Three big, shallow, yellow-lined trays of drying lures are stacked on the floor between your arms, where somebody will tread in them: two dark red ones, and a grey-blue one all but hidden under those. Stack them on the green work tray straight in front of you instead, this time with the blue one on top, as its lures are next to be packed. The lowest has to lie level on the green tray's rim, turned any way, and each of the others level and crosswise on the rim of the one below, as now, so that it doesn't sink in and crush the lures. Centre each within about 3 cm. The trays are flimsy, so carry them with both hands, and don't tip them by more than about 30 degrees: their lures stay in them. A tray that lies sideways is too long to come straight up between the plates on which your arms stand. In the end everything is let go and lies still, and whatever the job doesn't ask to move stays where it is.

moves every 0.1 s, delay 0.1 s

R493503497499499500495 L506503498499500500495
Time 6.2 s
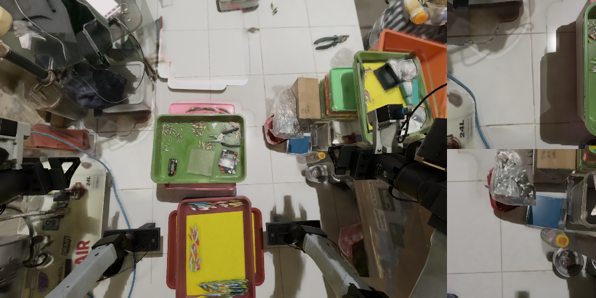C580 R581611269499588547600500503092 L406609261500588547600499501093

R485507494498498500495 L512506495499500500495
R471513486497498500486 L524511489498500500487
R461515479497498500488 L532512483498499501489
R450519469497499500480 L541515474498498501480
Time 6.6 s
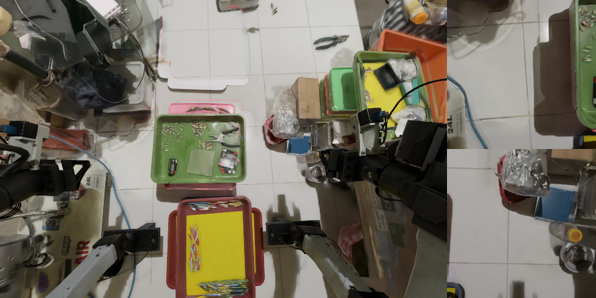C580 R574615267496591542600500510079 L413614259503590542600498497080

R445524463496500500485 L546520468497496501485
R444531455494502500482 L548527460495494501483
R447534451494504500489 L548531456494492501489
R454537445493506499493 L545535448492491501493
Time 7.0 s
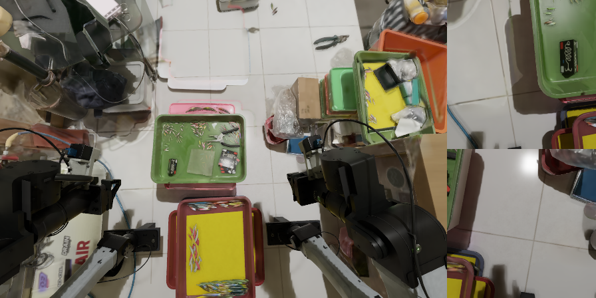C580 R552626252492594533597500524054 L432623246505594535599499488055

R459539440493508499500 L542537443492489501500
R466538436493510499500 L539536439492488500500
R471536434493512500500 L537534437493486499500
R476534434494513501500 L532533436493486499500
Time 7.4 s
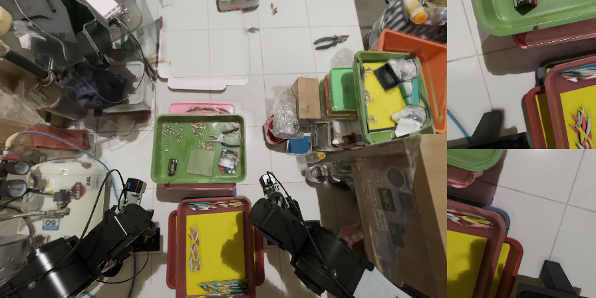C580 R536640229495598521595498532050 L450637225502598522598502482051

R479534434494513501500 L529534435492485499500
R485538434494514501500 L522538435492485499500
R492541433493514500500 L516541433490486499500
R501540434492518501500 L507541433490485499500
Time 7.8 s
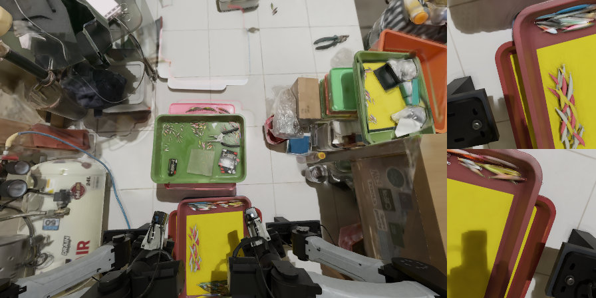C580 R529653205497599515595498533050 L459650202501599514598502483051

R506538435491522501500 L503539434490484499500
R510537440492524502500 L499539438490483498500
R512538444492524502500 L497539443491482499500
R513541459495516501500 L494544458493486500500
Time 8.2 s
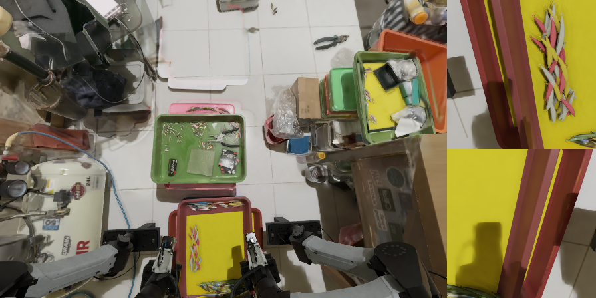C580 R530667183495600507597503523050 L462664180504600505599497488051

R512545472497508500500 L493548471495490501500
R510545487499504498500 L492547486498493503500
R509542496500503498500 L492544494499496503500
R507536500500502498500 L493538497499497502500
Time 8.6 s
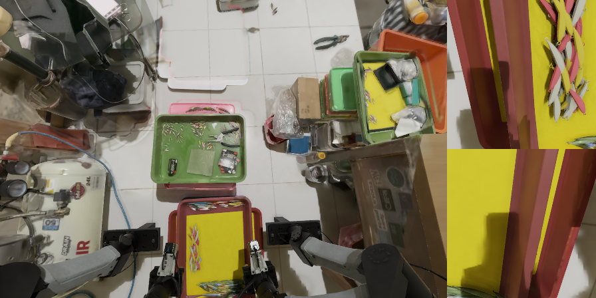C580 R532682174494600504598506517050 L461680171505600500600495496051

R506532500 L493534498
R505527500 L494528499
R505522500 L494523499
R504513500 L495513499
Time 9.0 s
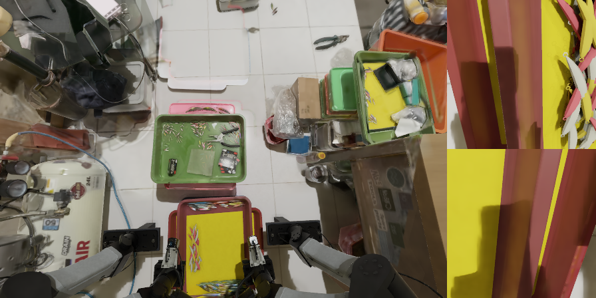C580 R533693174494600504598505517050 L460692171504600500600496497051

R503506500 L496506498
R501502499 L498501497
R500501498 L499501497
R500501498 L499501497
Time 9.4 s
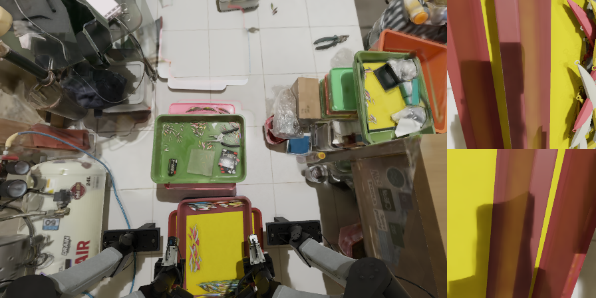C580 R534695174495600504599504517050 L459694171503600501600497497051

R500501498 L499501497
L499501498
hold
hold
hold
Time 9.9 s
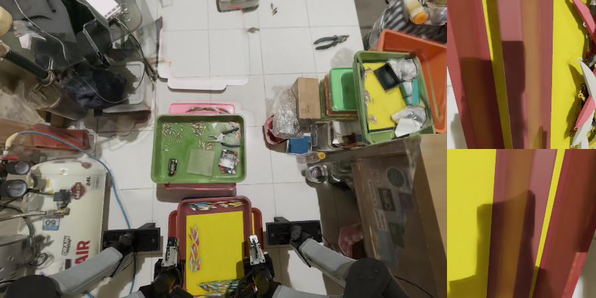C580 R534695174495600504599504516050 L459694170503600500600497498051

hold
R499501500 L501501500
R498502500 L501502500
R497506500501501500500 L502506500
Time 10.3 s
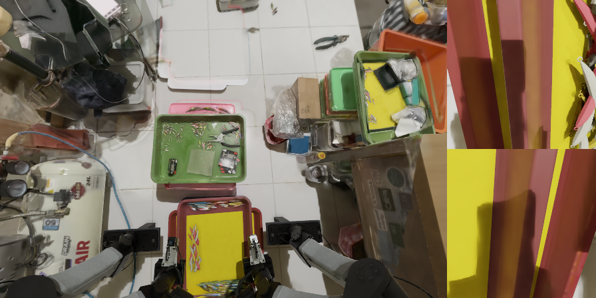C580 R534695174495600504599504516050 L459695170503600500600497498051

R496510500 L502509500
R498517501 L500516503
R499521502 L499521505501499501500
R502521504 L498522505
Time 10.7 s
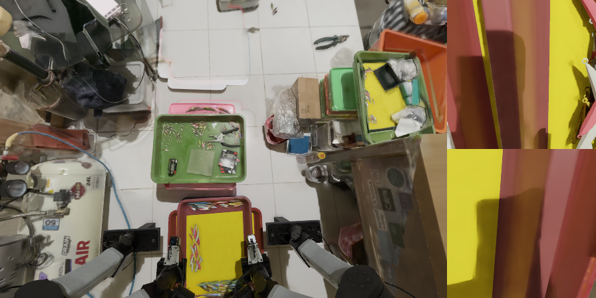C580 R532699173494600503599505515050 L460699170504600499600496498051

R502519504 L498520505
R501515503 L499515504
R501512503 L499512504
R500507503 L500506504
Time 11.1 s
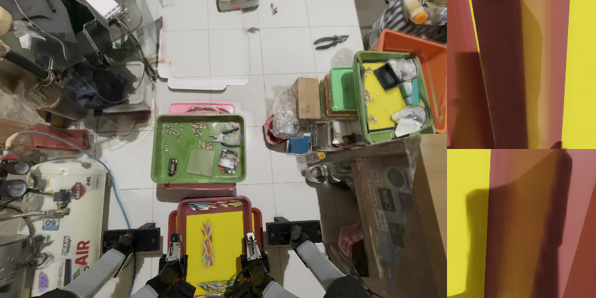C580 R533706173495600504599504515050 L460705170503600500600497498051

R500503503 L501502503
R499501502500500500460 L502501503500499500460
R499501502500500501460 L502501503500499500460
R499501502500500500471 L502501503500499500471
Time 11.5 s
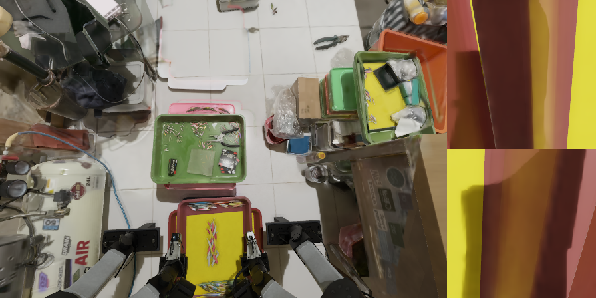C580 R533707173495600504599504514026 L460706170503600500600497499025

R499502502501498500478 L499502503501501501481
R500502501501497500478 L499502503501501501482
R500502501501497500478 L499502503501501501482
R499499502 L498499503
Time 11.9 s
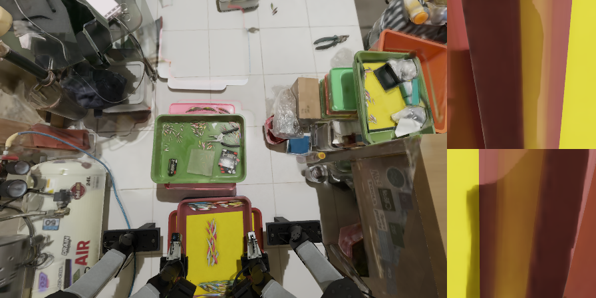C580 R533707173495600504599504512022 L460706170504600499600496501020

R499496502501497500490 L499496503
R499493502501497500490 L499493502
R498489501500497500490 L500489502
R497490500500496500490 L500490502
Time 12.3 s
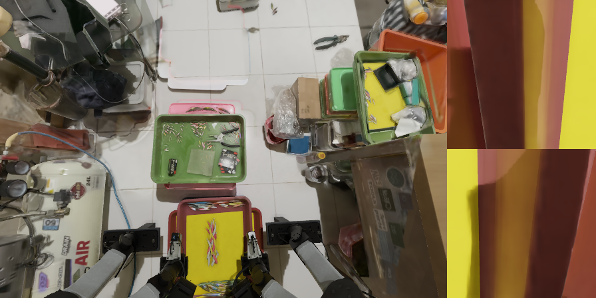C580 R533707174495600504599505511022 L460706171504600500600496501020

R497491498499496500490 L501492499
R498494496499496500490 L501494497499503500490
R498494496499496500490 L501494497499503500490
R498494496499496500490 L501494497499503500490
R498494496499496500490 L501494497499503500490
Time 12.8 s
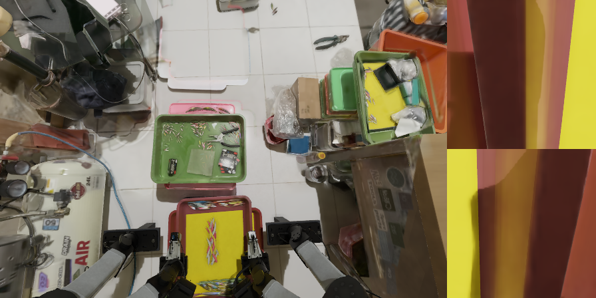C580 R533706175494600506599505511021 L460705172504600501600496502020

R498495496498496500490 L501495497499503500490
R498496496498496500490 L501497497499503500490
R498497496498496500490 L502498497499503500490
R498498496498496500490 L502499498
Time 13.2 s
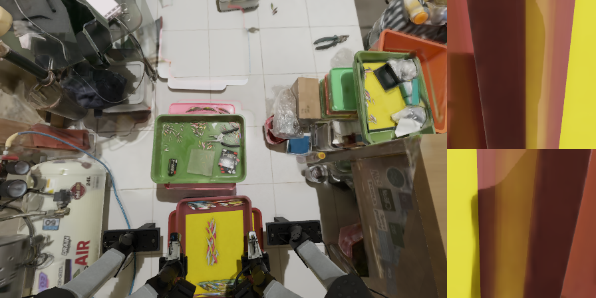C580 R533705175494600506599505511021 L460704172504600501600496502020

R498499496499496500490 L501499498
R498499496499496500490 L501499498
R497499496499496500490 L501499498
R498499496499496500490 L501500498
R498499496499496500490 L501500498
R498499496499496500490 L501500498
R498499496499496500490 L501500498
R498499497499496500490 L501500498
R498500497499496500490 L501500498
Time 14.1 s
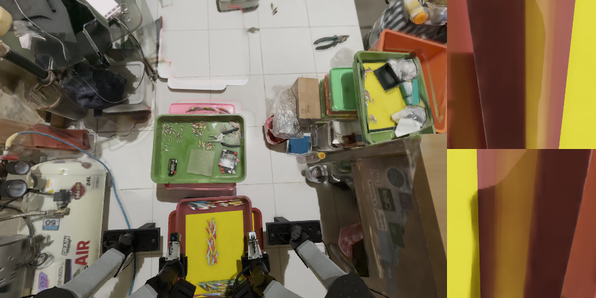C580 R533704175494600505599505511021 L460704172504600501600496502020

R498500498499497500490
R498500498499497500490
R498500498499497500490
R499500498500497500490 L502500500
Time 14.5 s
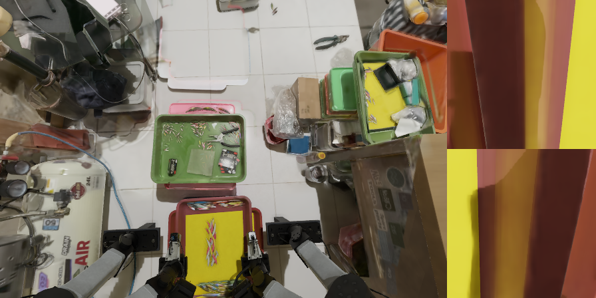C580 R533704174494600505599505511021 L460704171503600500600497502020

R499500499500497500490 L502500501
R499500499500497500490 L502500501
R499500499500497500490 L502500500
R499500499500497500490 L502500500
R499500499500497500490 L502500500
R499500499500497500490 L502500501
R499500499500497500490 L502500501
R500492499500497500490 L502492499
R501484499500496500490 L501484496500504500490
R501471499500496501490 L502470496500504500490
R500462499499497501490 L502461496500504499490
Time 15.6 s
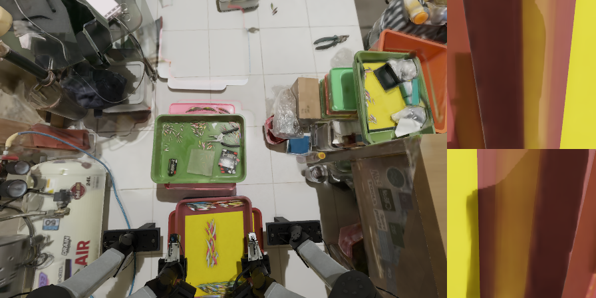C580 R533701174495600505599504512022 L460700171502600501600498502020

R500454498499497501490 L502453496500504499490
R499450498 L501450497499504498490
R499448503499499501490 L501447502499501498490
R498448508499500502490 L501447507499498498490
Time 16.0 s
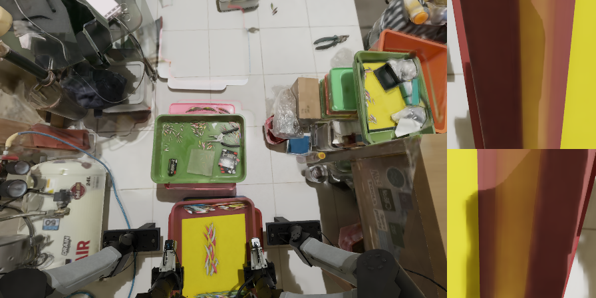C580 R533684175495600505599504512022 L460683171502600500600498502021

R498451519 L501449518
R498454528 L501453527
R497462541 L501461541
R497470551 L500469551
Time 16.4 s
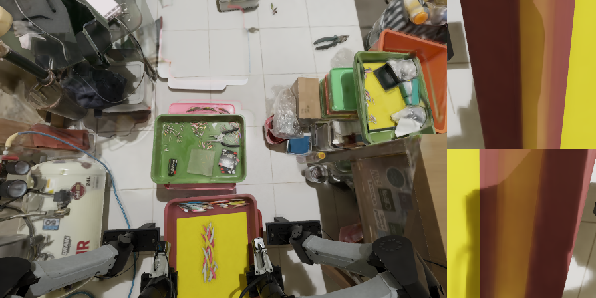C580 R532665181494600503599505514022 L460665177502600498600498503021

R495483560 L498482560503500499490
R493493566 L496492564504500499490
R489499571504499500490 L492498565504499499490
R487500573504498500490 L489498566505498499490
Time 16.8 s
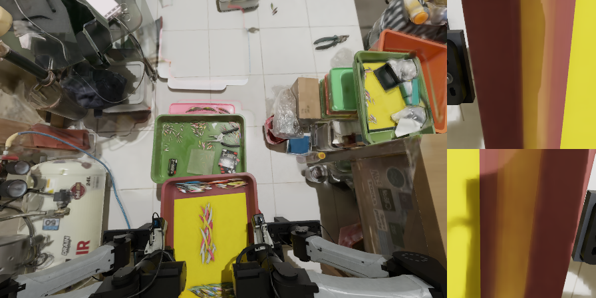C580 R531658200494600499599506513021 L458658195502600494600498504021

R486501576505496499490 L487498567506497500490
R486502578505495498490 L487499568507497501490
R488503580506495498490 L489499570507497501490
R490504581506495498490 L490500571507497502490
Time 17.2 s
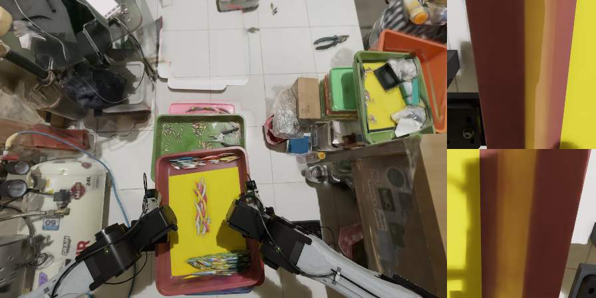C580 R526658223492600497598508518021 L453658215504600492600497509020

R493503580506496497490 L492500571507496502490
R494503579507496497490 L493500569508496502490
R494504576507496497490 L493500568508496503490
R494504575506497497490 L493500567508497503490
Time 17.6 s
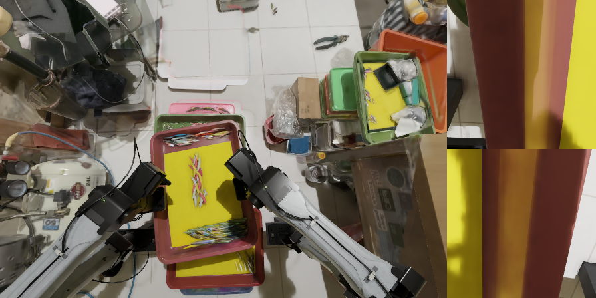C580 R522658248491600496597509524020 L450658235505600492599496515020

R494505572506498496490 L493501566508497503490
R494506568506499496490 L493502565507498503490
R495509558506501496490 L494504558507499504490
R496511551505502496490 L495507553507500504490
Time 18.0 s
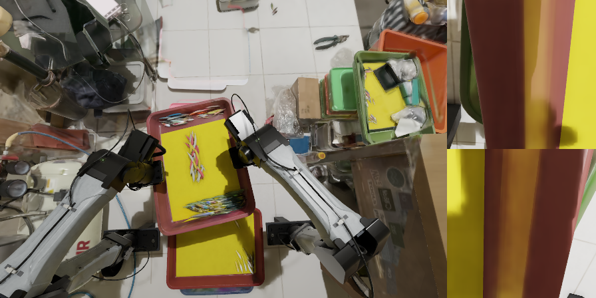C580 R519659270490599497595511530020 L448660254506600493598496520020

R498514539505503495490 L496510542507500504490
R500517532505503495490 L497512535506501504490
R501517521505504495490 L498512525506501504490
R501518516505504495490 L498512520507501504490
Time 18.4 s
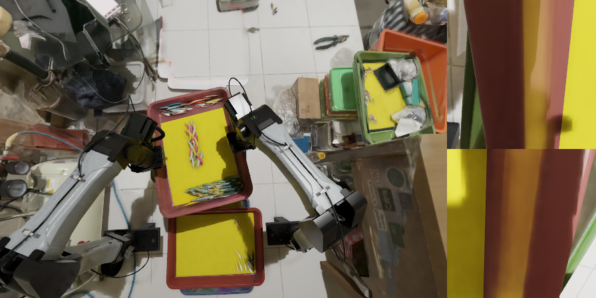C580 R518663281489599497594511531020 L447663264507600493598495520020

R502518509504504494490 L499513514506500505490
R502518506503504494490 L499515510505500505490
R503516502502504493490 L499513507504500505490
R503515500502505493490 L499511505503500505490
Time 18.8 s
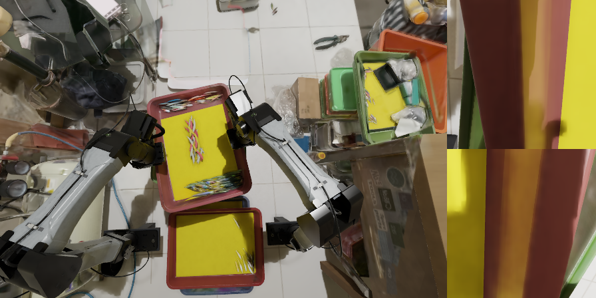C580 R518665285488599499594511532020 L447665268508600496598493520019

R503515499502505493490 L499510504503500505490
R503515499501505493490 L499510504503500505490
R503514497501505493536 L499510502502500506538
R504513495501505493536 L500509500502500506538
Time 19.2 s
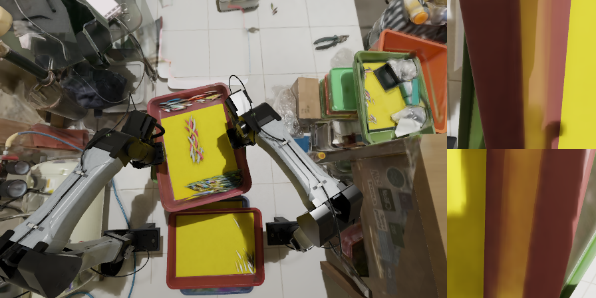C580 R517665285489599501594510533024 L447665268507600497598493518025

R505513494500507494526 L498508499501496505527
R514513499499515495500 L492508501501489505500
R515512500498518496500 L490508502501486505500
R515511500498520496500 L490508501500485505500
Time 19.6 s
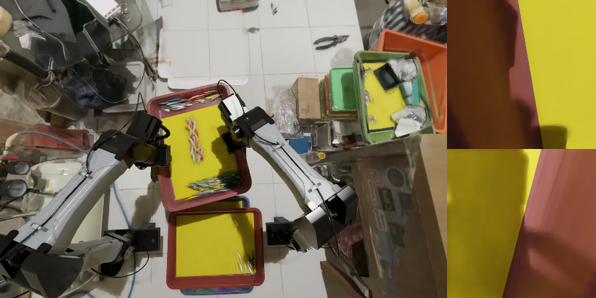C580 R515666284490600502589508545055 L449666268507600498600493506057

R515510500498520496500 L490507500500484505500
R515510500498520496500 L492505500500484504500
R513507500498520496500 L494504501500485502500
R510504502499519497500 L496502501500487501500
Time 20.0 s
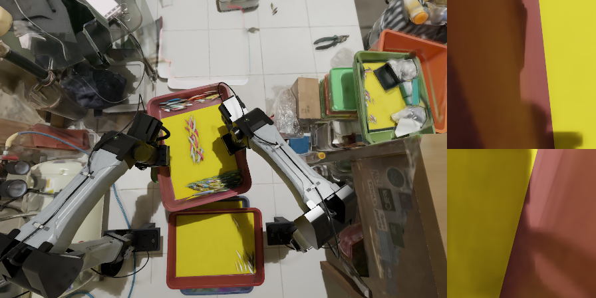C580 R516668283492600500589507545055 L448667268504600499600497508057

R508502503500518498500 L498501500499489500500
R506501502500515499500 L499500500499491500500
R503500501500513500500 L500500500499493500500
R501499501500510500500 L500500500500496500500
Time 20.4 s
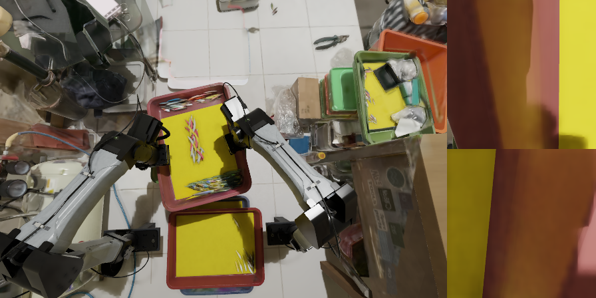C580 R518669283494600501593505537055 L447667268503600499599497515057

R500498501500508500500
R499498501500505500500
R499498501500503501500
R499498500
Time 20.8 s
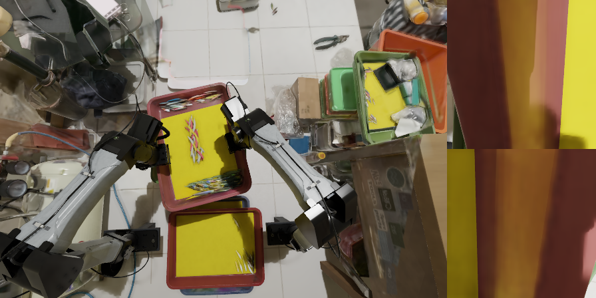C580 R518669283494600501595505530055 L447667268503600499598497519057

R499498500
R499498500
R499498500
R499498500
R499490500 L499492500
R500482500 L498484500
R500468502 L498470502
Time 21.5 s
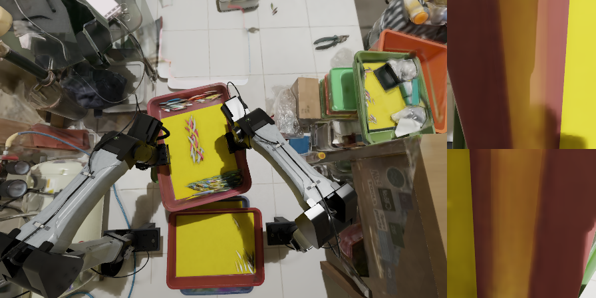C580 R519669283495600500596505529055 L447667267502600498598498519057

R499456505503499502500 L499456507503500499500
R498452496505496502500 L504450503507505498500
R497454484507492502500 L508450495510509499500
R496465462508485502500 L516457481514518499500
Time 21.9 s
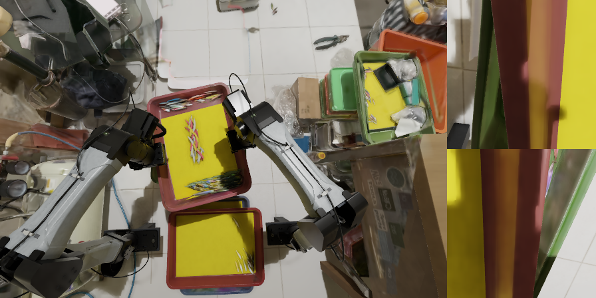C580 R520657281495600500596505529055 L446658265501600495598500518057

R495476445509479501500 L523463472518525499500
R497489430508475499500 L526473460518530499495
R499496428509474498500 L524483456517531499500
R500500425509473498495 L524488455517532498500
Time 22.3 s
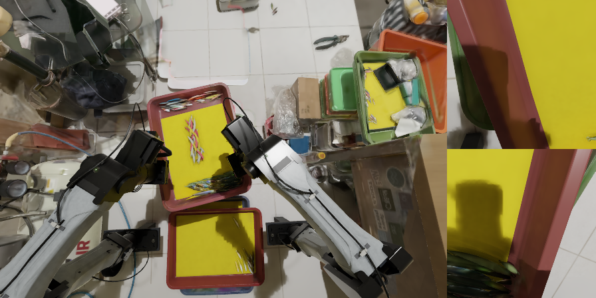C580 R519648262491599508588504548055 L454649255503599511600498492054

R500500423509472499495 L524489454516533498500
R500503420508472499500 L525491451515534496500
R500505418508472499500 L525494450513534495500
R500511417507474499500 L524499447511533495500
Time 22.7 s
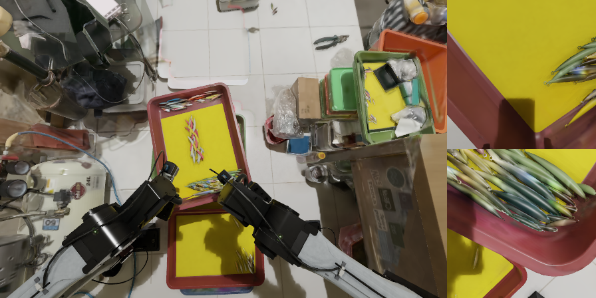C580 R518646238486598513570501571051 L462647240511597523592499460052

R501514418507476500500 L523502446509532495500
R501519420506479500500 L522506446508531495500
R500521421506481501500 L521508448507529494500
R499525423505483501500 L522512454506528493500
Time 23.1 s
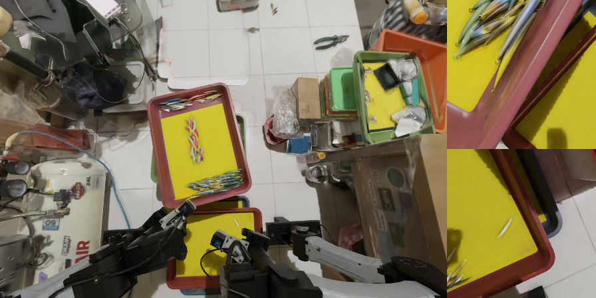C580 R517650203477597512535496594051 L471649218528593524567499426052

R498528424505485502500 L522515460505528493500
R493535427505487502500 L525521474505528493500
R489540429505489502500 L528525485505530493500
R480545439505491502500 L531534493503530494500
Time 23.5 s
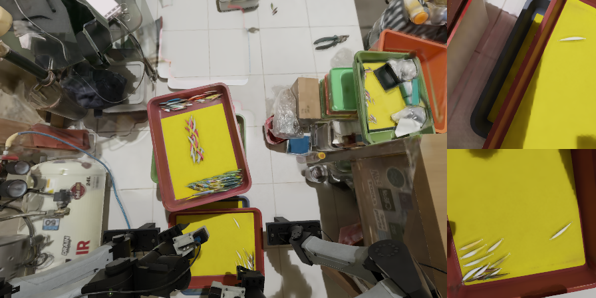C580 R514657174470595506511497599051 L481655208544588520543499410052

R473548446504493503500 L532544494502531495500
R468551455504494503500 L528552496501528497500
R467551458503493503500 L524556494500527497500
R472553465503495503500 L516559492499522499500
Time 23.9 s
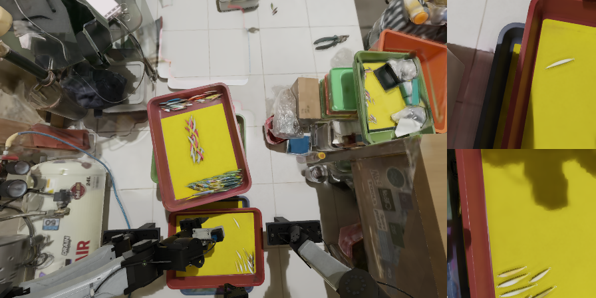C580 R505674154466594504502497600051 L493670209555582512520501402052

R479554469503495502500 L508562490498517500500
R489553478504496500500 L501558489497511501500
R494551484504497500500 L497553491497507502500
R496543489503498500500 L496543492497505501500
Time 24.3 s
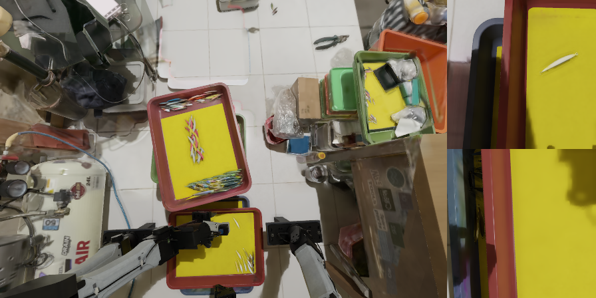C580 R498691145464593502499498600051 L497690209558581505507502400052

R499540493504498500500 L497537494497504501500
R502534497504499500500 L497528494497504501500
R503531499504499499500 L498523495498503500500
R504522501504499499500 L500512495498503499500
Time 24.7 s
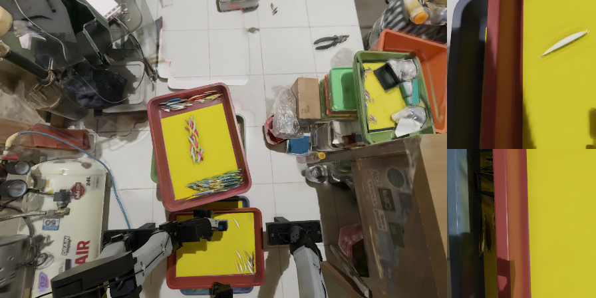C580 R496701142463593501498498600051 L496703208557582504505501400052

R505517503504499499500 L499505495498503500500
R505512503504499500500 L501499495498503499500
R505511503504499499500 L502498496498503499500
R506512504504499499500 L502498496498503499500
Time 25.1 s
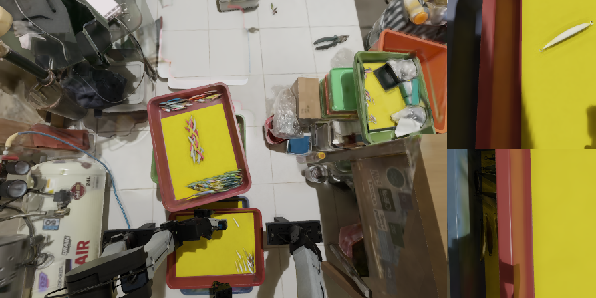C580 R496703142463593501498499600051 L496706208556583504505501400052

R506512504504499499500 L502498496498503499500
R505510504504499499500 L502498496498502499500
R504507504503500499500 L502498497
R502504503 L501498499
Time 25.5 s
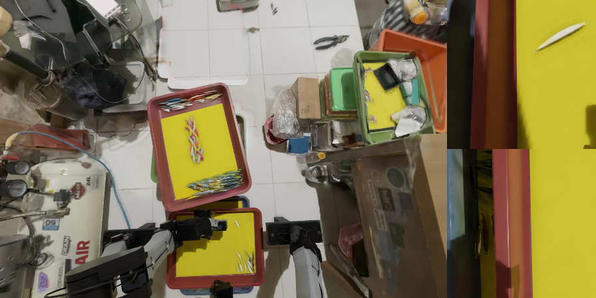C580 R497705142463593503497496600051 L496705207557582502503500400052

R502502502 L501498500
R502501501 L502498500
L502498501
L502498501
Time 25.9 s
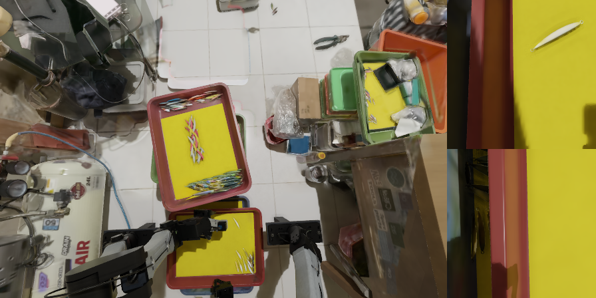C580 R497706142463593504497495600051 L496706207556583501502499400052

L502498501
L502498501
L502498501
L502498501
R501509499 L502498501
R501518496 L502498501
R500523496 L502498501
R499521497
R497516497
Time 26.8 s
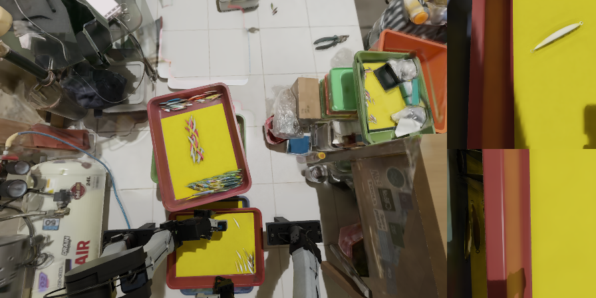C580 R498712142465593505497494600051 L496705207557582501502499400052

R497514497
R498512498
R498510498
R497505497
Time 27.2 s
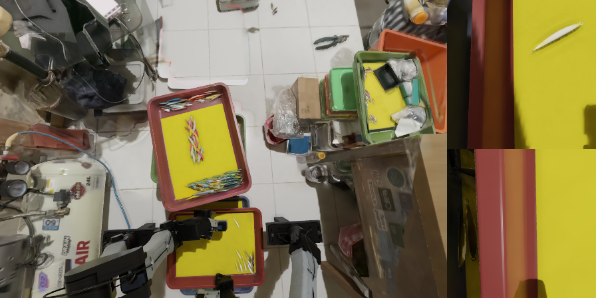C580 R498718142465593505497494600051 L496705207557582501502499400052

R497501497
R498499487
R498498477
R498497467
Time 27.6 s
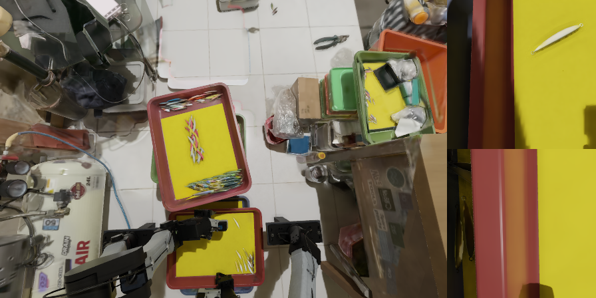C580 R499719142465594506497493600051 L496705207557582501502499400052

R494494460497500503500
R492493460496501504500
R492493460495501503500
R492492461492501503500
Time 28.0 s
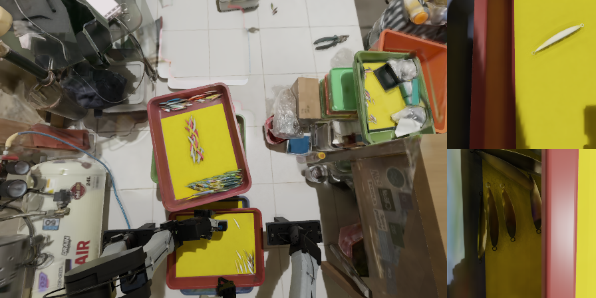C580 R501720137465593512497486599051 L496705207557582501502499400052

R492492462490500502500
R491492475489499501500
R489492488489498501500
R489492496489498501500
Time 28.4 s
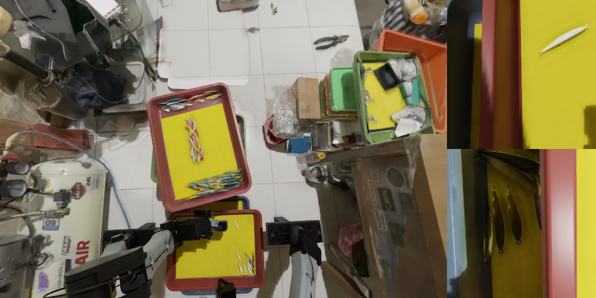C580 R500721136463592514499485599051 L496705207557582501502499400052

R491491501490497499500
R493488499493497499500
R493489497495498499500
R493488493495498501500
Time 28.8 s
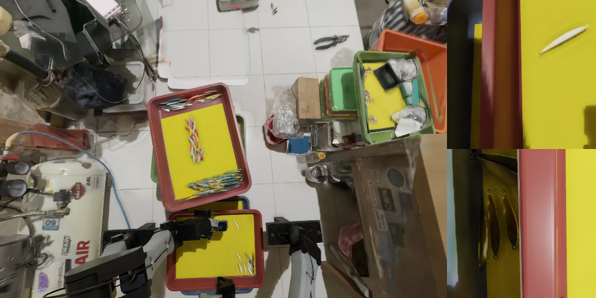C580 R500721137464593508498490600050 L496705207557582501502499400052

R493488493495499501500
R493488493495499501500
R493489493495499501500
R493489493496499501500
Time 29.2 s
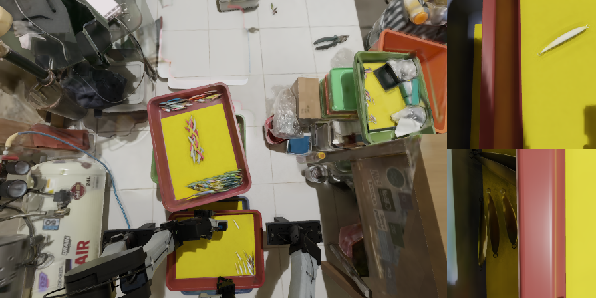C580 R500721137465593507497491600050 L496705207557582501502499400052

R494491494497499501500
R496495496
R498498498
R498499499
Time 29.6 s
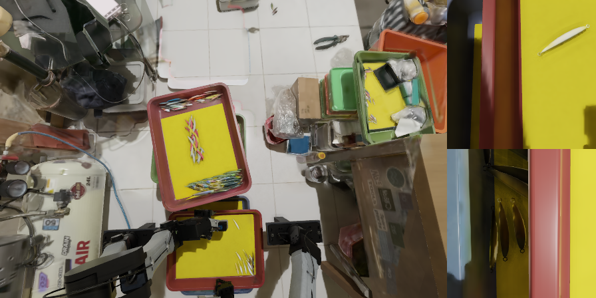C580 R498719136464593504497494600050 L496705207557582501502499400052

R498499499
R498499499
R498499499
R498499499
R498499498
R499499498
R499499498
R499499498
R499499498
R500499488
R501499478
R502501472
R505504465 L499500500
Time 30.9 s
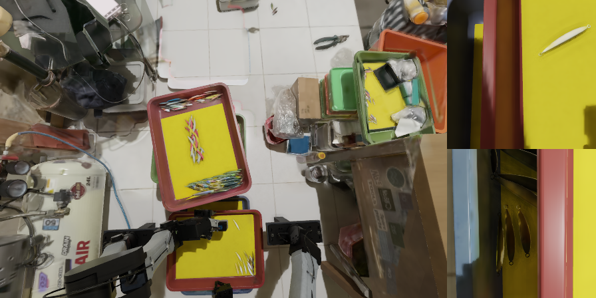C580 R497717134464593505497493600050 L496705207557582501502499400052

R507507461
R508509461
R509511472
R509512481498501498500
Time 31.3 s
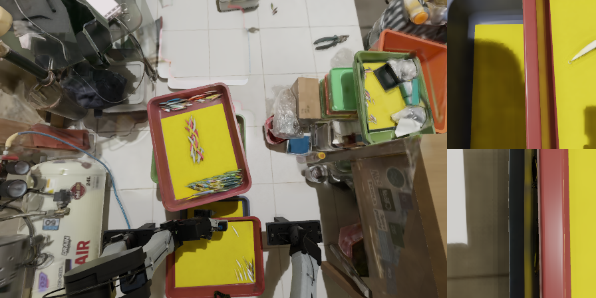C580 R496715125461592507497492600051 L496705207557582501502499400052

R507513505498500498500
R505513525498500497500
R506513536498499497500
R507509543501499495500
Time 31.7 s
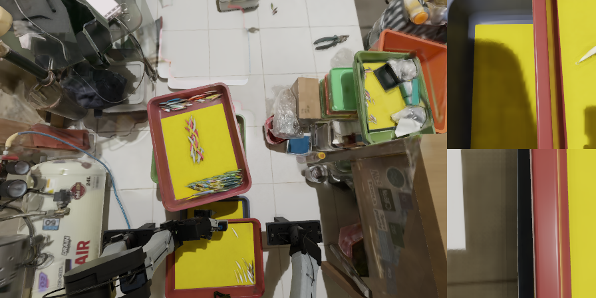C580 R496717127460592503498495600051 L496705207557582501503499400052

R505504530502499496500
R506504516502498497500
R508504509502498498500
R508505509502499498500
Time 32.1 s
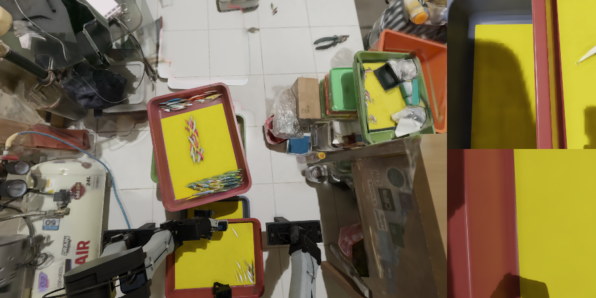C580 R496718133462592503498496600051 L496705207557582501503499400052

R508505508502499498500
R508505509502500498500
R507505508502500498500
R506505508503500498500
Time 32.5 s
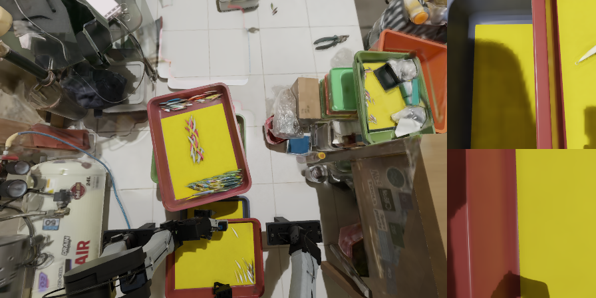C580 R496718134462592501497497600051 L496705207557582501503499400052

R505504508503500498500
R504504507
R503504506
R502503506
R502503505
R502503505
R502503504
R501503504
R501503504
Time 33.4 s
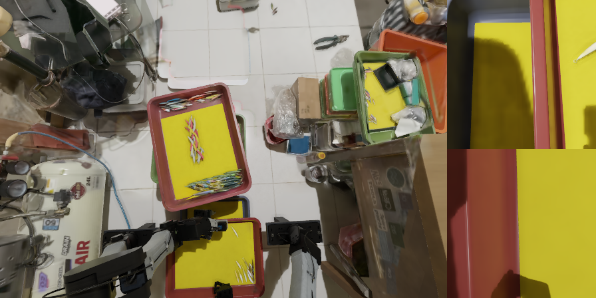C580 R497718134463593502496497600051 L496705207557582501503499400052

R501502503
R500502502
R499502502
R500502502
R499501502
R500502502
R500502502
R500501502
R500501502
R500501502
R500501502
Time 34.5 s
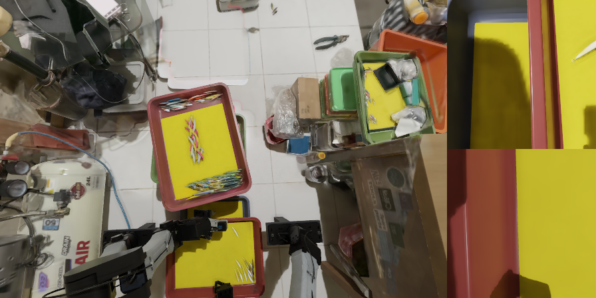C580 R497718135463593502496496600051 L496705207557582501503499400052

hold
hold
hold
R499501495 L498502493
R498501491 L495505486500499500500
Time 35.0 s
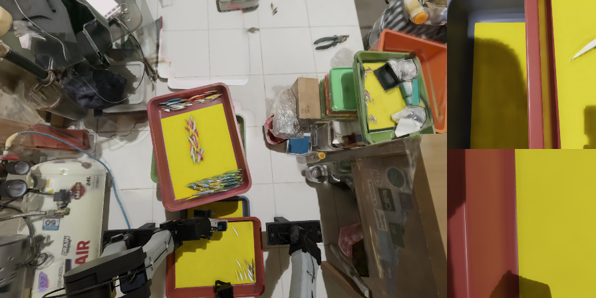C580 R498718135463593503496495600051 L496705207557582501503499400052

R498500489 L496513488
R498499487499499501500 L496521491
R497497486 L494528496499498503500
R497497485497499501500 L492530495499499505500
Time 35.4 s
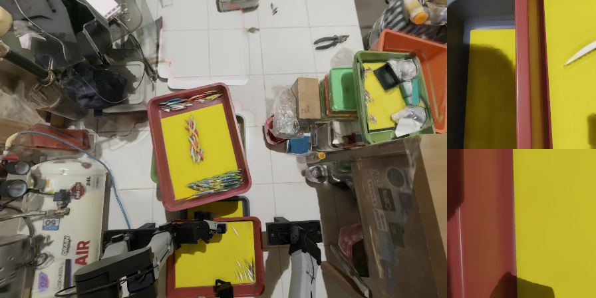C580 R498719136464593505496493600051 L497707205560580502503500400052

R497496484497499501500 L492528494499500505500
R497496484496499501500 L494525495499500504500
R496496484496499501500 L497521495
R497496483496499501500 L498518496
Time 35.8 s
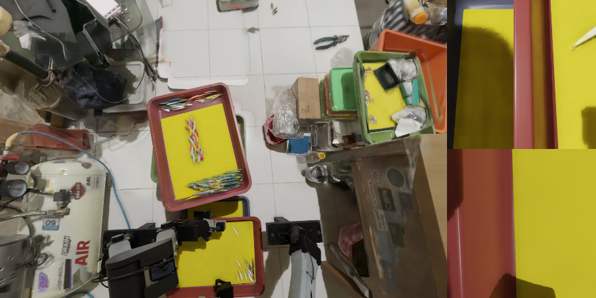C580 R498719136464593506496492600051 L495713205559581503504500400052

R497496483496499501500 L500513496
R496495484496499502500 L502509496
R496495486496499501460 L503507497499500501460
R497496487496499501460 L503507497499500501460
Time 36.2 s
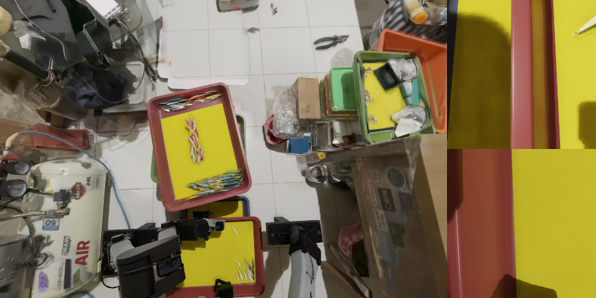C580 R498720135464593506496492600040 L494716204557582503504500400042

R498497492497500501470 L503508497499501501470
R498499497498501500483 L503508494499502501483
R498499497498501500484 L503508494499502501484
R498500497498501500484 L503508494499502501484
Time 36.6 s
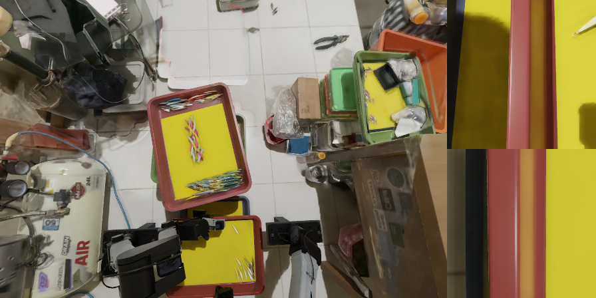C580 R498719133464593505494492600017 L494716205557582504506501400018

R500496497 L504505494
R501492497 L505501494
R502488497498501501490 L506497494
R503484497 L508492495
R501484498497501501490 L507493495
R500485499496502501490 L507493495501503499490
R500486499496502501490 L507494496501504499490
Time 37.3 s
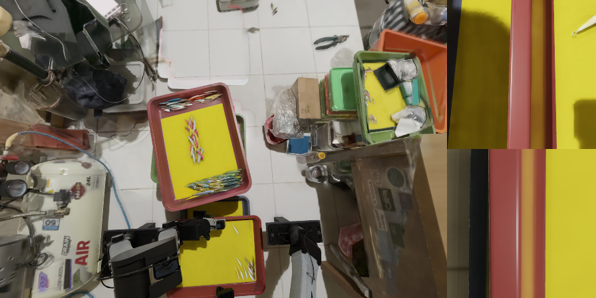C580 R499719133463593506493491599016 L494715205555583503508498400017

R500486499496502500490 L507494496501504499490
R500487499496502500490 L507495496501504498490
R500487499496502500490 L507495496501503498490
R499489500497502500490 L507496497502503498490
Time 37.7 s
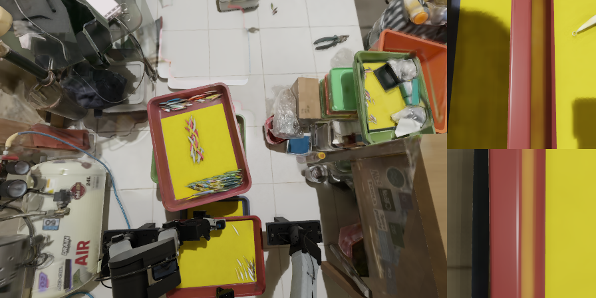C580 R499718132463593505493492599016 L494715204555583502508497400017

R499493501498503500490 L507496498503504498490
R498496503 L506496500504504499490
R498498503 L505497501504503499490
R498499504 L505497501504503499490
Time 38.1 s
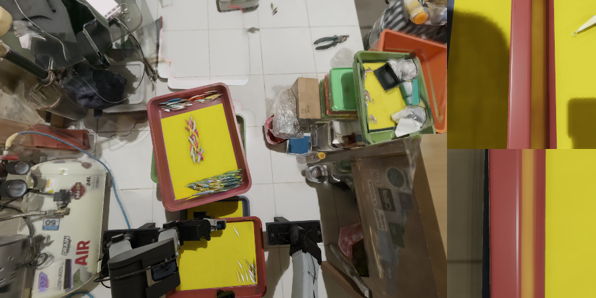C580 R499716131463593503493494600016 L494715204555583500508495400017

R498500504 L504498501504503499490
R498499504 L505498501504503499490
R498500504 L504498501504503499490
R498500504 L504498501504503499490
R497500503 L504498501504503499490
R497500504 L504498501504503499490
R498500503 L504498501504503499490
R498500504 L504498501504503499490
R497500503 L504498501504503499490
R497500504 L504498501504503499490
R503496502500501502490 L506494501502502501490
R509492500500500504490 L509491500500500504490
R512487501501500506490 L513485501501500505490
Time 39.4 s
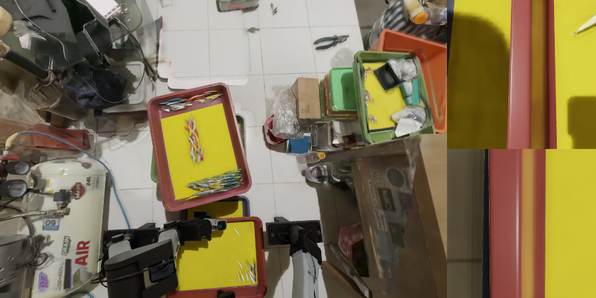C580 R499715131462593503493494600016 L495714204555584500507495400017

R514486501501500507490 L515483501501500506490
R512485502502500507490 L513480502502500507490
R510483502502500508490 L511479502502500507490
R505481502501500508490 L506478502502500508490
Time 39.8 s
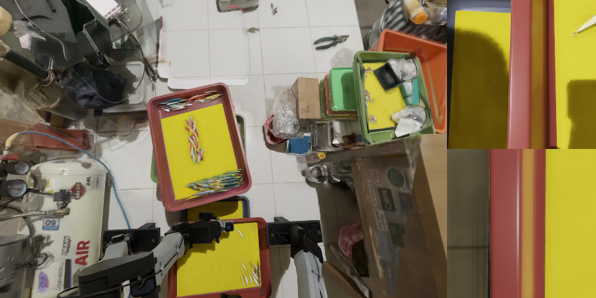C580 R503708131454589503495494600016 L500708203546589499507495400017

R502480502501500509490 L502477502502500508490
R499479501501500509490 L499477502502500508490
R497479501501500509490 L498477501502500508490
R495476501501500509490 L496474501502500508490
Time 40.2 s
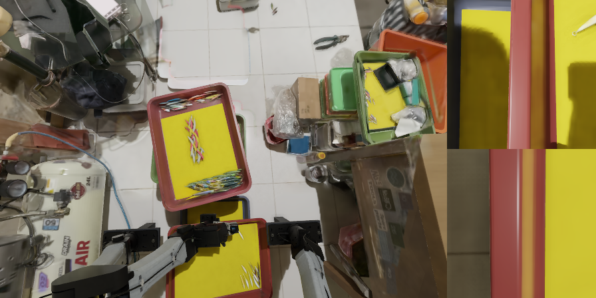C580 R503700131445583503496494600016 L500700204536593498507495400017

R494473501501499509490 L495472501502500508490
R490471501501499507490 L492469502502500506490
R487471501501499505490 L489469502502500504490
R481472500501500504490 L485469501502500502490
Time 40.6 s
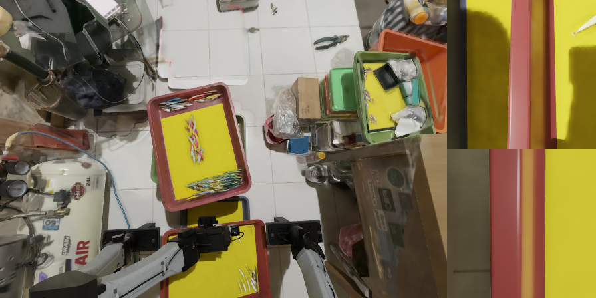C580 R501691131437578502496494600016 L497690203528596498508496400017

R475470498500501504490 L481470500501501502490
R475466496499501503490 L483469499
R478462495498501502490 L488468499
R484458496498501500490 L494464499500502499490
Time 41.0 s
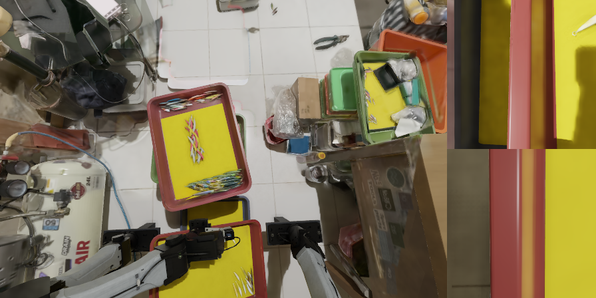C580 R495682132435576503495491599016 L490679204525597501510499400017

R487455495498501499490 L497462499499502497490
R490452495497501496490 L500459499499502494490
R492450495497501494490 L501458499499502493490
R495452497496501492490 L505461501499502490490
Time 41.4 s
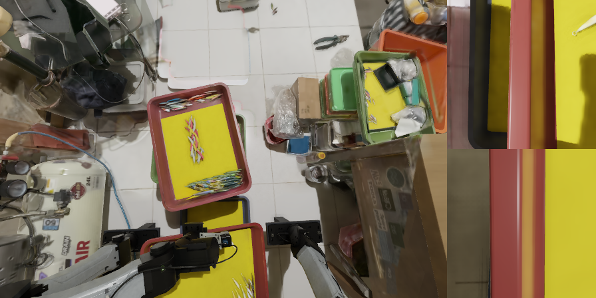C580 R494669132439579506495489599016 L489665204530595503509500400017

R497456498496501491490 L508466503498502489490
R498461504495502489490 L508472509498502488490
R498462508495502489490 L508474513497503488490
R498463522494501489490 L508475528497502487490
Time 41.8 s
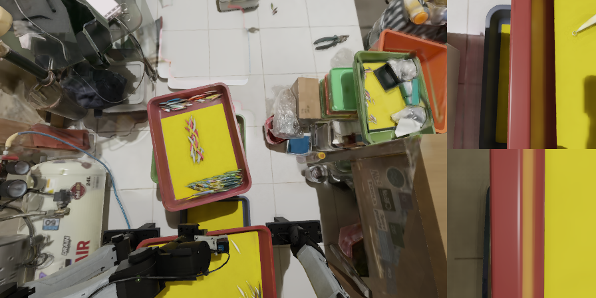C580 R496658135451587508494487599015 L491653207542591504509500400017

R498465535494501488490 L508475541498502486490
R496471547494501491490 L506480552498502488490
R493478552494501495490 L504485557498502491490
R492487558494500498490 L500492562498502495490
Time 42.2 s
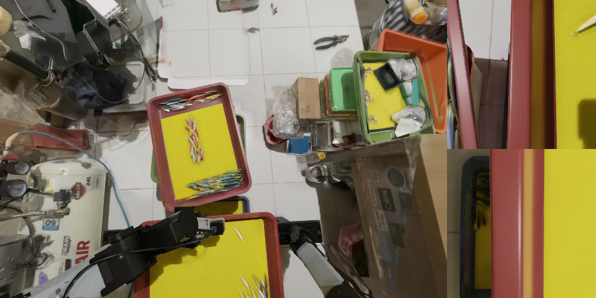C580 R497649149463593508492488599015 L491647221553584503509498400017

R491492563496500499490 L497493567500501497490
R488495565497498500490 L492494569501500497490
R488497566497497500490 L489494570501499497490
R488498568497496500490 L486496571501498498490
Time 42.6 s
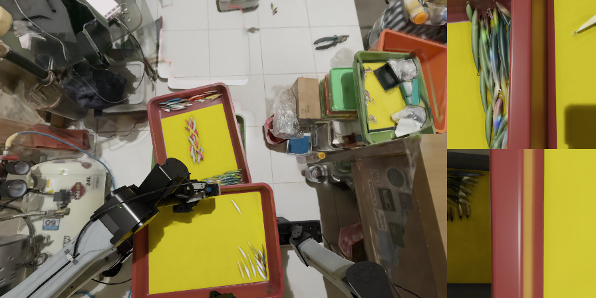C580 R495647171464593505490491599015 L488646243555584502511495401017

R489498569497495500490 L485495572501497498490
R490500569497494500490 L484497572501495498490
R492501570497493500490 L483498573501494498490
R494502569497492500490 L482500571501493498490
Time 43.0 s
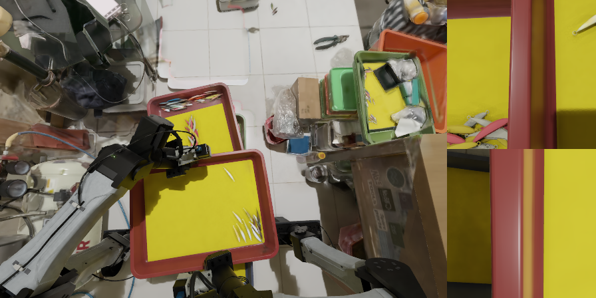C580 R493646196465593503484491598015 L482645267555583505517495402017

R495503567497491501490 L481501570501492499490
R494505565496492501490 L482502567501493499490
R492506564497492500490 L481503567502493499490
R487507560496493500490 L482504564502495499490
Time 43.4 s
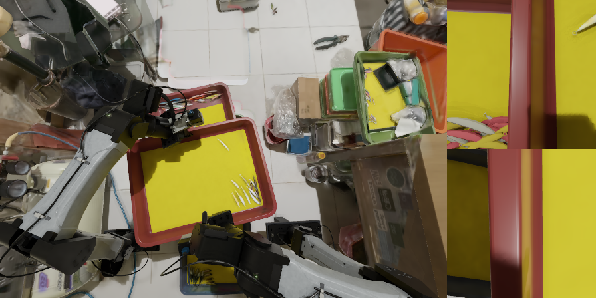C580 R495646217464593500477491597015 L477646287554583509525495403017

R485507556496494500490 L483505561502496499490
R486509548496496500490 L486507554502498498490
R486511542496496500490 L489510548501498498490
R487514532496497500490 L491513538
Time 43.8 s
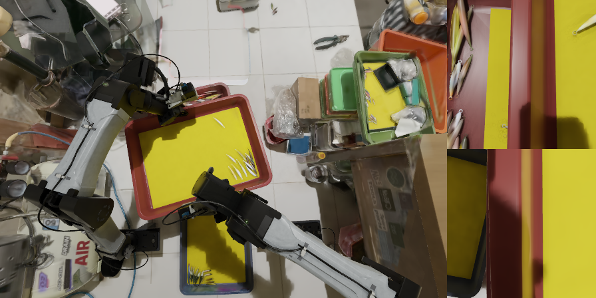C580 R493648238464593498472491596015 L472648307554583512530495405017

R487517525496497500490 L492515532
R488519515496498500490 L493516522
R488519509496498500490 L493516516
R489518504496499500490 L494515512
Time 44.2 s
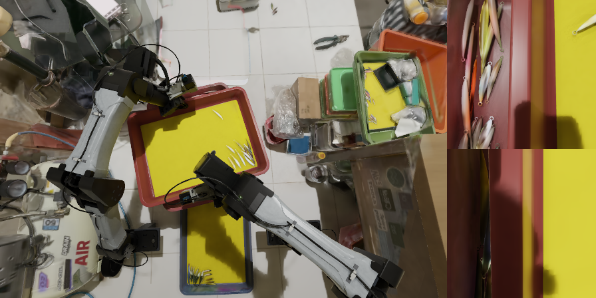C580 R493652245465593497471492595015 L471652315554583512530494405017

R490519502496499500490 L496516510
R491517500495499501490 L496516507
R490513499494499501490 L496513506
R490510498494499501490 L495511505
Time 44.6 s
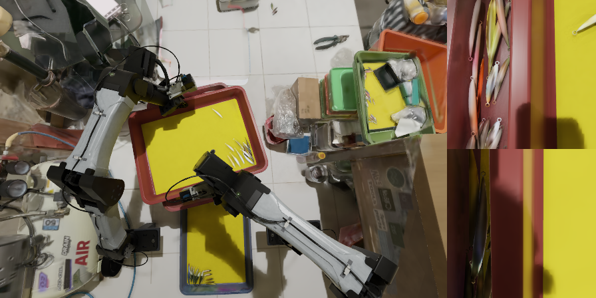C580 R493654247465594499471490595015 L471653316554583514530496405017

R490511498494499501490 L496511505
R492510496494499501540 L497511503500499499540
R494509493494499501540 L499510501500499499540
R496509493495498500529 L498510496497498500527
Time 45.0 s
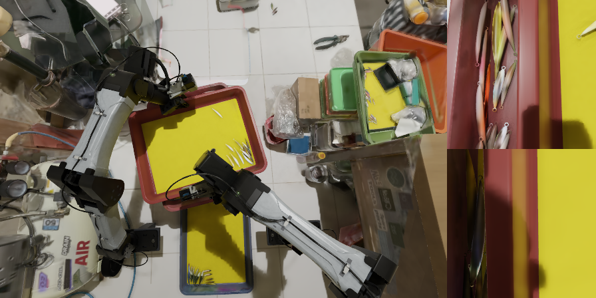C580 R492654247463593498473492596039 L471654317555582516528499404042

R497510493497496498500 L496504494495497499500
R497510494499495498500 L496499497496496498500
R498510495500494497500 L495498498496495498500
R498510495500494497500 L495498498495495498500
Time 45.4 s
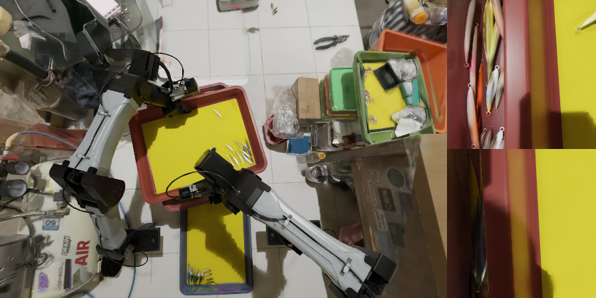C580 R491654246462592496476494597055 L472657317554583515526500403056

R498510495500494497500 L495498498495495498500
R498510496500494497500 L495497498496495498500
R499508497500495498500 L497497499497496498500
R499504497501496499500 L498498498497497498500
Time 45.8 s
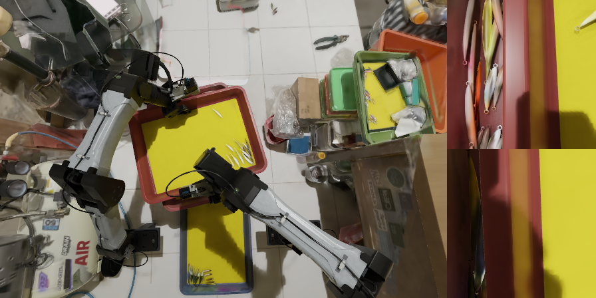C580 R491656246463593495474495596055 L472656316554583514528499404056

R499501497 L498499499498498498500
R500501498 L498501499
L498501499
hold
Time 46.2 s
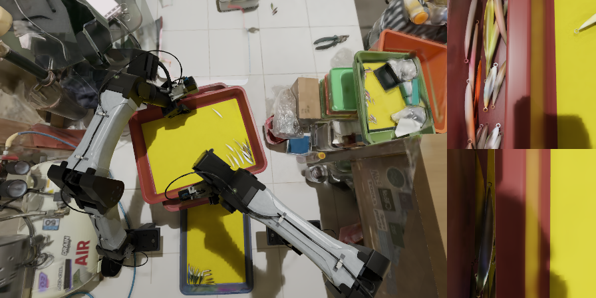C580 R491656246464593494471495595055 L472656316554583514530497405056

hold
hold
hold
hold
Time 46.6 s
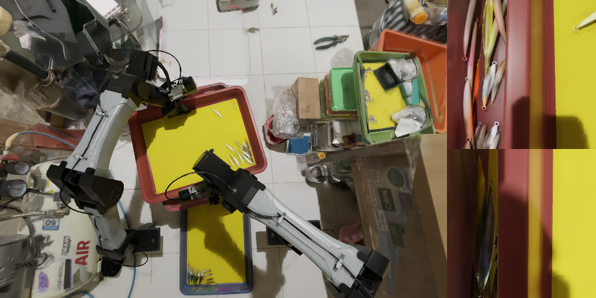C580 R491656245464593494471495595055 L471656316555582514530496405056

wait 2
R502492502499500503500 L496493501501500497500
R503484503498500505500 L493486500502500495500
R506469503497499510500 L487474499504500491500
R508454504496499515500 L484464497505500487500
R513447502499501514500 L483460484504499490500
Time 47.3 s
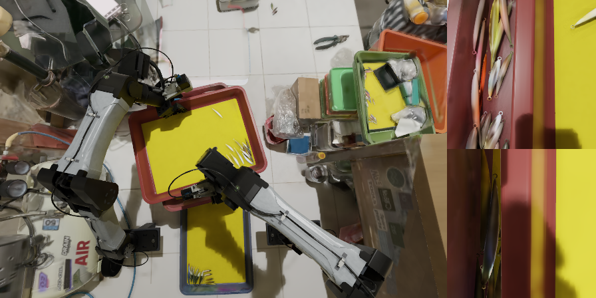C580 R494655246463592491471498596055 L468651315559579516532495405056

R516446498501502511500 L484460473502497495500
R518455492504507505500 L489468456499492501500
R519464488506512500500 L493476445497487506500
R521473484506518494500 L493486437493481510500
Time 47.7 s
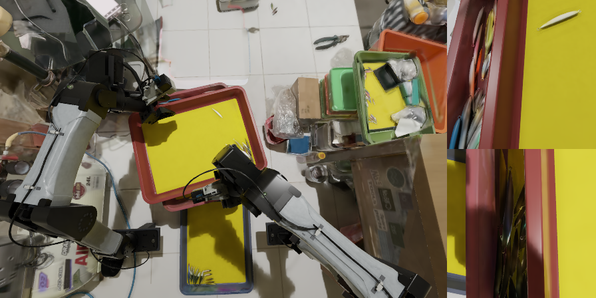C580 R500643244458590492475497597055 L462638305562575521537496407056

R523482480506522490500 L494492434490477513500
R525488479505527488495 L496499431488474515495
R527492479504531487495 L493503430487471516495
R528494478503534488500 L492506425486468516500
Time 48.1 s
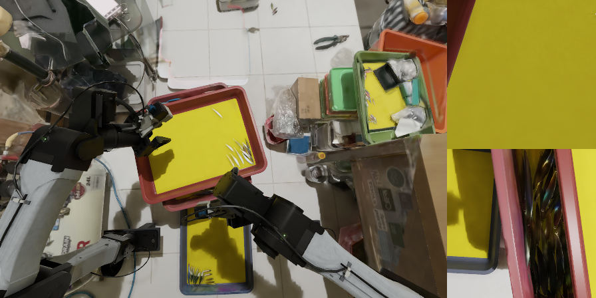C580 R507638234467594502490494599052 L461631279550582526553494416053

R528495477503537489500 L492507424486467515500
R527499474501540492500 L492510423487466514500
R525503472501543495500 L493514425489465514500
R523511470499545498500 L493519427490464514500
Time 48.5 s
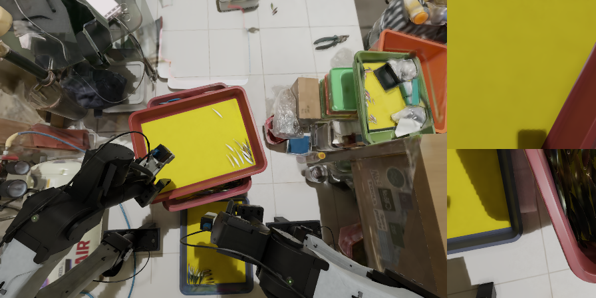C580 R515638223483598509517494598051 L462631248533592523572491431052

R521516468498547500500 L493521429492463514500
R520522466497548502500 L493524433494463513500
R519525465496549503500 L495525436496463511500
R517529464496549504500 L497528438497463510500
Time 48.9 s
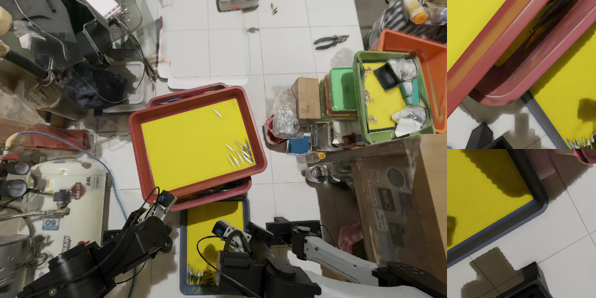C580 R522646209491599511551495586051 L462637218516597515586493450052

R514531463497549505500 L499530439497463508500
R515533461497548503500 L499536442497465506500
R515533460496548502500 L499542444496467506500
R514534461496546502500 L500548448496470505500
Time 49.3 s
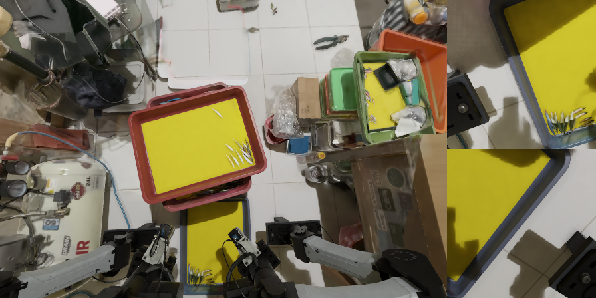C580 R527658194495599510580498561051 L462647195507599510596496471052

R513535461495544501500 L499551450496473505500
R513538464495540499500 L496555456497477505500
R512538467495537499500 L494558461497480505500
R512541474496525498500 L492561471499488505500
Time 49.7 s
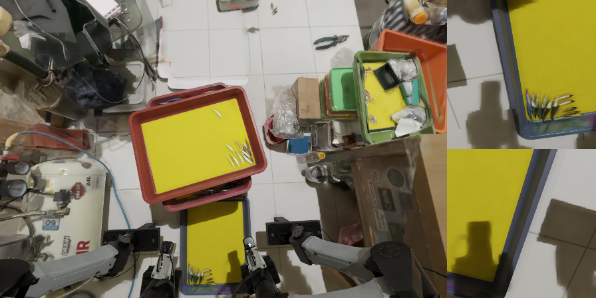C580 R531671181496600507595502530051 L463663177506600502599494491052

R512543480497515498500 L490562478501496506500
R510547490499507498500 L489563490504500506500
R509549497501504499500 L489563499505501505500
R508550503504502499500 L488561506507501505500
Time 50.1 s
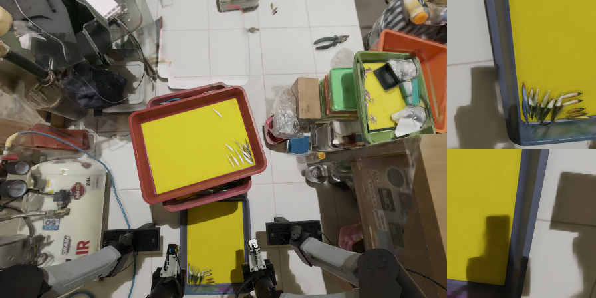C580 R533687173496600503598504517051 L463683168506600497600494495052

R507549505505500499500 L487559508509502505500
R506546508507499499500 L487555510510503504500
R505543511509498500500 L487552513511503503500
R504536516511499502500 L487545520513502502500
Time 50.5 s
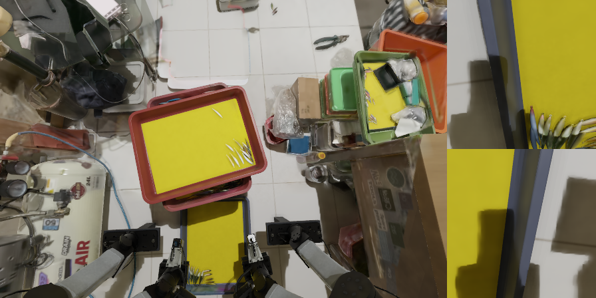C580 R535704173497600504598503519051 L462701167506600498600494493052

R504531521511500503500 L487539525514500502500
R502523522511500504500 L488531527514500501500
R501518520510500503500 L490526525513500501500
R499509514508501503500 L492517521511500501500
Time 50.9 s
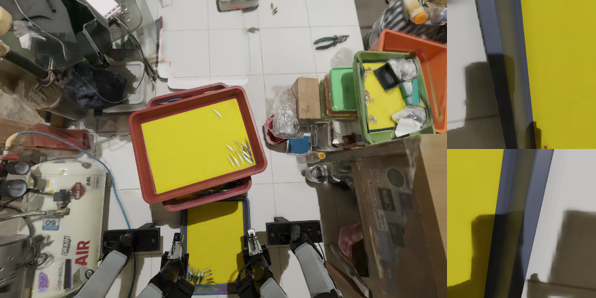C580 R537715177495599512598502522051 L460712170506600503600494493052

R498503509506501503500 L493511517510500501500
R496500506504501503500 L495507514509500501500
R496500505503501502500 L495506513508500501500
R497500505503501502500 L495506512508500501500
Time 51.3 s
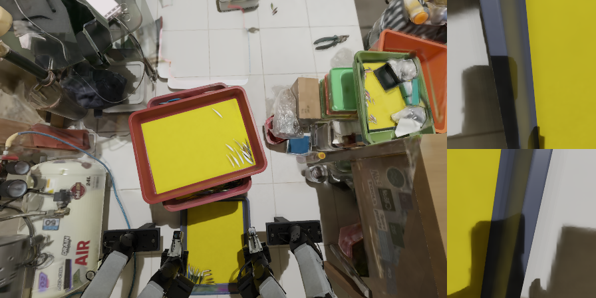C580 R537716179494599515597502522051 L459714172507600505600494492052

R497500504502501502500 L495506512508500502500
R497500504 L497505510506500501500
R498500503 L499502506504500500500
L500501503
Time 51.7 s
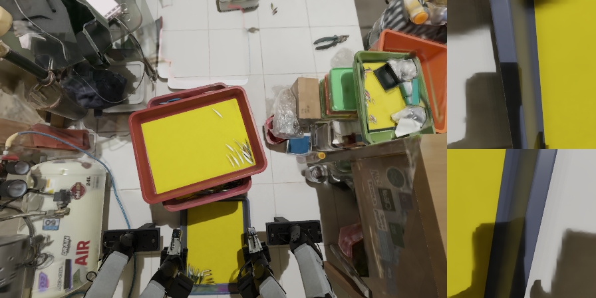C580 R536716179493598517597503522051 L458716175505599510600495493052

hold
hold
hold
hold
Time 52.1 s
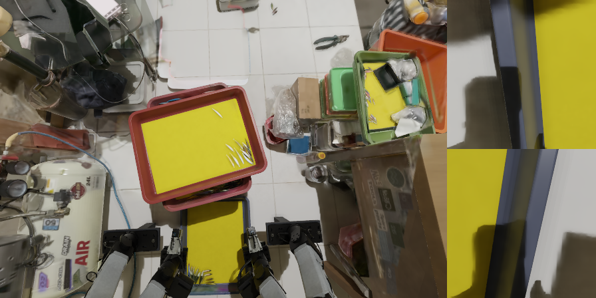C580 R536716180492598517597504522051 L458716176506599513600495493052

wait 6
R499501499 L501500499
R498503500500501500500 L502502499
R498504500 L502504500499499500500
R497508501500503500500 L503509502499498499500
R496512502500503501500 L504512503499497499500
R497517505500504501500 L500517508500495500500
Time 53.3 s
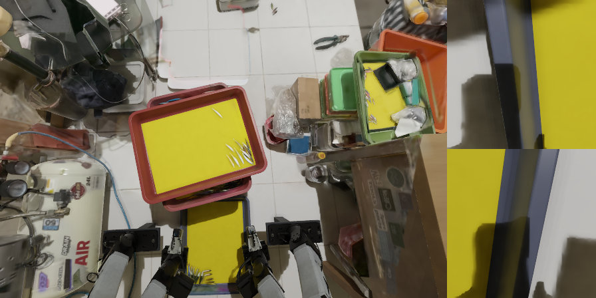C580 R536718181493598518598504520051 L458718175507599512600494493052

R498519507500505501500 L498519512500493501500
R501518510501505500500 L497519513500493501500
R502517511501504499500 L495518514500493501500
R501514509501503500500 L494515512500495501500
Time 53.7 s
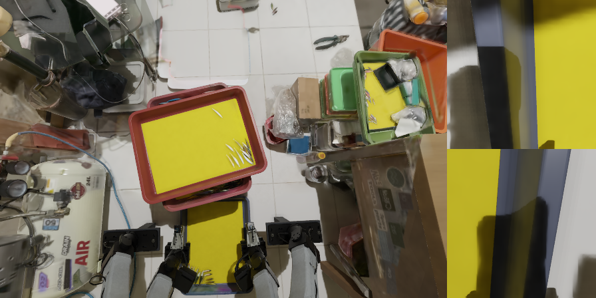C580 R535725182492598517599505514051 L460724177508599512600493498052

R501512507501503500500 L493512511500495502500
R501507504 L493506508500497502500
R500503502 L495503506
R498501500500500500460 L496501504500499501460
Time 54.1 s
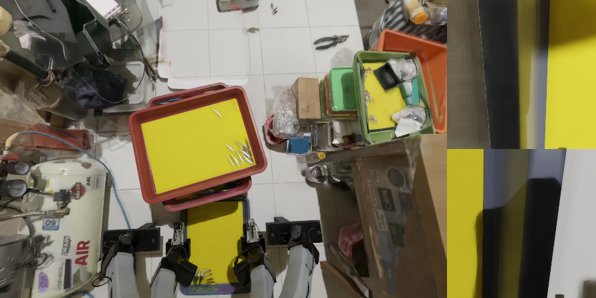C580 R535729184493598517599505511051 L459728179507599512600493502052

R498501499500500500460 L496502504500499501460
R498501499500499500470 L496501503500499501471
R499501500500498500482 L499501503500499501484
R499502500501498500482 L499502503500499501484
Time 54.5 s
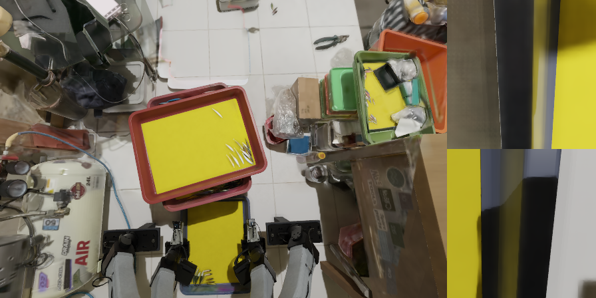C580 R535729184493598517599505509018 L458728180506599512600493503017

R499502500501497500482 L499502503500499500484
R499498498501496500490 L499498501500501501490
R499494496501495499490 L499494499
R498490494500495500490 L501490496500503500490
R497486492500494500490 L501486495500504500490
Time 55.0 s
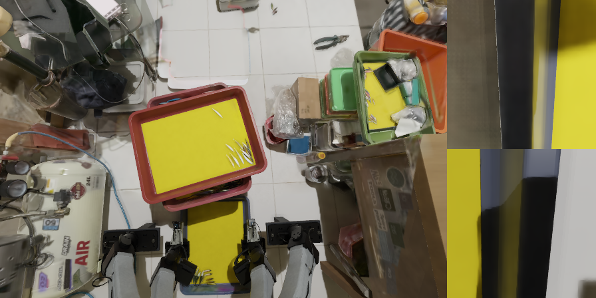C580 R535728185493598518599505509018 L458728180506599512600493503017

R497489491499494500490 L502489494499503500490
R497493489498494500490 L502493494498503500490
R497496489497494500490 L502495494497504500490
R497496490497494500490 L501496495497504501490
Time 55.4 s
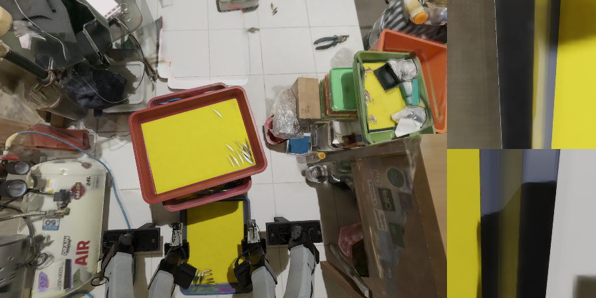C580 R535726185493598520599505509018 L458726180507599515600493503017

R497496490497494500490 L501496495497504501490
R497496490497494500490 L501496495497504501490
R497497490497494500490 L501497495497503501490
R497498491497494500490 L501498495497503500490
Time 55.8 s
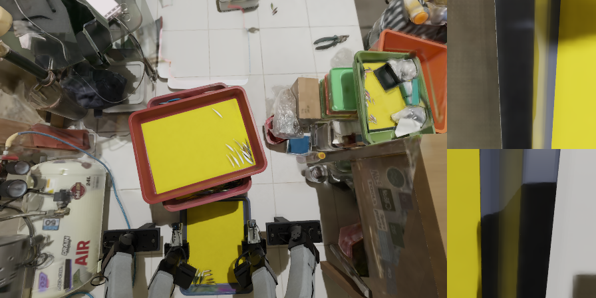C580 R535726185493598520599505509018 L458725180506599515600493503017

R497499491497494500490 L501499495498503500490
R497499492498494500490 L501499496498503500490
R497499493498495500490 L501499497498503500490
R497499494498495500490 L501500498499503500490
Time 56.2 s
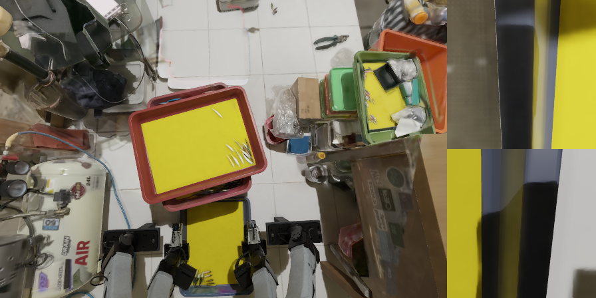C580 R535725184493598520599505510018 L458725179506599514600493503017

R497499495499495500490 L501500498499503500490
R497500496499496500490 L501500499500503500490
R497500496499496500490 L501500499500503500490
R497500496499496500490
R497500496499496500490
R497500497499496500490
R497500497499496500490
R498500498499497499490
R498500498500497499490
R498500497499497500490
R497500497499497500490
R497500497499497500490
R498500498499497500490
R498500498499497500490
R499500498500497499490
R499500498500497499490
R497500497499497500490
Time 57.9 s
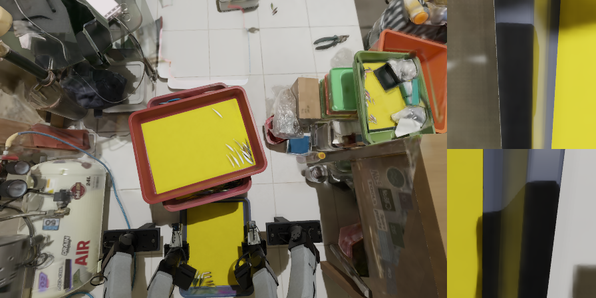C580 R535725184493598519599505511018 L458725179506599512600493503017

R498497494498496499490 L500497495499504500490
R500493490496495499490 L500494489497506500490
R499488484494494499490 L500488482495508500490
R499484480493494499490 L499484477493510500490
R499477480492495499490 L499476477493511500490
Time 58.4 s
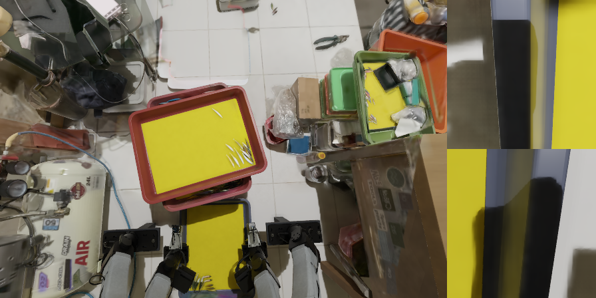C580 R536722181493599515599505513019 L458722176507599509600493501018

R498472482492496499490 L499471478493510500490
R498466485492497499490 L500464482493508500490
R498462487492498499490 L500461484493507500490
R498457489493498500490 L501455486494506499490
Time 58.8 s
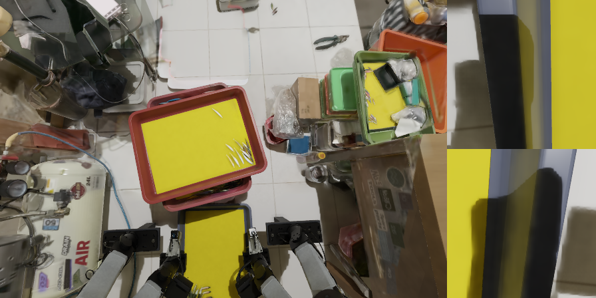C580 R535711177493599509599506515019 L458711171507600502600493498018

R499453491495499499490 L501451488495506500490
R499449493496499499490 L502447490496506500490
R499447493496500499490 L503445490497506500490
R499445494497499499490 L503442490498506500490
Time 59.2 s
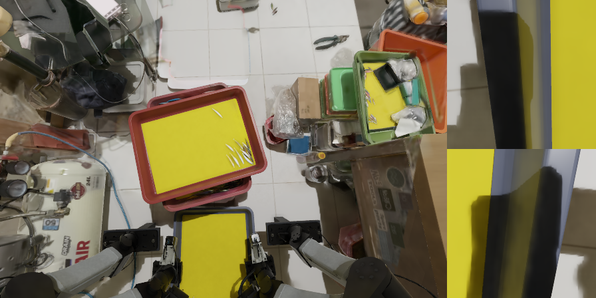C580 R535694176492600506598506516020 L458694170508600500600492498018

R498443494 L502440491499506500490
R498442495501498499490 L502439492501508500490
R497442496504496499490 L502440493504509500490
R497444498507495499490 L503442495507510501490
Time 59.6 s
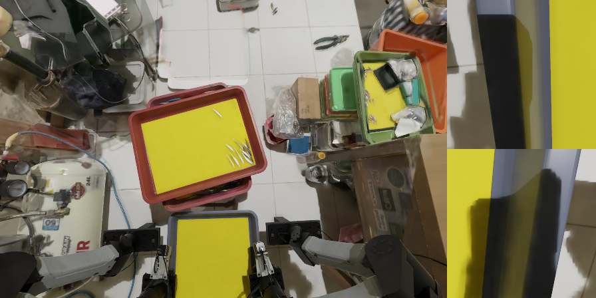C580 R535672175493599507598506517020 L458673170508600501600492497019

R497446500508494499490 L503443498509511501490
R497450508508497500490 L503446505509507500490
R496454514508500500490 L503450511508504500490
R495463525507505500490 L502460523507496500490
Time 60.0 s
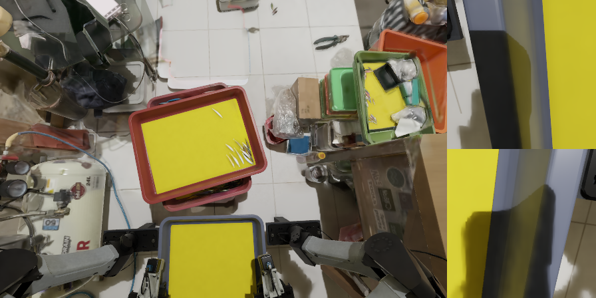C580 R535652176492599513598505520020 L458652171508599507600493493020

R495470534505510500490 L502466532505489500490
R495480544504510500490 L502475542503489500490
R495485548502510500490 L501480548503489499490
R493491553502509500490 L499487552503492499490
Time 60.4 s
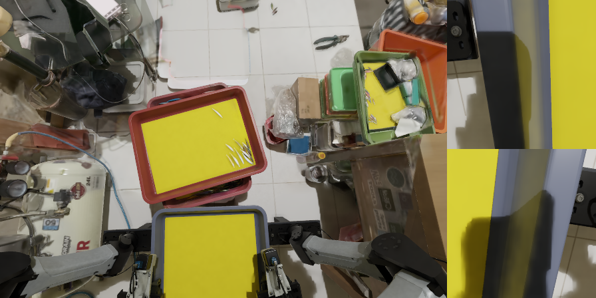C580 R534640187491598516598506520020 L458641181507599509600493499019

R491495555502507499490 L497491553503495500490
R489499558502505498490 L494495555503497501490
R488502560502503497490 L491497556503499502490
R486503564501502497490 L490498558502499502490
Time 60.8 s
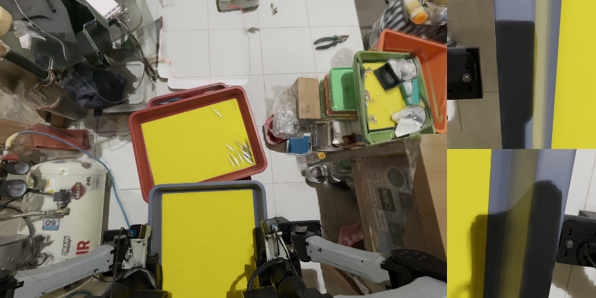C580 R532637206490598517598507517018 L456638199508599510599491505017

R486503567501501496490 L489499559502498503490
R488503570500500495490 L491498560501497503490
R490504572500499496490 L492497560501496502490
R491505574499499496490 L494497562501496502490
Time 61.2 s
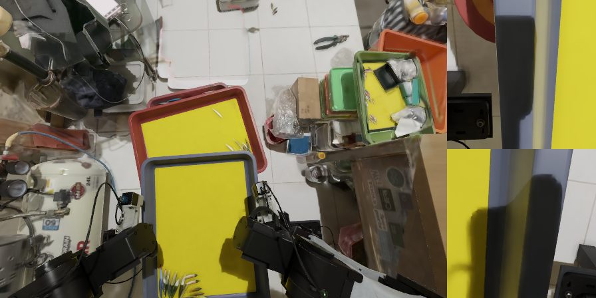C580 R527636228488598517598508520018 L451637219508599512599491508017

R491506575499498496490 L494498562500495502490
R490506576499498496490 L494498561500495502490
R489508576499497496490 L494500561500494503490
R489509575499497496490 L493501559500493503490
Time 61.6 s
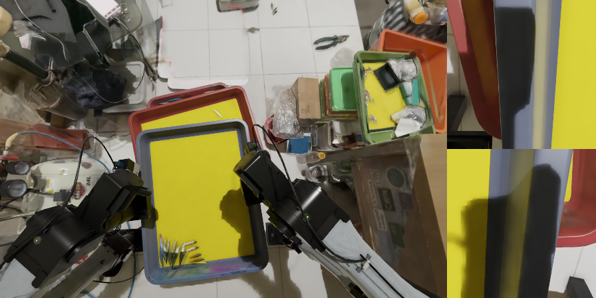C580 R525635249488598516597508525018 L449636236508599512599490513017

R489510573499498496490 L494502558500493503490
R490512568499499496490 L494504557500495503490
R491513564499500496490 L495506556499496503490
R493517555499502496490 L496510550499497503490
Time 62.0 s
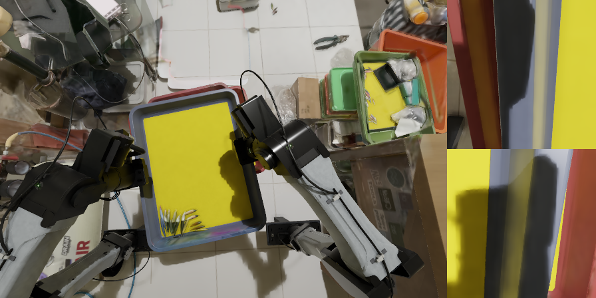C580 R520634274486598516594508532018 L446636255507599513597490521017

R494521548499502496490 L496513545499498503490
R496523536499503496490 L498516535499499503490
R498525529499504496490 L499518529
R500526519499504496490 L501519520
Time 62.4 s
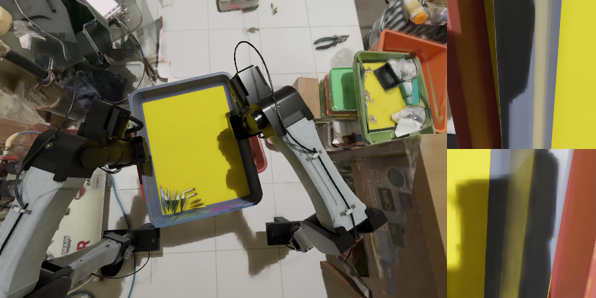C580 R518638290486598515594508534018 L444639270507599512597491523017

R500526514499504496490 L501518514
R500525508499504496490 L501517508499499503490
R501527504497504496490 L501519503498499503490
R502527500496504495490 L501519500497499503490
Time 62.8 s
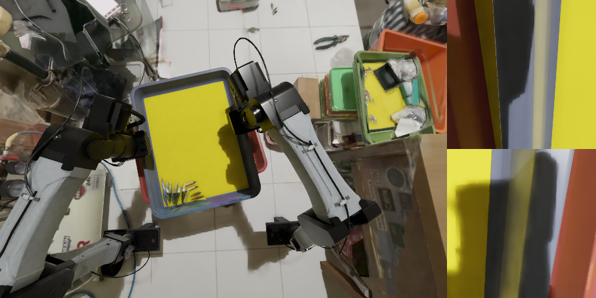C580 R518640295485597517593508535018 L443642274507599514597490522017

R501525500496505495490 L501518500497498503490
R501522500497505495490 L501516499497497503490
R500521500498504495490 L501515499496497504490
R501521499498504495539 L501514497496497504540
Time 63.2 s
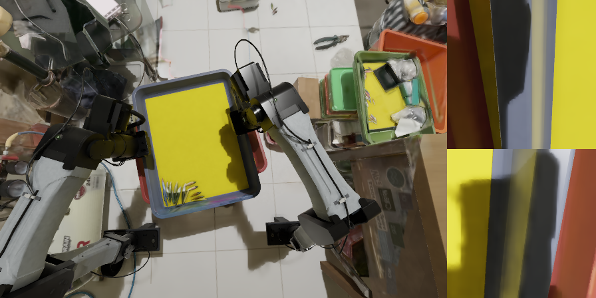C580 R518641295485598516593509535018 L443642275508599515597489521016

R502519497498505495539 L502514496497497504540
R504518496496509495527 L501512497497495503528
R513517501495518497500 L495509501498490502500
R515516503495521498500 L494506502498488501500
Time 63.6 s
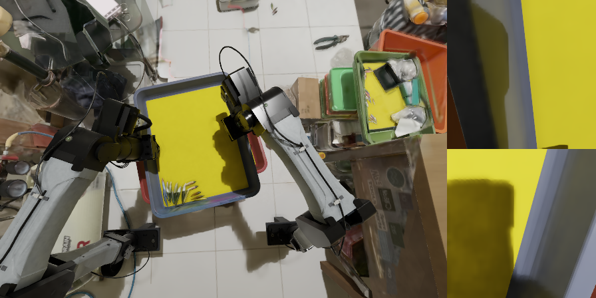C580 R514643293485597517587505549055 L446644273507599513599491512056

R515516503495522498500 L494506502498487501500
R515516503495522498500 L494506502498487501500
R515515503495523498500 L494506502498487501500
R512513503495522499500 L495505502498488501500
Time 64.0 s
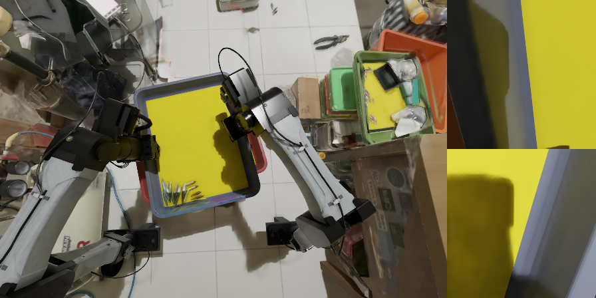C580 R515644293486598516587504550055 L446645273507599512599491513056

R510509504496521500500 L496504502499490501500
R508508503497520500500 L497502501500492501500
R505507502497517501500 L498500501500494500500
R502506501497515501500 L499499501500496500500
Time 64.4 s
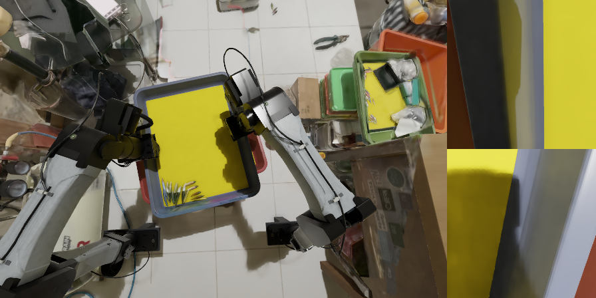C580 R517645293489598515590504543055 L445646273505599511598493520056

R500504502498512501500 L499499501
R500503501499510501500
R499502501499507501500
R499502501499505501500
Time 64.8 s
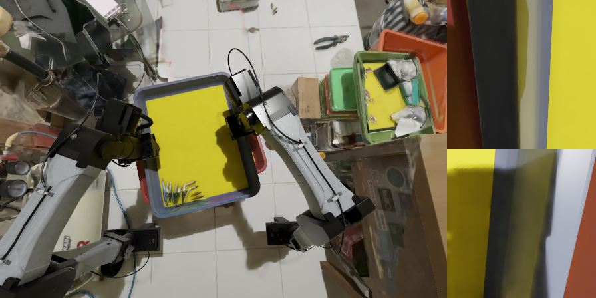C580 R518646293490598515593504536055 L445646273505599512597493523056

hold
hold
hold
hold
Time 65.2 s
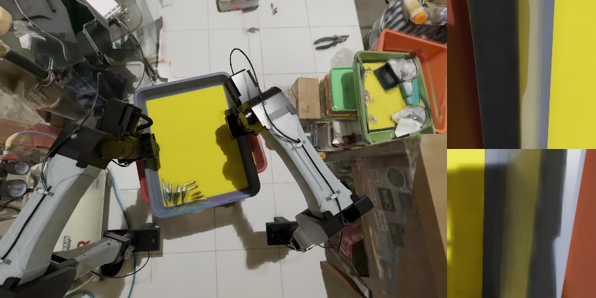C580 R518647293490598514595505532055 L445646273505599511597493523056

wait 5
R500490500502499501500 L501491500503501500500
R500483500505499502500 L501483500505500501500
R500469499508500503500 L499470499508500502500
R502455498512500504500 L499458497512500502500
R511445491517500506500 L490453490517499503500
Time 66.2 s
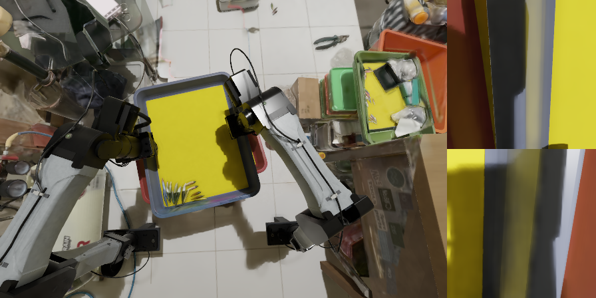C580 R518647293490598514595505532055 L444644274503599513597494523056

R520440484521500507500 L483452482520499503500
R533454476517500506500 L472464475516499503500
R543473474511500502500 L465481470510499503500
R538491479505500500500 L468496476505500503500
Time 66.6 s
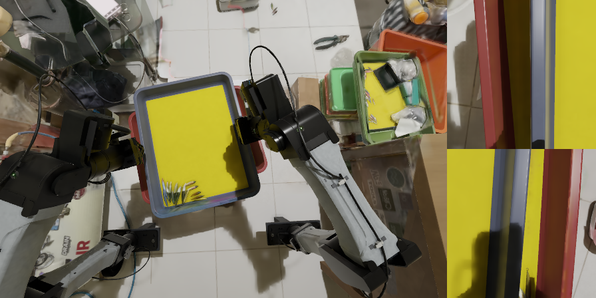C580 R524630289482593533595507532055 L438629269501595531597491523056

R527497483503499499500 L475501482503501502500
R514498488502498499500 L487502489502502501500
R507496492502498500500 L495502493
R503495494502498500500 L500502495
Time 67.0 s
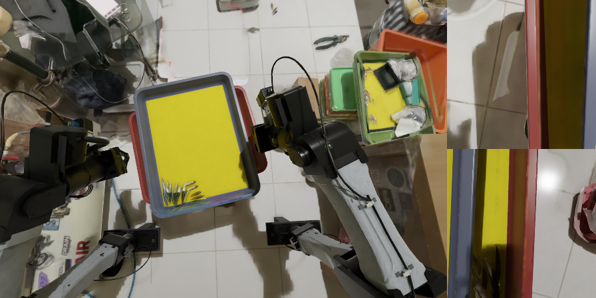C580 R532630286483592535595505531055 L430628264499594534597493524056

R502495495 L500502495
R502495494 L500502495
R502495494 L501502495
R501495495 L501500496
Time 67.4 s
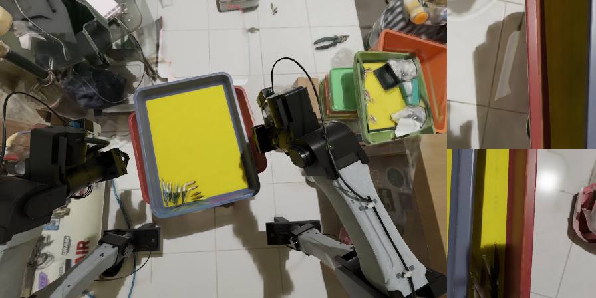C580 R532630285483592535595505532055 L430628264499594534597493523056

R501496497 L501500498
hold
hold
hold
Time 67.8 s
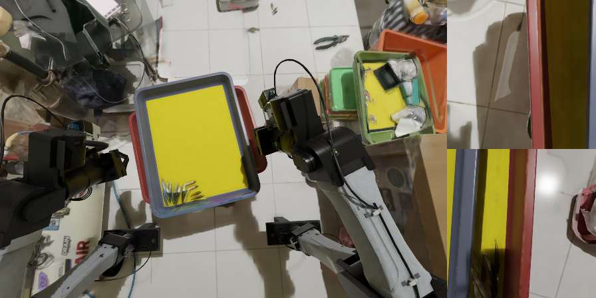C580 R533629284483591537594505532055 L430628263499594535597493523056

hold
hold
hold
hold
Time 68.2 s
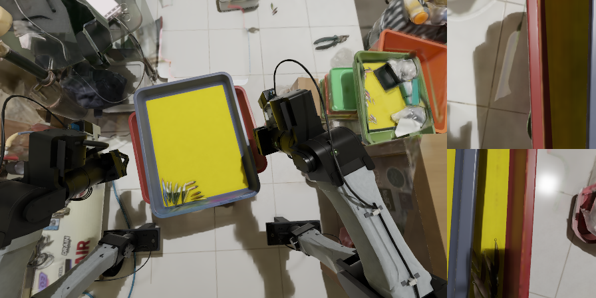C580 R533629284483591537594505532055 L430628263499594535597493523056

hold
hold
hold
hold
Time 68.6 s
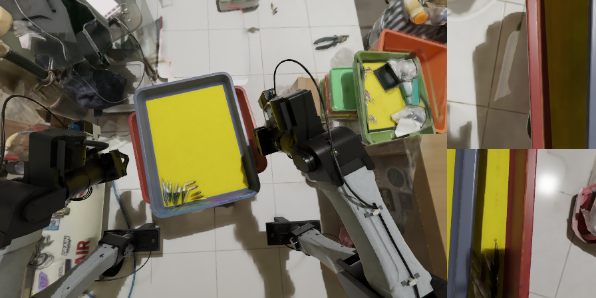C580 R533629284483591537594505532055 L430628263499594535597493522056

hold
hold
hold
hold
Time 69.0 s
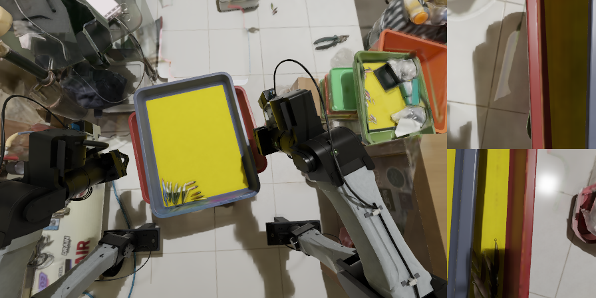C580 R533629284483591537594505532055 L430628263499594535597493522056

done
